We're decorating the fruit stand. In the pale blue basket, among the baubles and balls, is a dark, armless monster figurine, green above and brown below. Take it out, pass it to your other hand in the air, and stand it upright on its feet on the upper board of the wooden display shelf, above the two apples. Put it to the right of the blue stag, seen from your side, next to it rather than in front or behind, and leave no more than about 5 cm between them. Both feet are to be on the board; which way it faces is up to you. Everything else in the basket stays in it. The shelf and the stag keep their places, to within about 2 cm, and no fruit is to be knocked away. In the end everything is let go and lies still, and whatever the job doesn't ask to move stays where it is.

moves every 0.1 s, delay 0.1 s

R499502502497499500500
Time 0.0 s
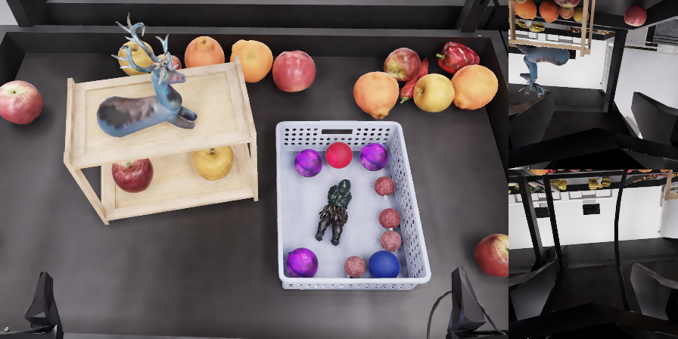C558 R568640300496504600400494496086 L419648301493516599401510491086

R497505504494499501500
R493511510485497502495
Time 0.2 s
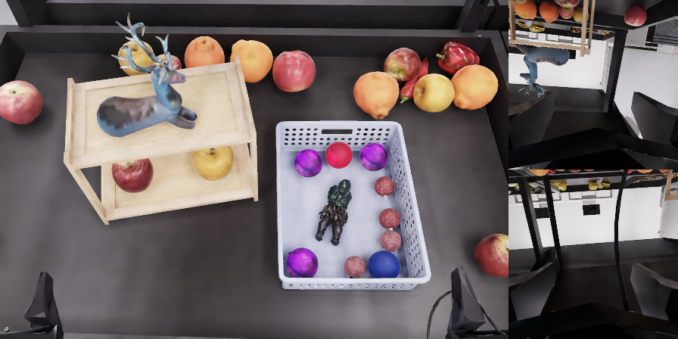C558 R568642301496507600400495496086 L419648301493516599401510491086

R489514515478496503495
R485515521471496504495
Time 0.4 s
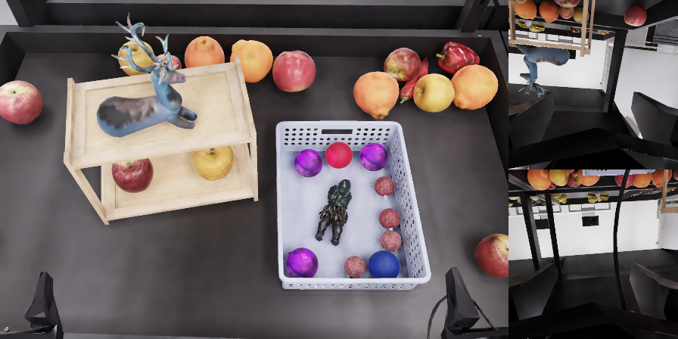C558 R567646303493520598400494494082 L419648301493516599401510491086

R482517525468496505500
R480521529466498505500
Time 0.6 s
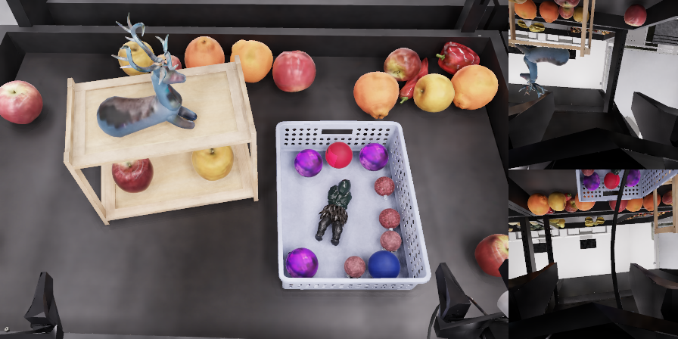C558 R564650306490539592401491493080 L419648301493516599401510491086

R479524531465500504500
R477527534466502502500
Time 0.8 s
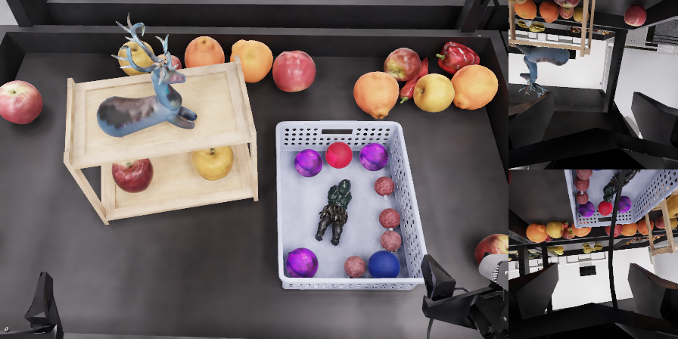C558 R561655310488557581401486495080 L419648301493516599401510491086

R477529536468504500500
R475533539470506499494
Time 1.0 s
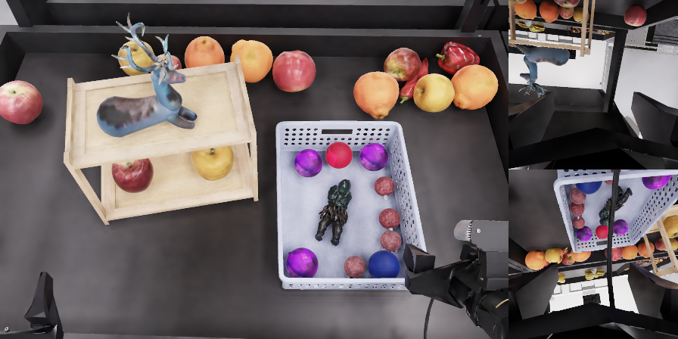C558 R556661316488573568401484499080 L419648301493516599401510491086

R475535540471507497494
R473538543473510496495
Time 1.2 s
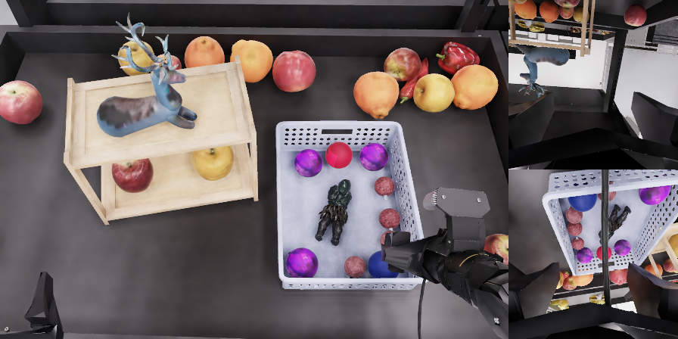C558 R552669323491584553401486505075 L419648301493516599401510491086

R472540545475512494500
R472541546479514493500
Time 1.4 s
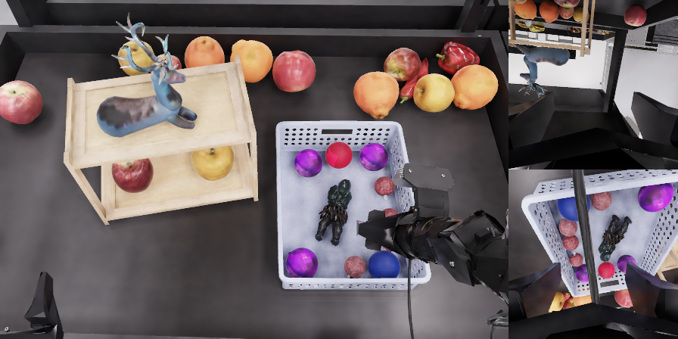C558 R546677331495592540402489514073 L419648301493516599401510491086

R472540546483515492500
R476534542488515492500
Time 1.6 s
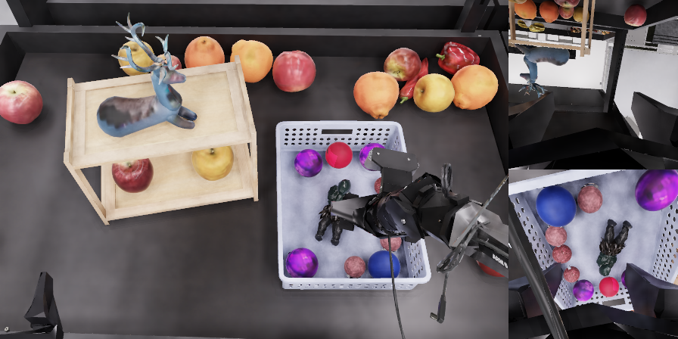C558 R542685338500595532402493520073 L419648301493516599401510491086

R480526537492515492500
R488511526495512493500
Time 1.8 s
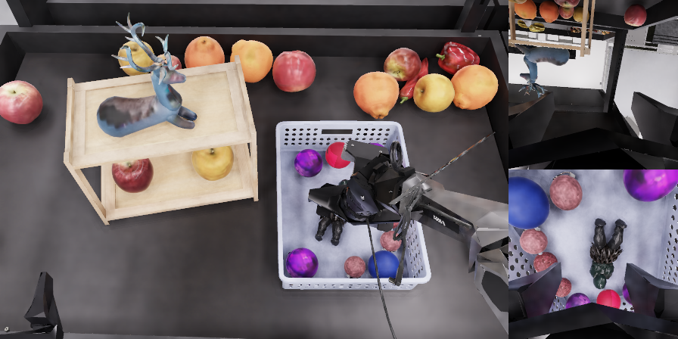C558 R535697347506597523404499529073 L419648301493516599401510491086

R495498517498509494500
R503485508499505495500
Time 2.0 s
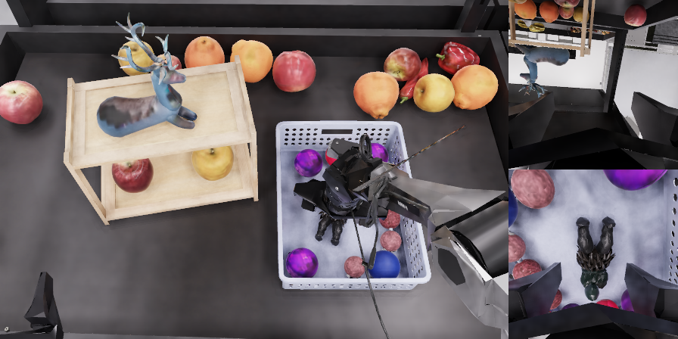C558 R533702351509597520406502534073 L419648301493516599401510491086

R507478503501503496500
R508474501501502497500
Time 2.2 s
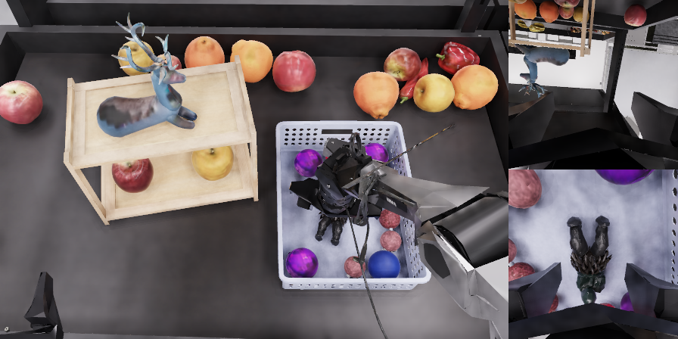C558 R532703351510598520406502535073 L419648301493516599401510491086

R508473500501502497500
R508473500501501497500
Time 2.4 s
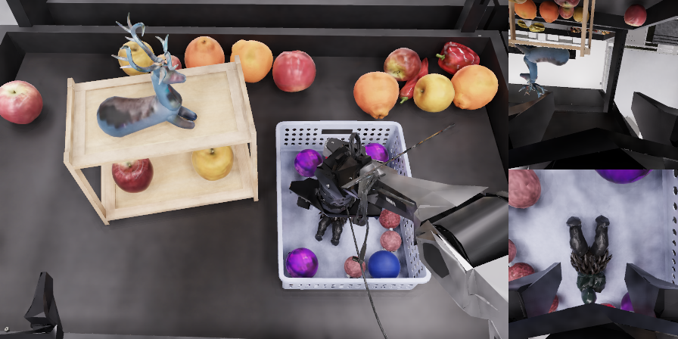C558 R532703351510597520407502536073 L419648301493516599401510491086

R508473500501501497500
R507475500501501497500
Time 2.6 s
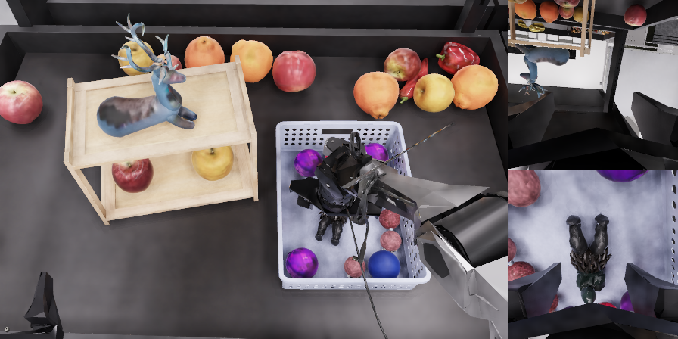C558 R532701352511597520407503536073 L419648301493516599401510491086

R506481500
R505490499
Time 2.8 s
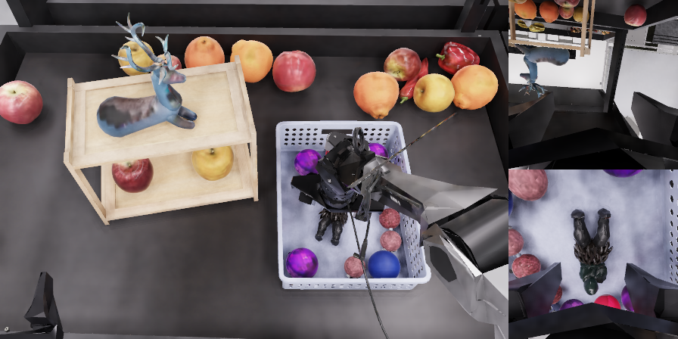C558 R533698352512597521407504536073 L419648301493516599401510491086

R503496499
R501500499
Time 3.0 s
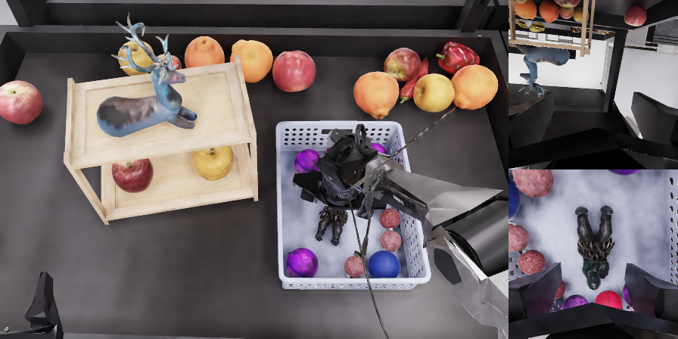C558 R534697352513597521407505536073 L419648301493516599401510491086

hold
hold
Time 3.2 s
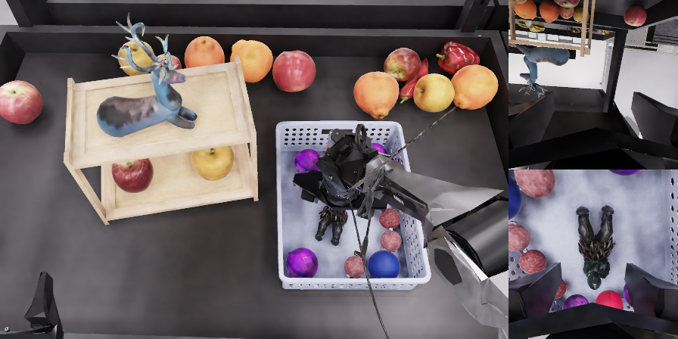C558 R534697352513597521407505537073 L419648301493516599401510491086

hold
R500507501
R500513503
R500527506
R500538509
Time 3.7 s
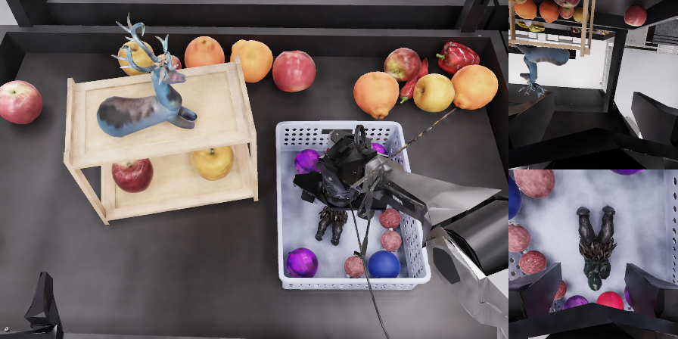C558 R534699352514597520407506536073 L419648301493516599401510491086

R501539511
R502535511
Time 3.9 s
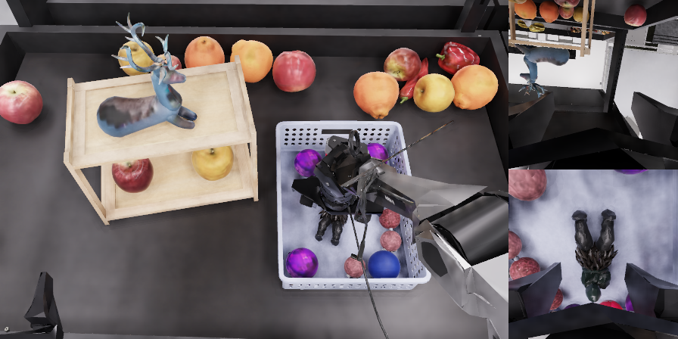C558 R534706353514597519407506536073 L419648301493516599401510491086

R502524509
R501516507
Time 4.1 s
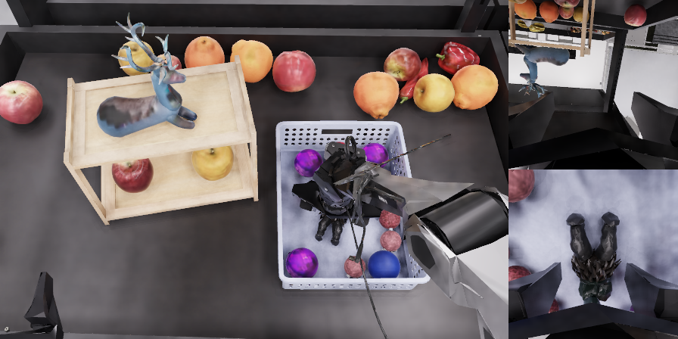C558 R535711354514597519407506536073 L419648301493516599401510491086

R501509505
R500505504
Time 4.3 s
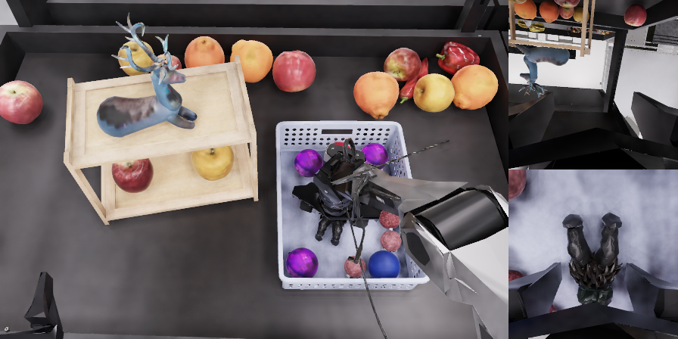C558 R535712354514597520407506536073 L419648301493516599401510491086

R501504503
R501503503
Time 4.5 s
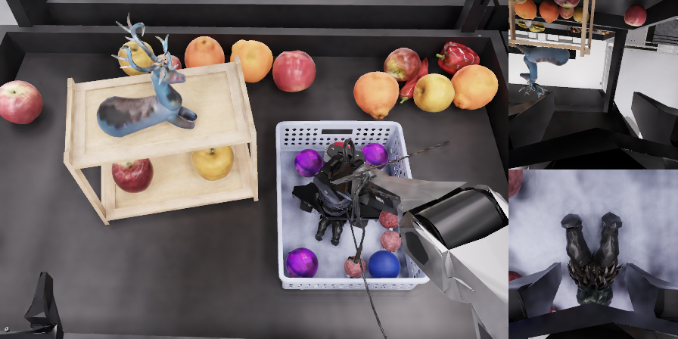C558 R535713354514597520407506536073 L419648301493516599401510491086

R501503502501501501460
R500502502501501501460
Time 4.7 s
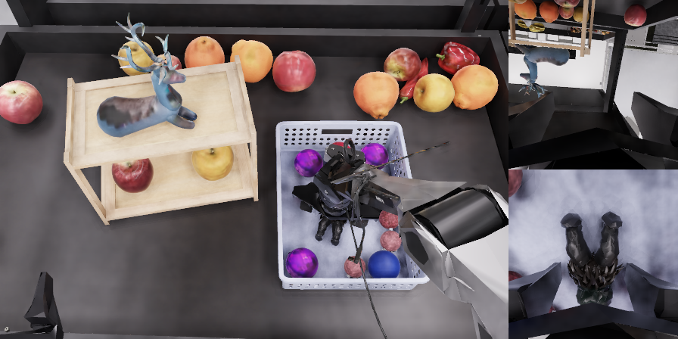C558 R535713355514597520407506536057 L419648301493516599401510491086

R500503502501501501460
R501503500500500501462
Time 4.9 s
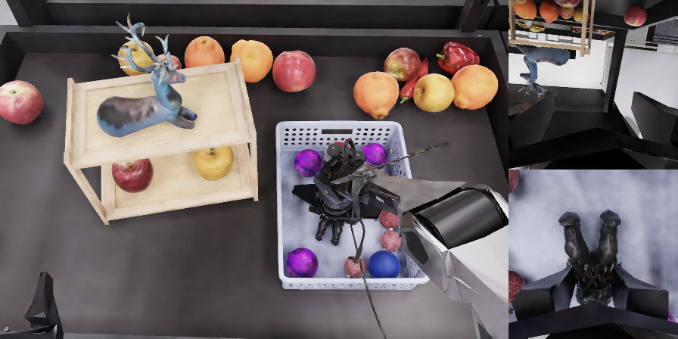C558 R535713355514597521407505537035 L419648301493516599401510491086

R500502500500500501465
R500502500500500501465
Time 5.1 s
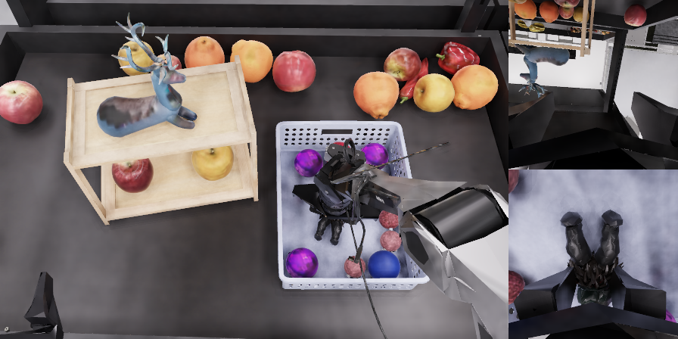C558 R535713355513597521407505537035 L419648301493516599401510491086

R500498499500500500465 L503498502498501499500
R500493499 L506497503496503498500
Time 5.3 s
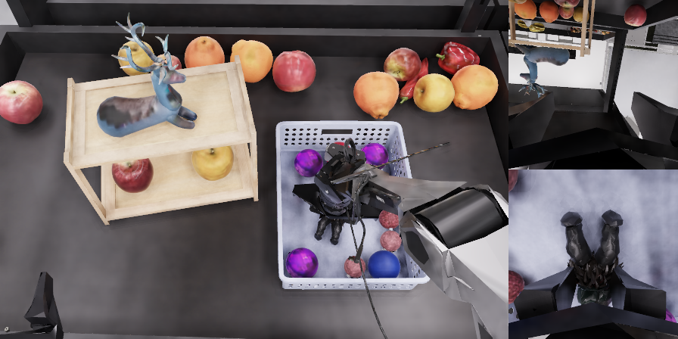C558 R535713355513597521407505537035 L419648301493516598401510491086

R500482498 L514492509489507496500
R500470498 L522485513485511494500
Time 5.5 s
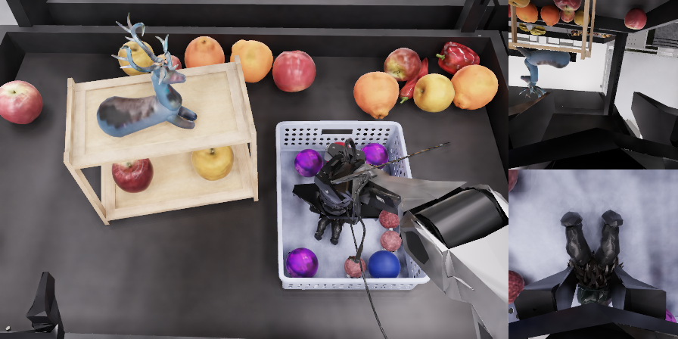C558 R535712355513597521407505537035 L420648302495521598401511493086

R497449495499498502490 L535476521479516491495
R495433493498495503490 L545471527476518489495
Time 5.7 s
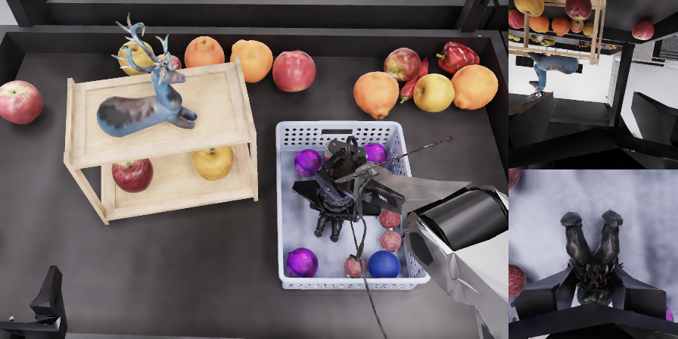C558 R535707355512597521407504537035 L425645304504532595401514500084

R485422489499486510490 L555466532474518488500
R476418487499478515490 L560465535474517487500
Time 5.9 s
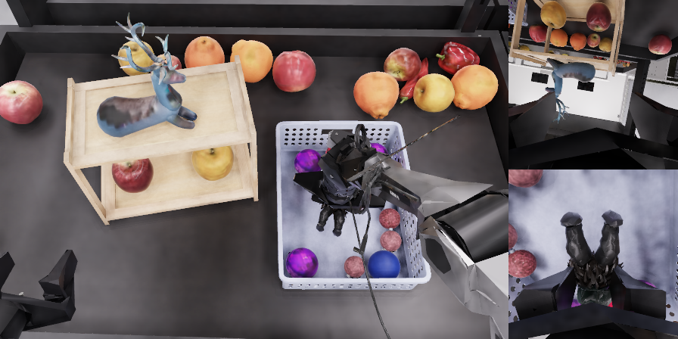C558 R534695354509598520405502532035 L433639309517545588402520508082

R466421484503469522490 L561464535476515486500
R459426481506463525490 L562464534477514487500
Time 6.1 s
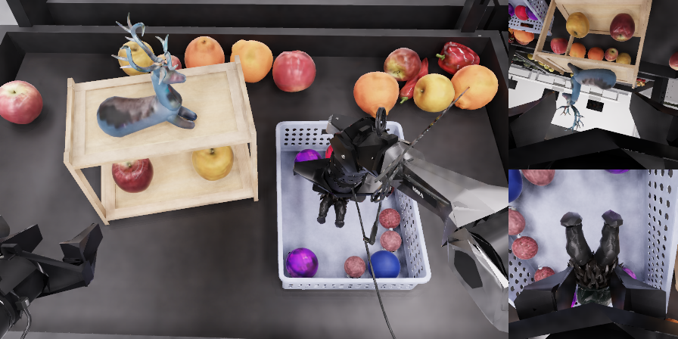C558 R529683352495598521402491518035 L443633316527556579405529512082

R455430480512459527490 L564464532479514486495
R453433478516458528490 L564463531481513486495
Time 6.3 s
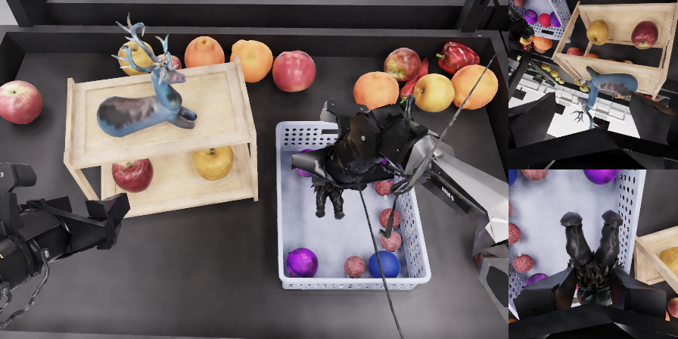C558 R523672350476595522403477495035 L453628323536563569408536514080

R452434479522460528490 L564463530482513486495
R451432480526462528490 L564459527484514485500
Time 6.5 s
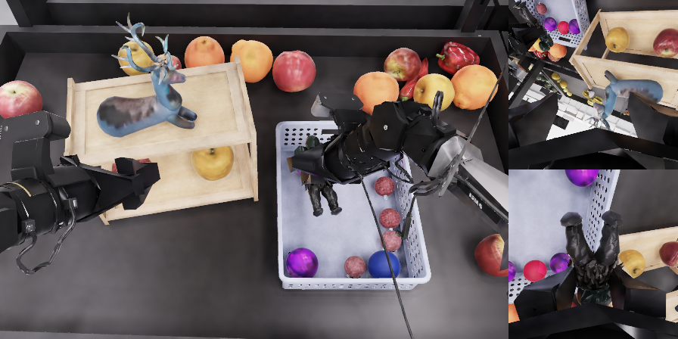C558 R517662347458588523411465470035 L463623330544568559411543516077

R451429481532466528490 L558461521487514486500
R451427482535469528490 L553463514489513486500
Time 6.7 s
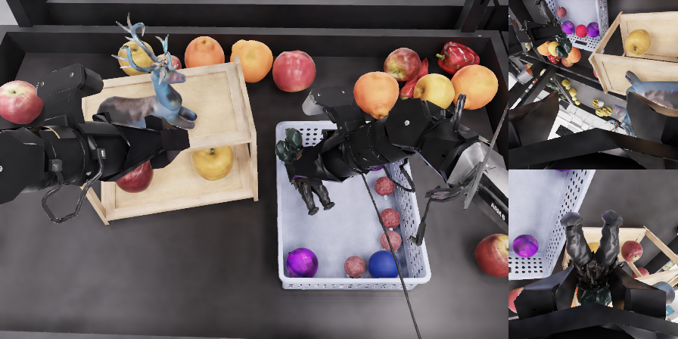C558 R510653344441577525425461446035 L472618337551569551415551517075

R454431484535474526490 L539469504493511489500
R457435486533479525490 L529473496496509491500
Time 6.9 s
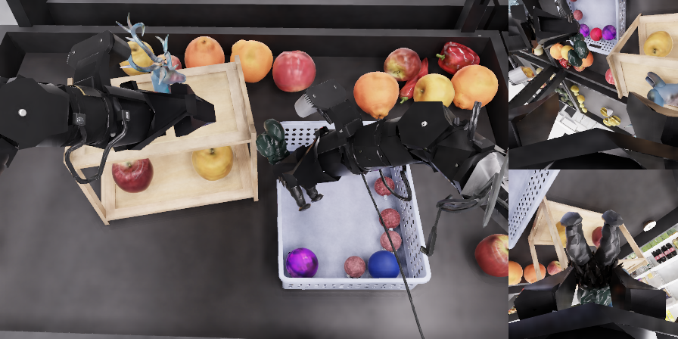C558 R504644342428564528441466427035 L479616342557569545419555518075

R466448488525486521490 L518478488498507494500
R473458490517491517490 L512480484499505495500
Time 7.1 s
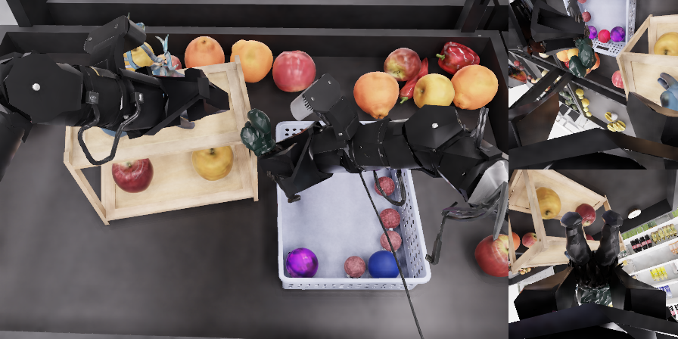C558 R499637341421553531451476416035 L481615344559569543420557519075

R481470492508495513490 L508480482500504495500
R485477493502497511490 L507480482500504495500
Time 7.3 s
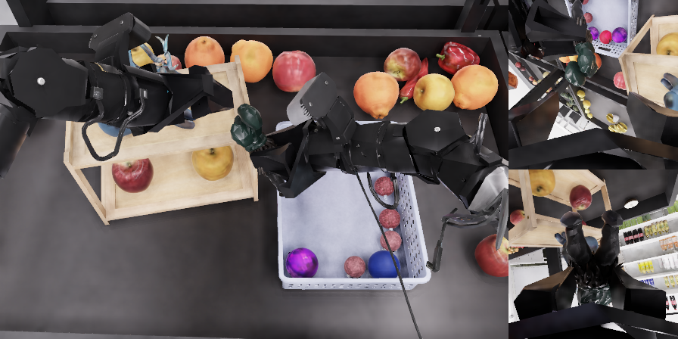C558 R497635341419548533454482413035 L482615344559569542420557519075

R488481494499499510490 L506480482500504495500
R488482494498499510490 L506480482500504495500
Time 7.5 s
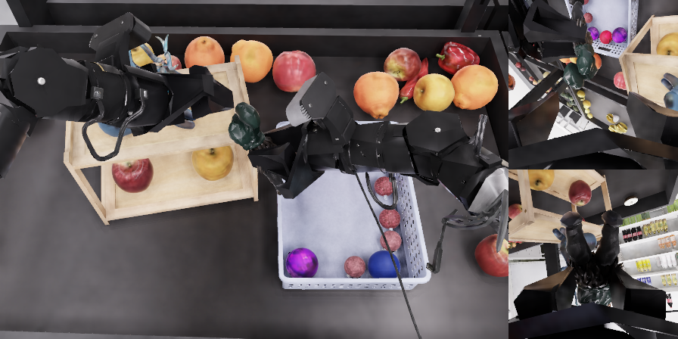C558 R497634341418548533454482413035 L482615343559569542420557519075

R488482494498499509490 L505483484500503496500
R488481494498498509490 L503485488501502497500
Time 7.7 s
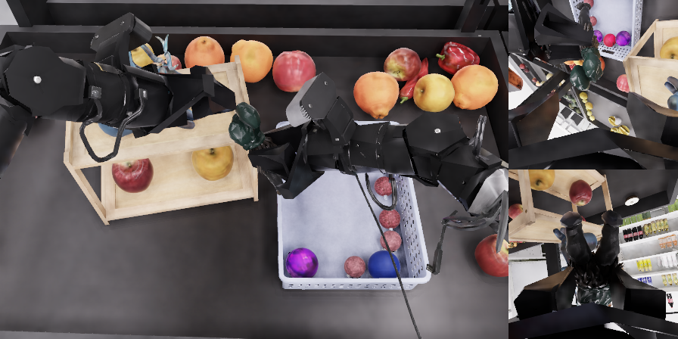C558 R497634341418547534454482413035 L483613341562568540422559520075

R490483494498498508490 L501491493
R492486496498499507490 L500496497
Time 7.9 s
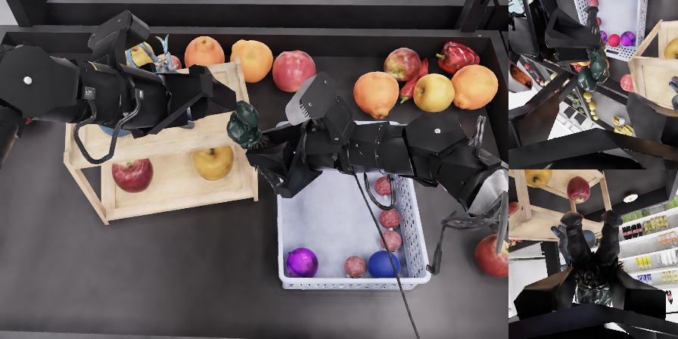C558 R496633340417545532455480413035 L483611339563567540423560521075

R494488498499499505490
R497492500500500503490
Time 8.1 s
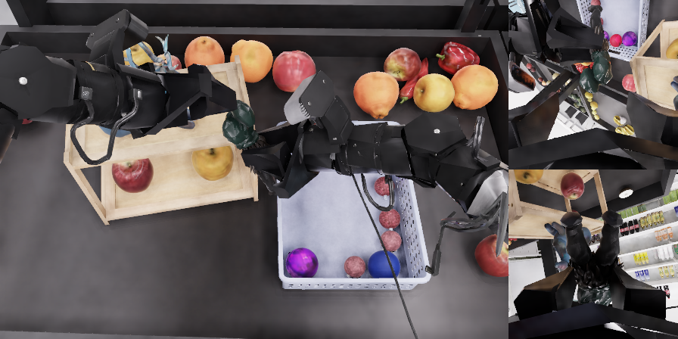C558 R494631339415543532456477413035 L483610339563566540423560521075

R499496500
hold
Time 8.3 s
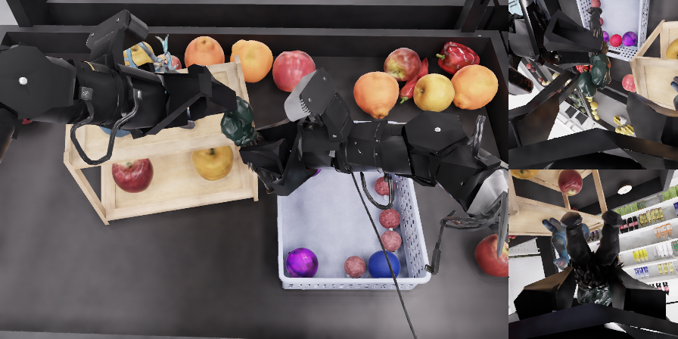C558 R494630339415542532456477413035 L483610339563566540423560521075

hold
hold
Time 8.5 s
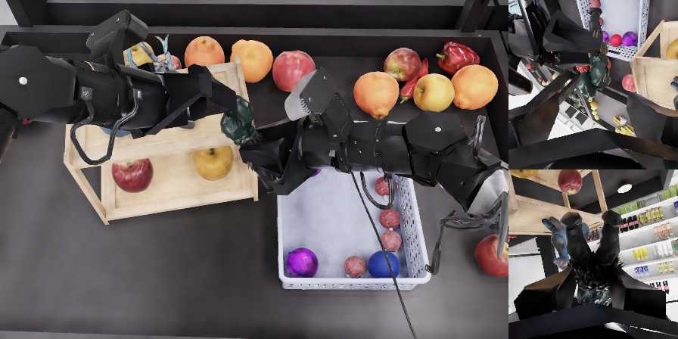C558 R494630339415541532456477413035 L484610339563566540423560521075

L504504502
L509508504500501499500
L519516508
L526525512500502498500
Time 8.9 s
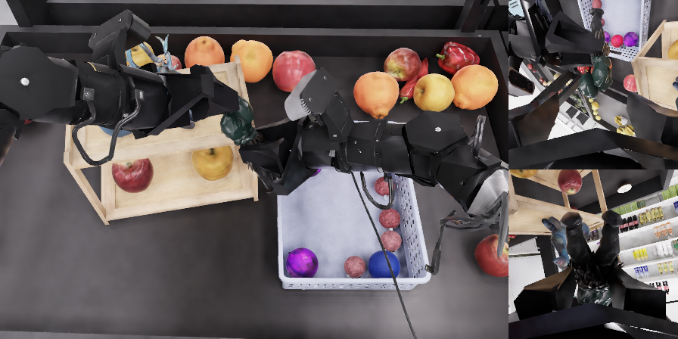C558 R494630339415541532456477413035 L486610339564565540424561523075

L526530515
L523529516
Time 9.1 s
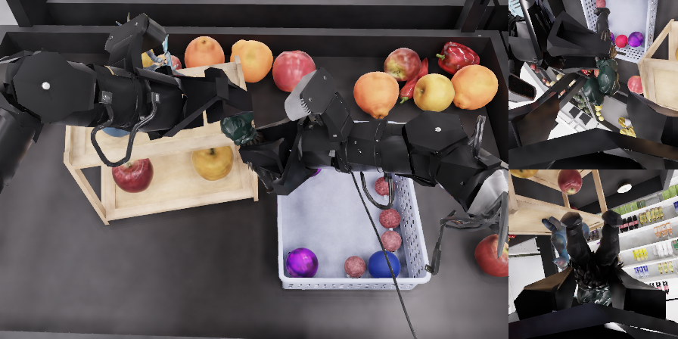C558 R494630339415541532456477413035 L490614341566565539425562524075

L516522513
L511516509
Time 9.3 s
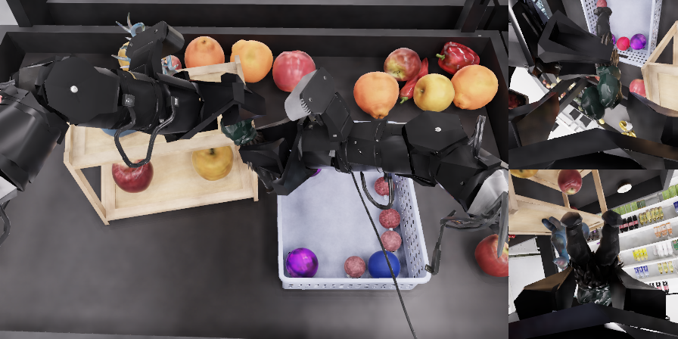C558 R494630339415541532456477413035 L493618343566565538425562523075

L506511506
L504508504
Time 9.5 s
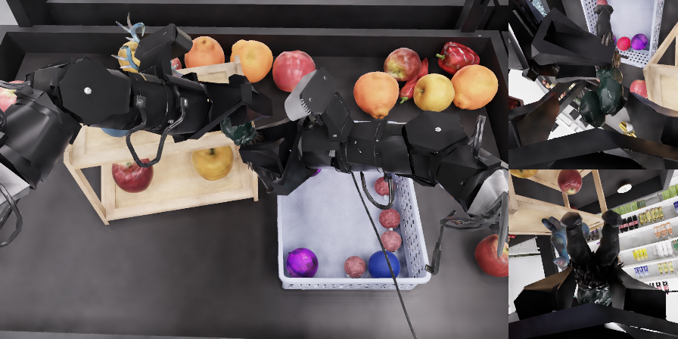C558 R494630339415541532456477413035 L494619343566565538425562523075

L503508503
L502507503
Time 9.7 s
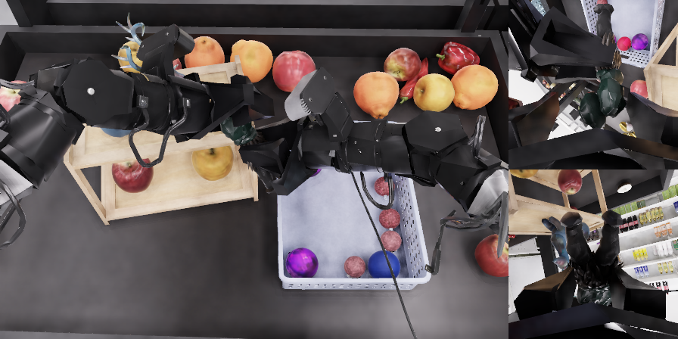C558 R494630339415541532456477413035 L495619343566565538425562523075

L501507503500500500460
L501506502500500500460
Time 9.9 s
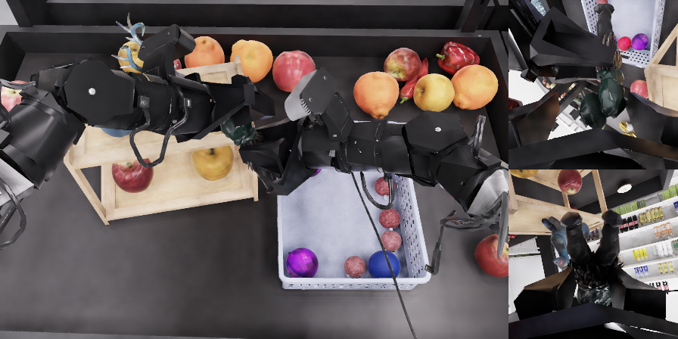C558 R494630339415541532456477413035 L495619343566565538425562524060

L501507503500499501460
L504504500499500500460
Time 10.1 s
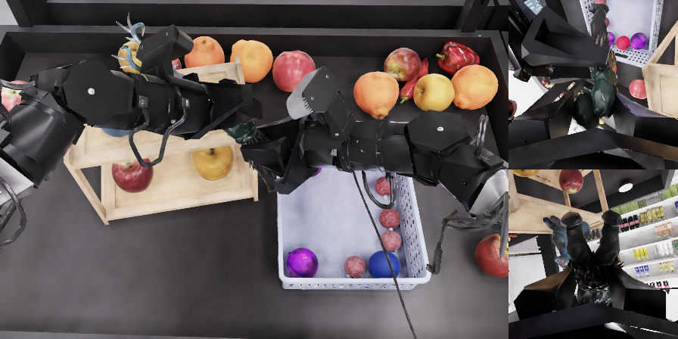C558 R495630340415541533456478413035 L494620344566565539425562523042

L503503500499500500460
L502503499499500500460
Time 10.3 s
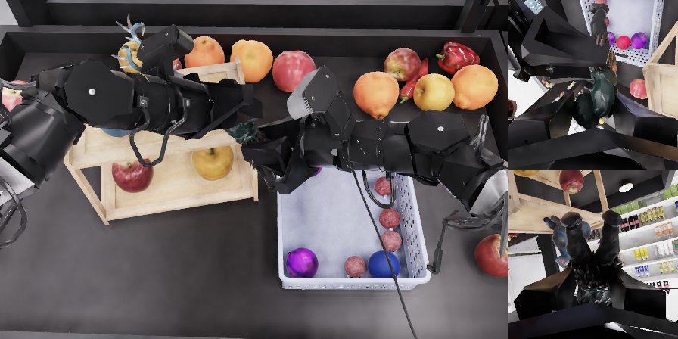C558 R495630340415541533456478413035 L494620344566565539425562523042

L502503499
L502503499
R499501499499500500540 L502503499
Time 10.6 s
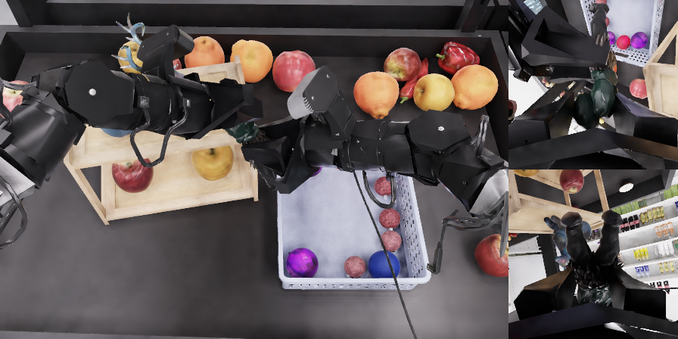C558 R495630340415541533456478413035 L494620344566564539425562523042

R499501499499499500540 L502503499
R503499498500499500533 L501502499
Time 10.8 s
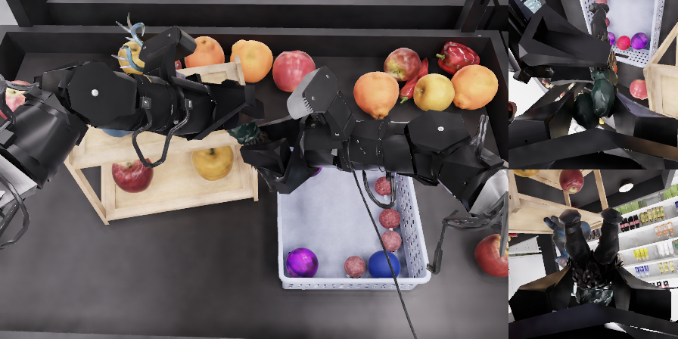C558 R494630339415541532457478413061 L496622343566566537425562523042

R509497499500500500513 L496494502
R523495498499502499500 L493490507503498502490
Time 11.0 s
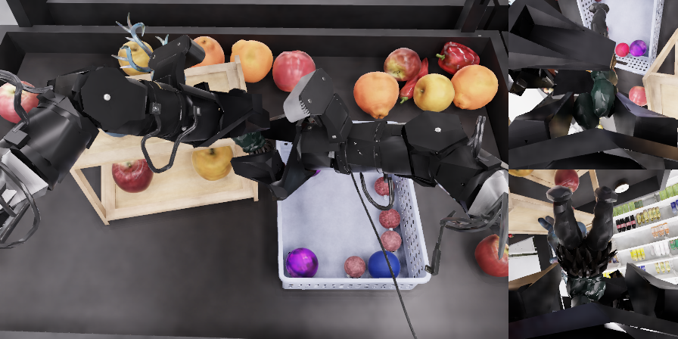C558 R494629338414541530458477412074 L496623343565567536425562523042

R535493495499504498500 L492491512504497504490
R554500492496510492500 L489494523506493512490
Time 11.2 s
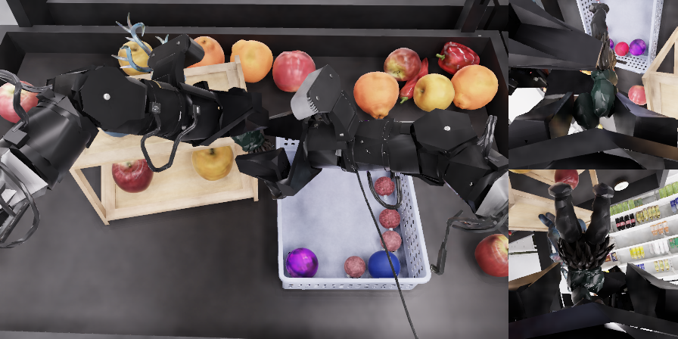C558 R498626337414540532457477412074 L496622345564567538423560523042

R567508490493515487500 L486499531506489518490
R576523494489524483500 L482503541508483525490
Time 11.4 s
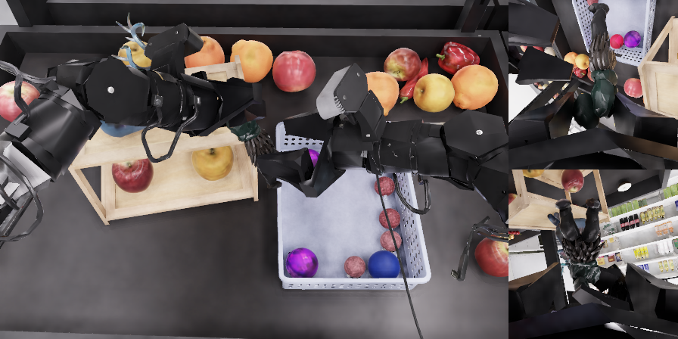C558 R507624335418545536451478416074 L494623349556571543418553520042

R579535498487531480500 L478503547511479528490
R573541503488533481506 L476504550515474529490
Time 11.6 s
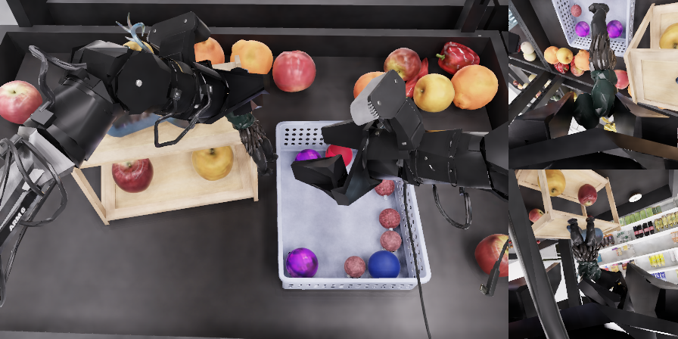C558 R518627331427555542439478424074 L493625356540577550409539514042

R569540508491534483506 L473503551518472530490
R554532511495527487508 L476503548520473527490
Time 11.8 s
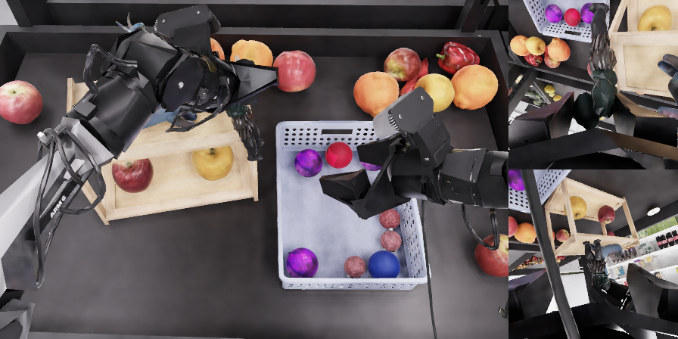C558 R528633330440564548426479436079 L491629364521578559403524502042

R541524512498521491506 L477500544522475526490
R528516513500513494500 L479496533519481521490
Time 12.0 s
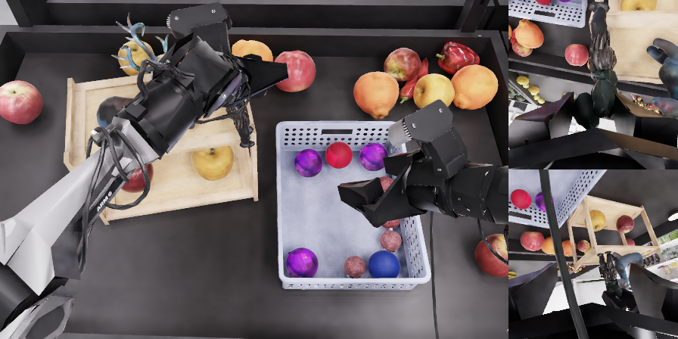C558 R533636329448568552419480445084 L491630370505573569401514492042

R520512514502509495500 L479497525515485518490
R516509514503507495500 L478496515509490514490
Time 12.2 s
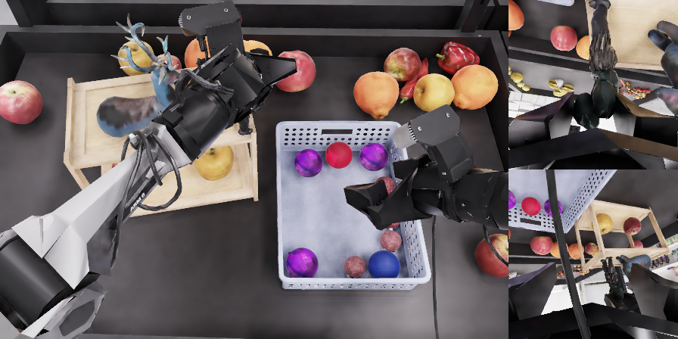C558 R535636329449568552418480447084 L491631374496567574401510486042

R515509514503506495500 L478495509506493512490
R515509514503506495500 L478495506504495511490
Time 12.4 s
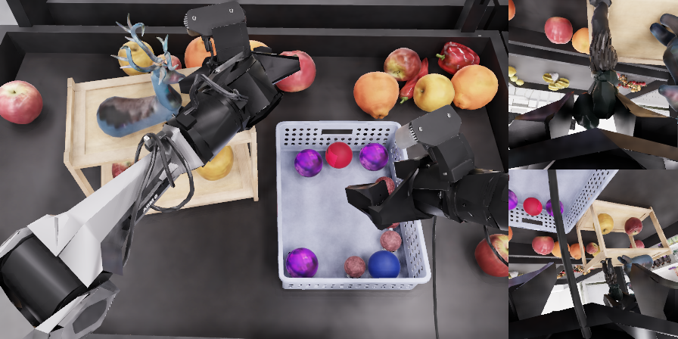C558 R535636329450569553417481447084 L491631375494565575402509484042

R514509513502505496500 L478495506503496511490
R512507512502505497500 L478496506503496511490
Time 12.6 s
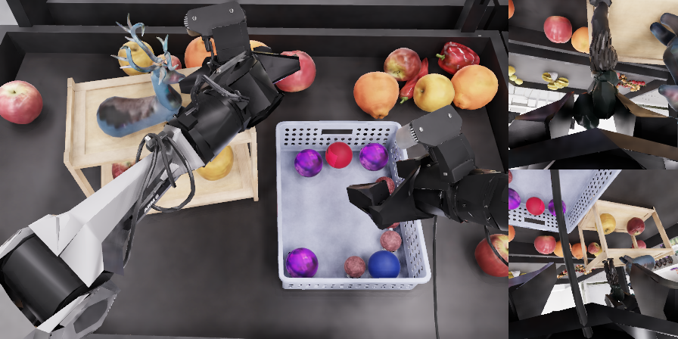C558 R536637330452569555416483448084 L491631375494565576402509484042

R508505509501503498500 L478495506503496511490
R505504506 L480495504503496510490
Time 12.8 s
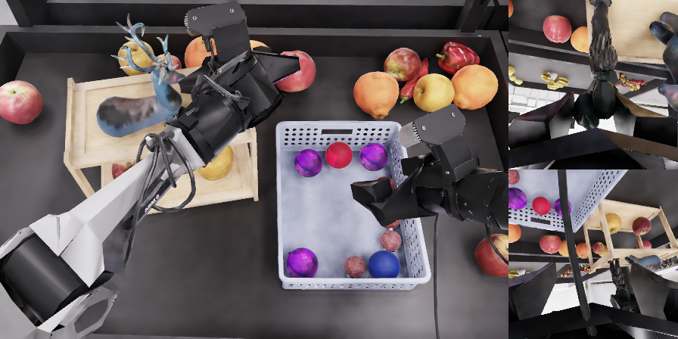C558 R538638332454569556415484450084 L490632375491565575402506483042

R502502503 L485492503503497508490
L490484504505499504490
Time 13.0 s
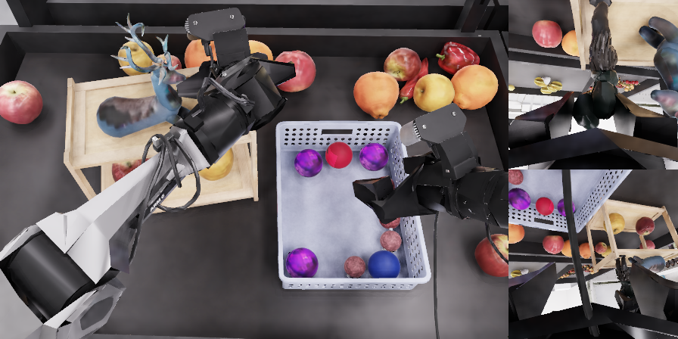C558 R538638332455569556414484451084 L488634376486565574402500481042

L494485503504500502490
L498487502504501500490
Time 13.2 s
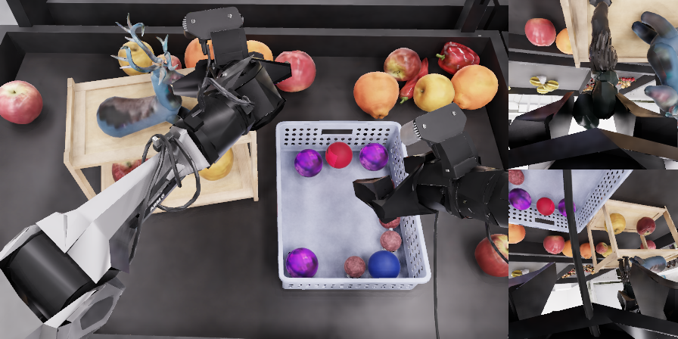C558 R538639332455569556414484451084 L486633376484564575402498481042

L500489501503501499490
L501490500
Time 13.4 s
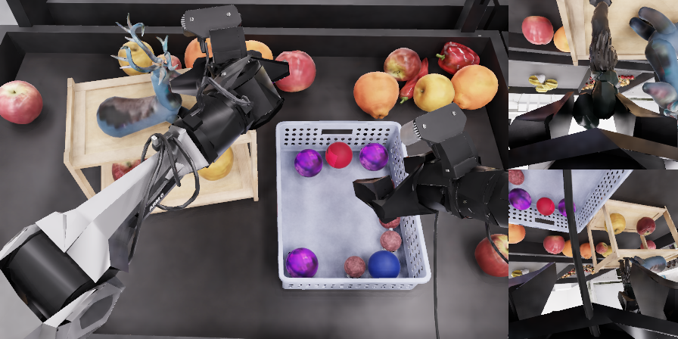C558 R538639332455569556414484451084 L486632376484563575402498480042

L502493500
L502495500
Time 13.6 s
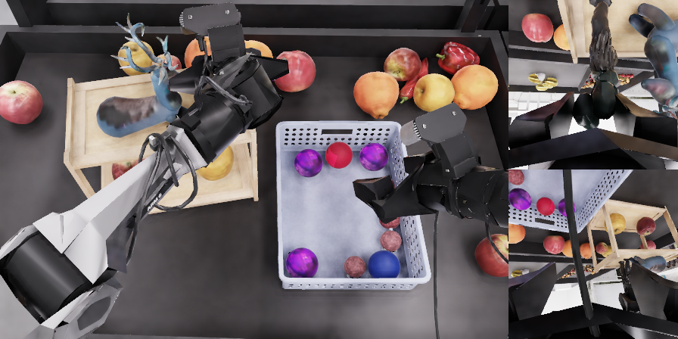C558 R538639332455569556414484451084 L486631376484563576402498481042

L502497501
hold
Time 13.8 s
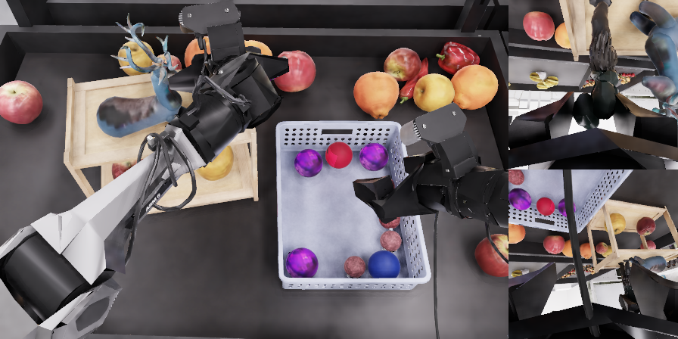C558 R538639332455569556414484451084 L486631376485563576402499481042

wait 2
L501501501
L500501501502499500490
L500504502504499501490
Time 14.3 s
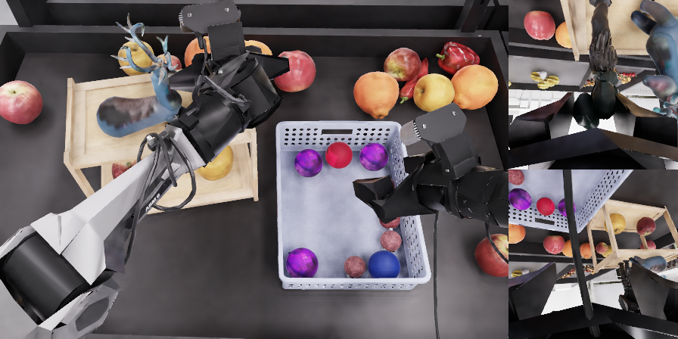C558 R538639332455569556414484451084 L486630377485562577402499481042

L500507502506499501490
L501513502505500501490
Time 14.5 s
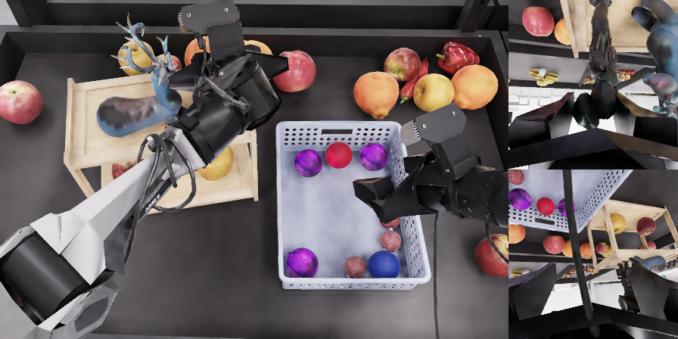C558 R538639332455569556414484451084 L485631378484559579402499480042

L503516501504501501490
L503514499
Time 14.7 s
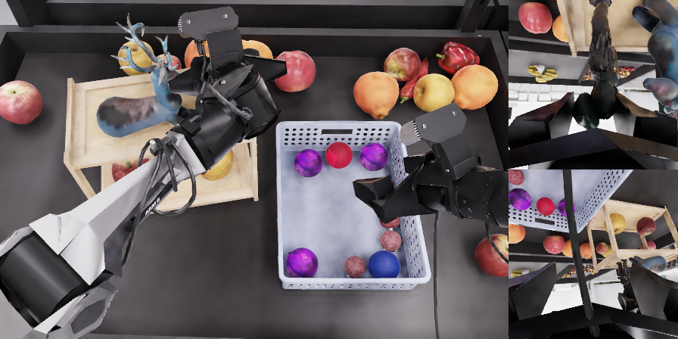C558 R538639332455569556414484451084 L485633378484557581402500481042

L502511498
L502506497
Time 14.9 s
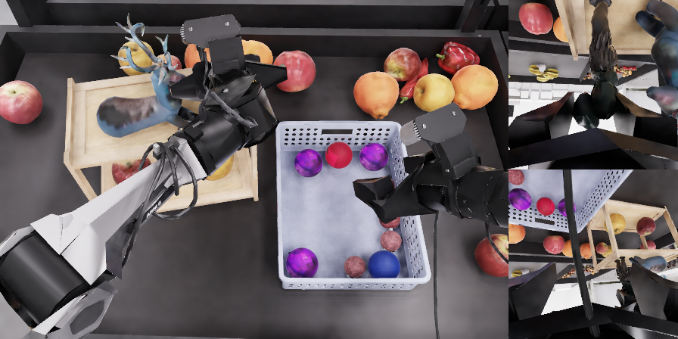C558 R538639332455569556414484451084 L485635379485556581402500481042

L501503497
L500503496
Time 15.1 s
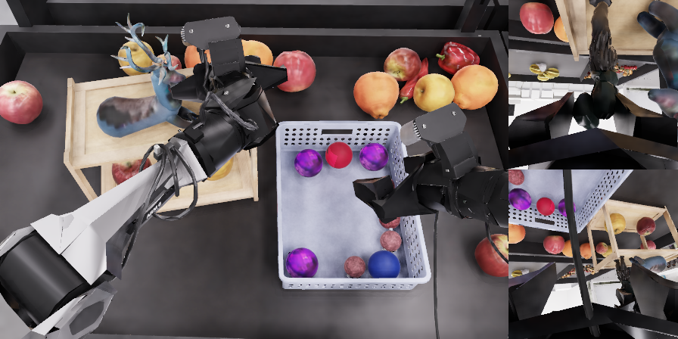C558 R538639332455569556414484451084 L486635379485556582402500481042

L500504496
L500504496
L500503496
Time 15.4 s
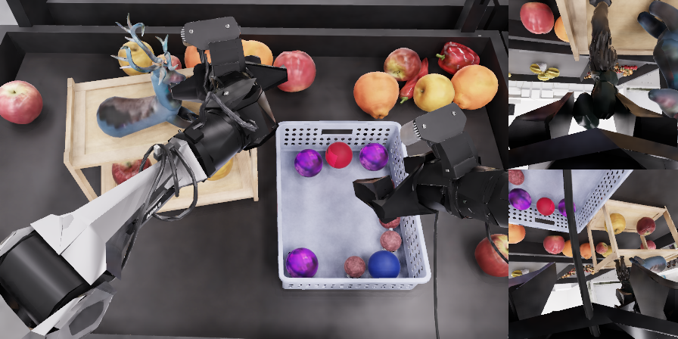C558 R538639332455569556414484451084 L486635379485556582402500482042

L500503497
L499503498
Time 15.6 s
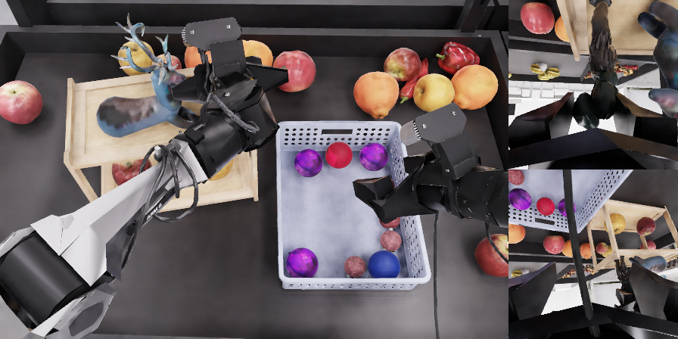C558 R538639332455569556414484451084 L486635378485556582402500482042

L498503498
L498503499
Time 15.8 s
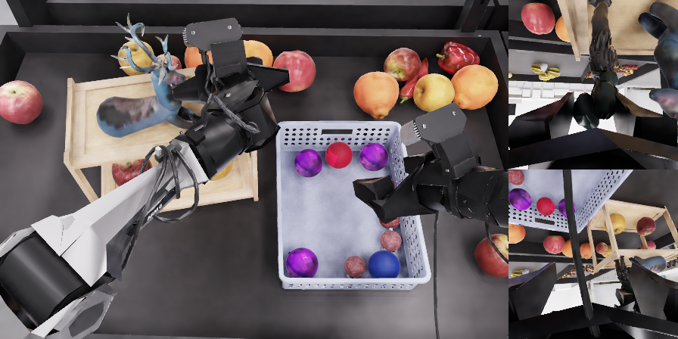C558 R538639332455569556414484451084 L486635378485556582402500482042

L498503499
L498502499
L498502499
L498502500
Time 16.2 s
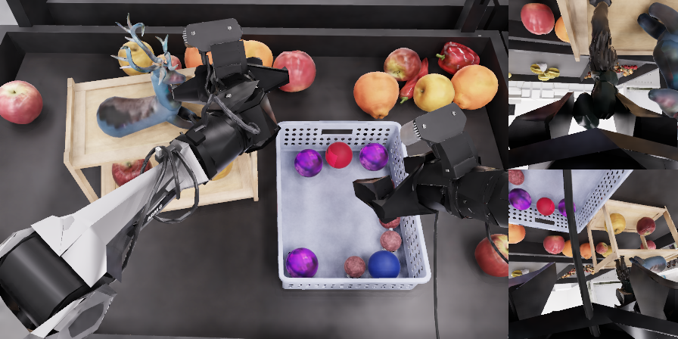C558 R538639332455569556414484451084 L486635378485556582402500482042

L499502500
L499502500
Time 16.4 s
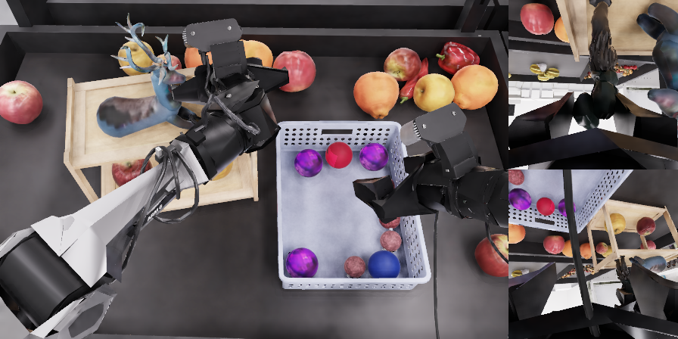C558 R538639332455569556414484451084 L486635378485556582402500481042

L499502500
L499502500
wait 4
L499501500500500500532
L499501500500500500532
L500500500500500500526
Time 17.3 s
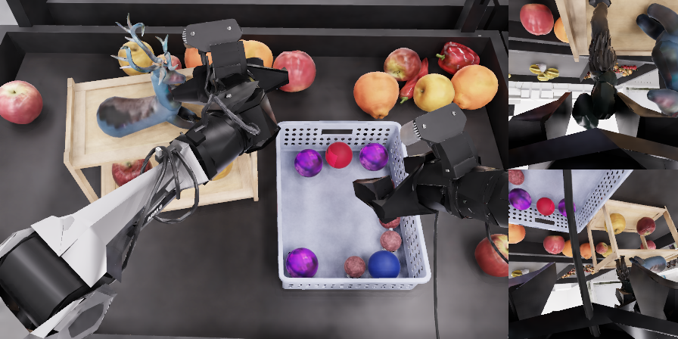C558 R538639332455569556414484451084 L485636378484556581402499481065

L501497501501500499507
L502495498
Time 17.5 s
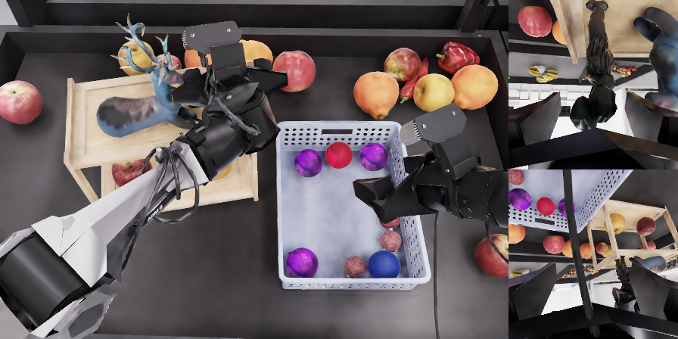C558 R538639332455569556414484451084 L485636378484556581402499481072

L502494496
L504488487
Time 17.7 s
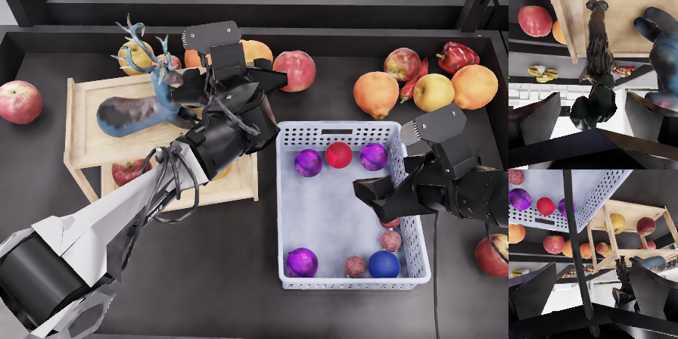C558 R538639332455569556414484451084 L485636377484556581402499481072

L507483478
L510476466501502499500
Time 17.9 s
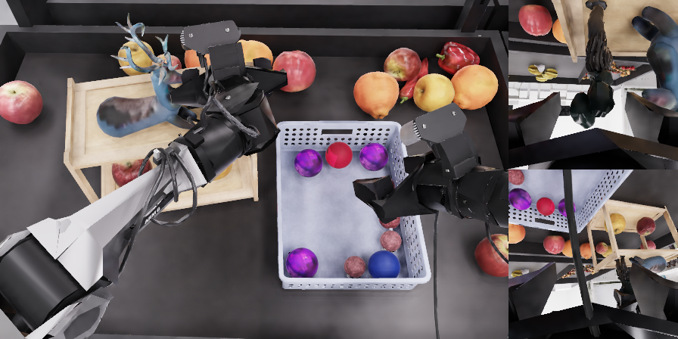C558 R538639332455569556414484451084 L486633374484556581402500480072

L512471457501503499500
L511471456502504498500
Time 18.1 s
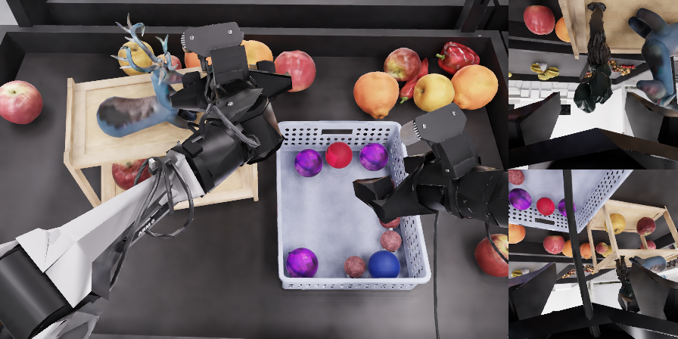C558 R538639332455569556414484451084 L487628368485556582402500482072

L511474459502505498500
L508483471501504498514
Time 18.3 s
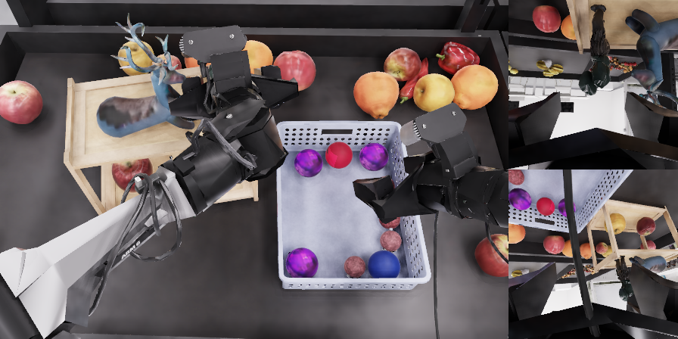C558 R538639332455569556414484451084 L489622360488555583401502484072

L506491481501503499514
L505499491500501500507
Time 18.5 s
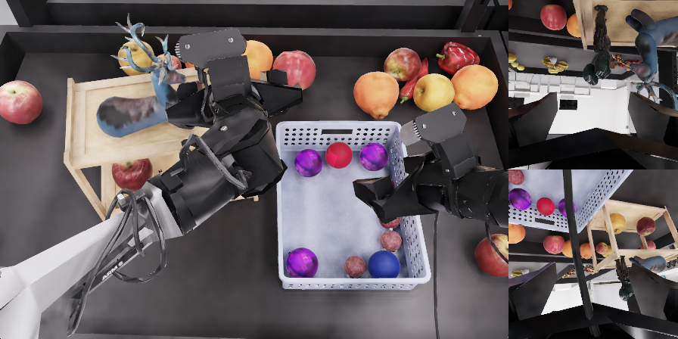C558 R538639332455569556414484451084 L489619356491554584401504486084

L504504496
L504505499
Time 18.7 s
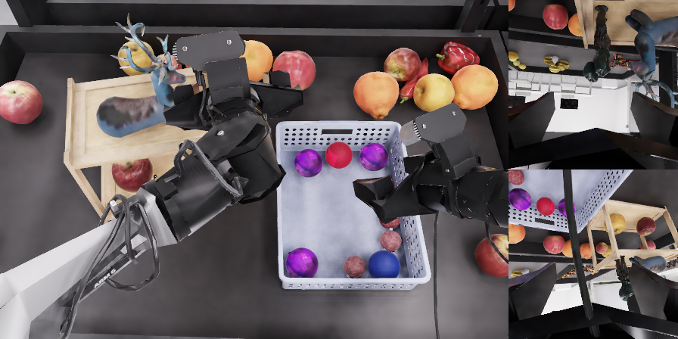C558 R538639332455569556414484451084 L489619355490554584401504486085

L504505500
L504505500
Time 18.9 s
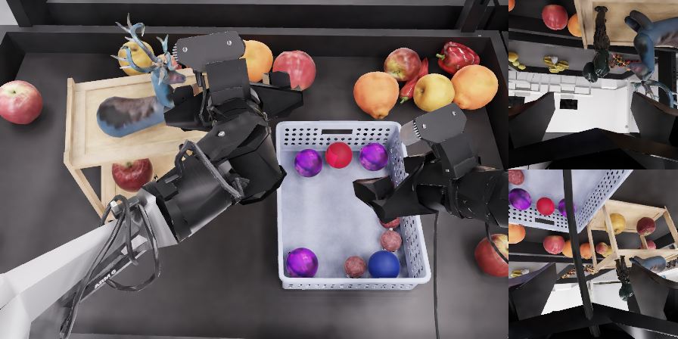C558 R538639332455569556414484451084 L489619355490554584401504486085

L504505500
L504505500
L503504501
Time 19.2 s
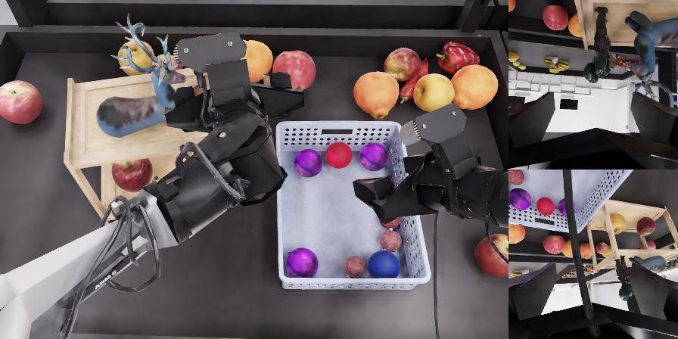C558 R538639332455569556414484451084 L490619355491554584401504486085

L502503501
L502503502
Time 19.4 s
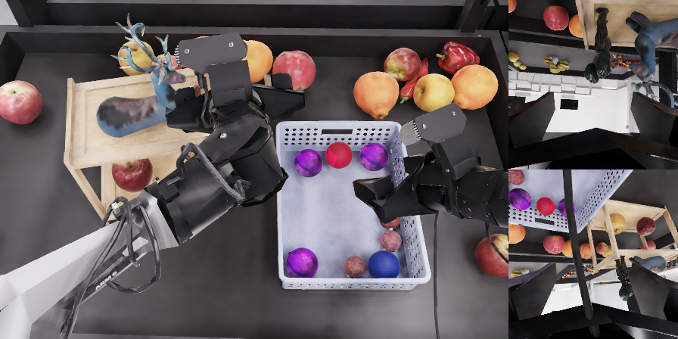C558 R538639332455569556414484451084 L490619355491554584401504486085

L501503502
L501502501
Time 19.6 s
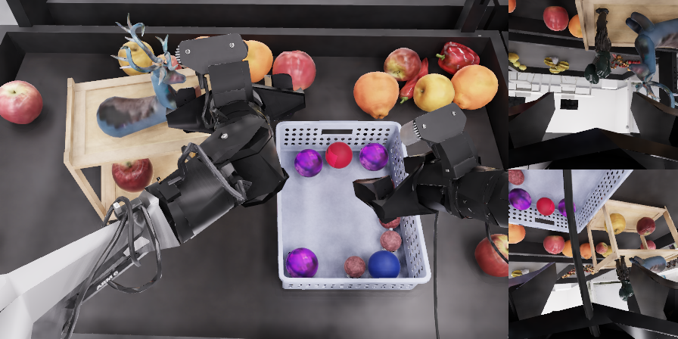C558 R538639332455569556414484451084 L490620355490554583401504486085

hold
hold
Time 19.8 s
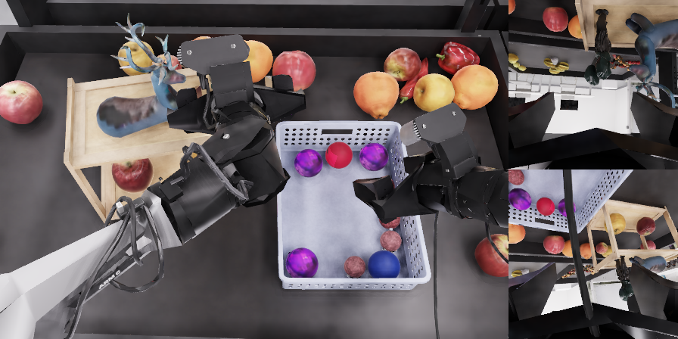C558 R538639332455569556414484451084 L490620355490554584401503486085

hold
L495501499499502501500
L490502497497503502500
L474504493494506503500
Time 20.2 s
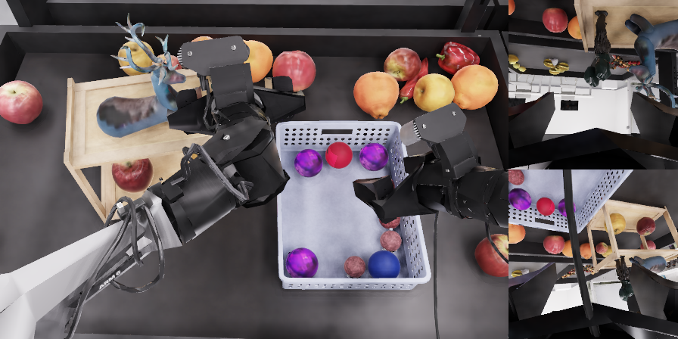C558 R538639332455569556414484451084 L490621355490555583401501488085

L461504490492509502500
L445506486490510501500
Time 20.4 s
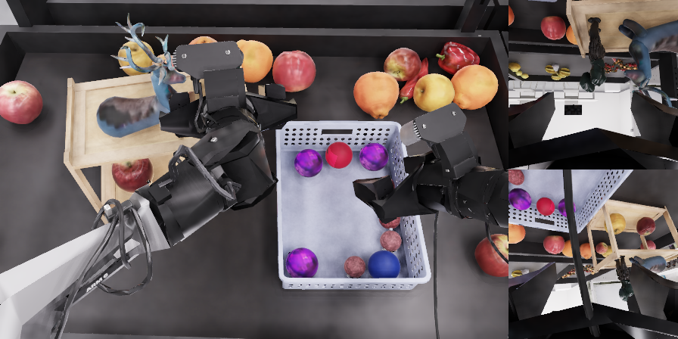C558 R538639332455569556414484451084 L483623353492559581400498492085

L438509483490511500500
L435511481492510499500
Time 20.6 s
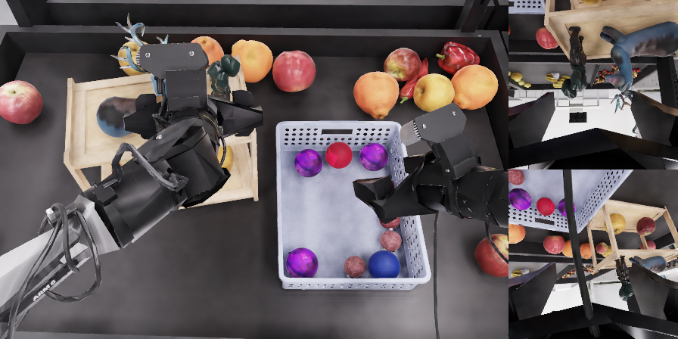C558 R538639332455569556414484451084 L472624351495564577400496497085

L436512480494510497500
L445511483497507496500
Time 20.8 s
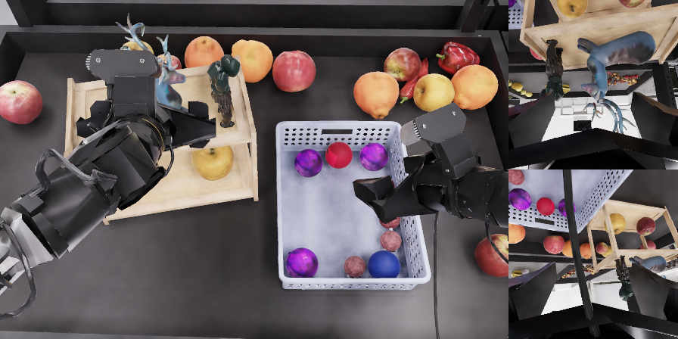C558 R538639332455569556414484451084 L459626348497567574400495501085

L455510486499505495500
L473507492501503494500
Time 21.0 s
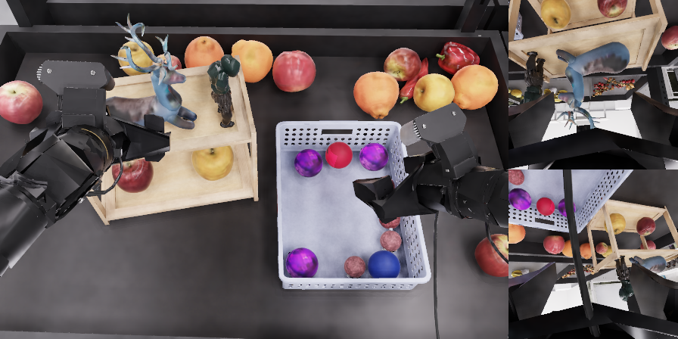C558 R538639332455569556414484451084 L448628345498568573400495503085

L486504496502503494500
L499501501502503494500
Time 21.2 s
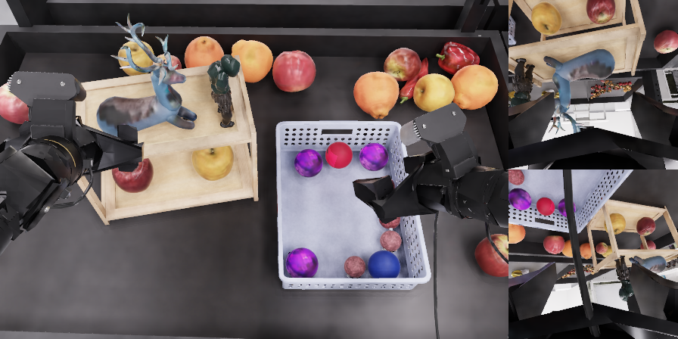C558 R538639332455569556414484451084 L443629343499568573400495503085

L506500503502502494500
L509499504502502493500
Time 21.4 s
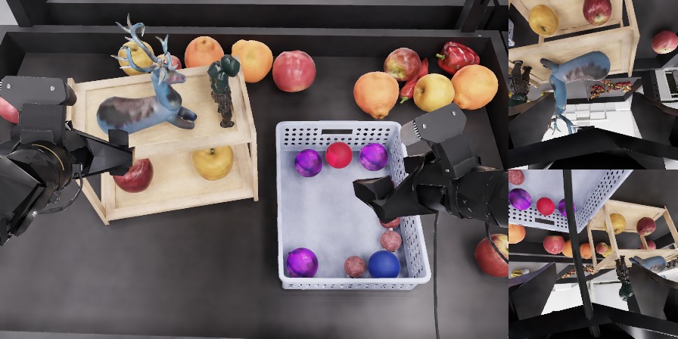C558 R538639332455569556414484451084 L442629342499568573400494504085

L510499505502501493500
L510498505502501493500
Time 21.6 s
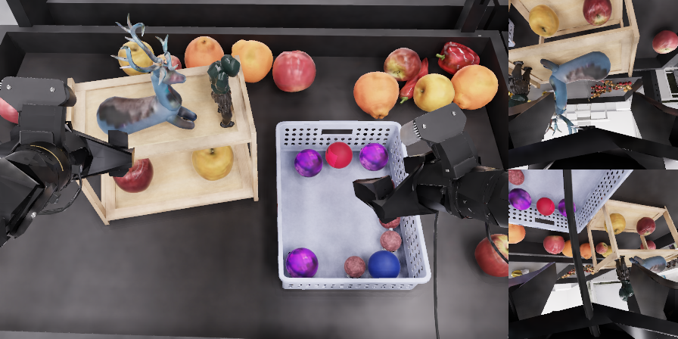C558 R538639332455569556414484451084 L442629342500568573400495504085

L510498505501501494500
L508499504501501495500
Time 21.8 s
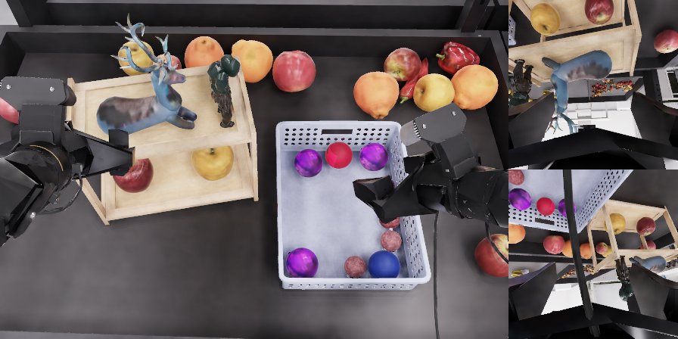C558 R538639332455569556414484451084 L443629343502568574400497505085

L506500503500501497500
L503500503
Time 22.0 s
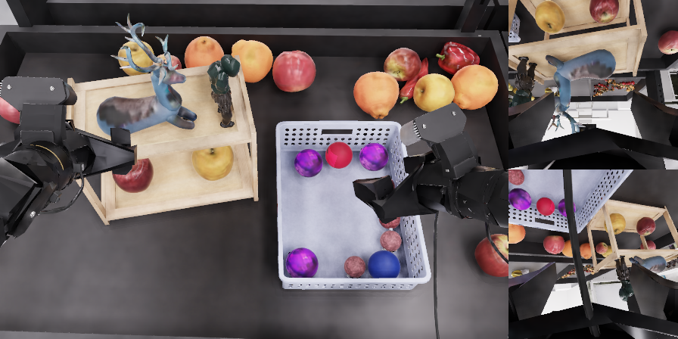C558 R538639332455569556414484451084 L444629343503567574400500505085

L502500502
L501500502
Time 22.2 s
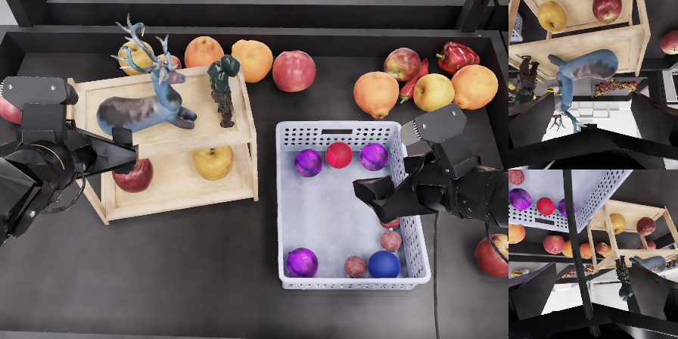C558 R538639332455569556414484451084 L444629343504568574400500506085

L501499502
hold
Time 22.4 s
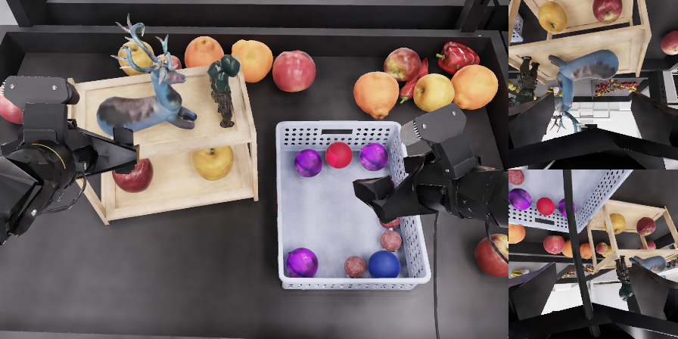C558 R538639332455569556414484451084 L444629343504568574400500506085

hold
hold
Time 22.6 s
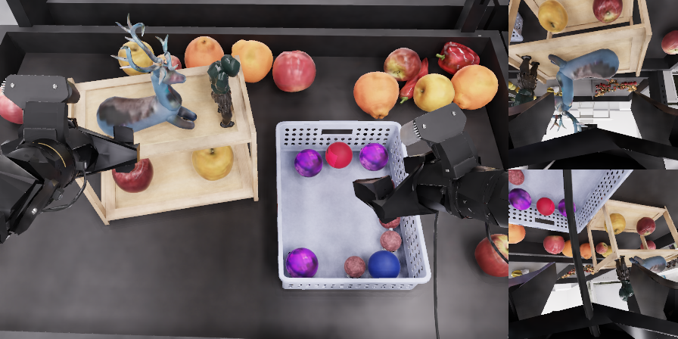C558 R538639332455569556414484451084 L444629344504567574400500506085

hold
hold
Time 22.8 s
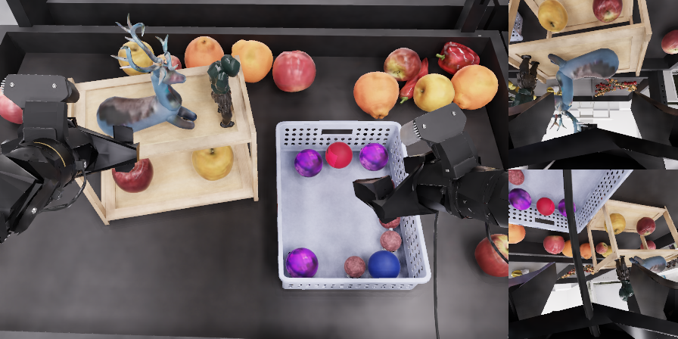C558 R538639332455569556414484451084 L444629344504567574400500505085

hold
hold
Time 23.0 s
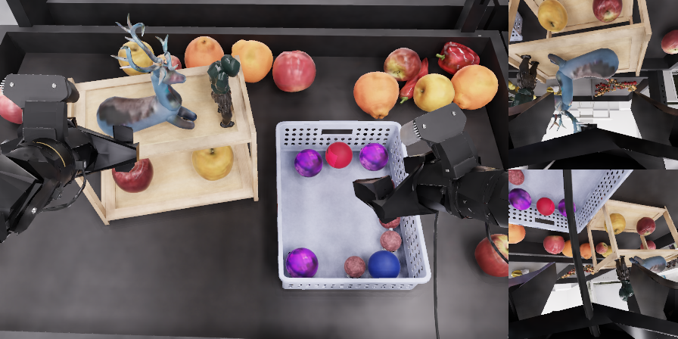C558 R538639332455569556414484451084 L444629344504567574400500505085

hold
hold
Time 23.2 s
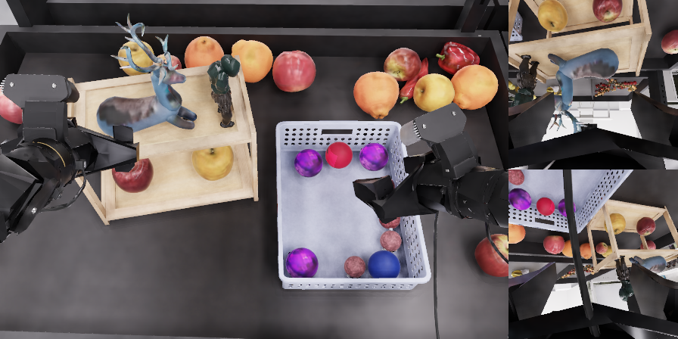C558 R538639332455569556414484451084 L444629344504567574400500505085

hold
hold
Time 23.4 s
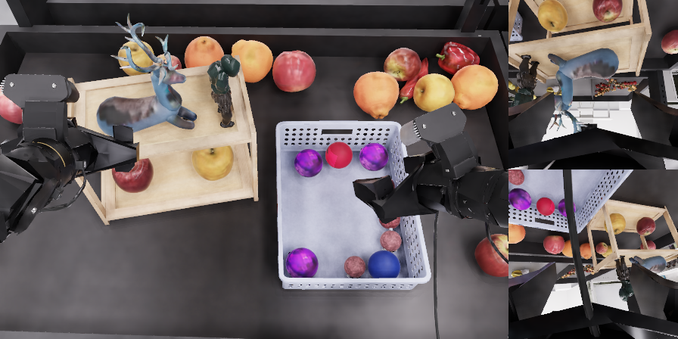C558 R538639332455569556414484451084 L444629344504567574400500505085

hold
hold
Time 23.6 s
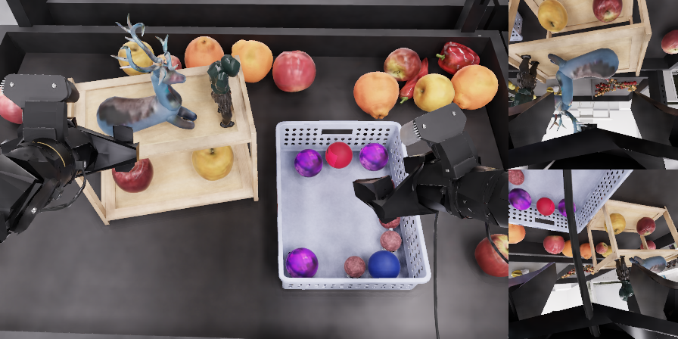C558 R538639332455569556414484451084 L444629344504567574400500505085

hold
hold
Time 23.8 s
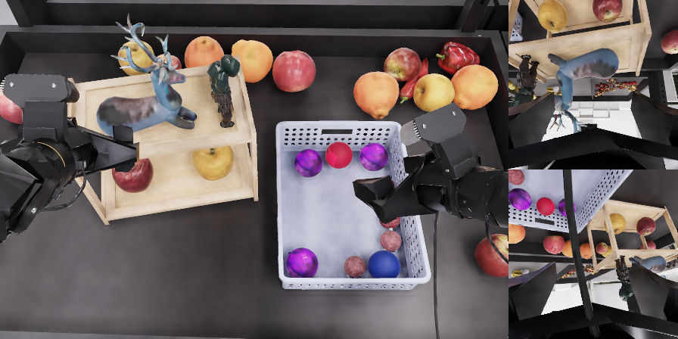C558 R538639332455569556414484451084 L444629344504567574400500505085

done
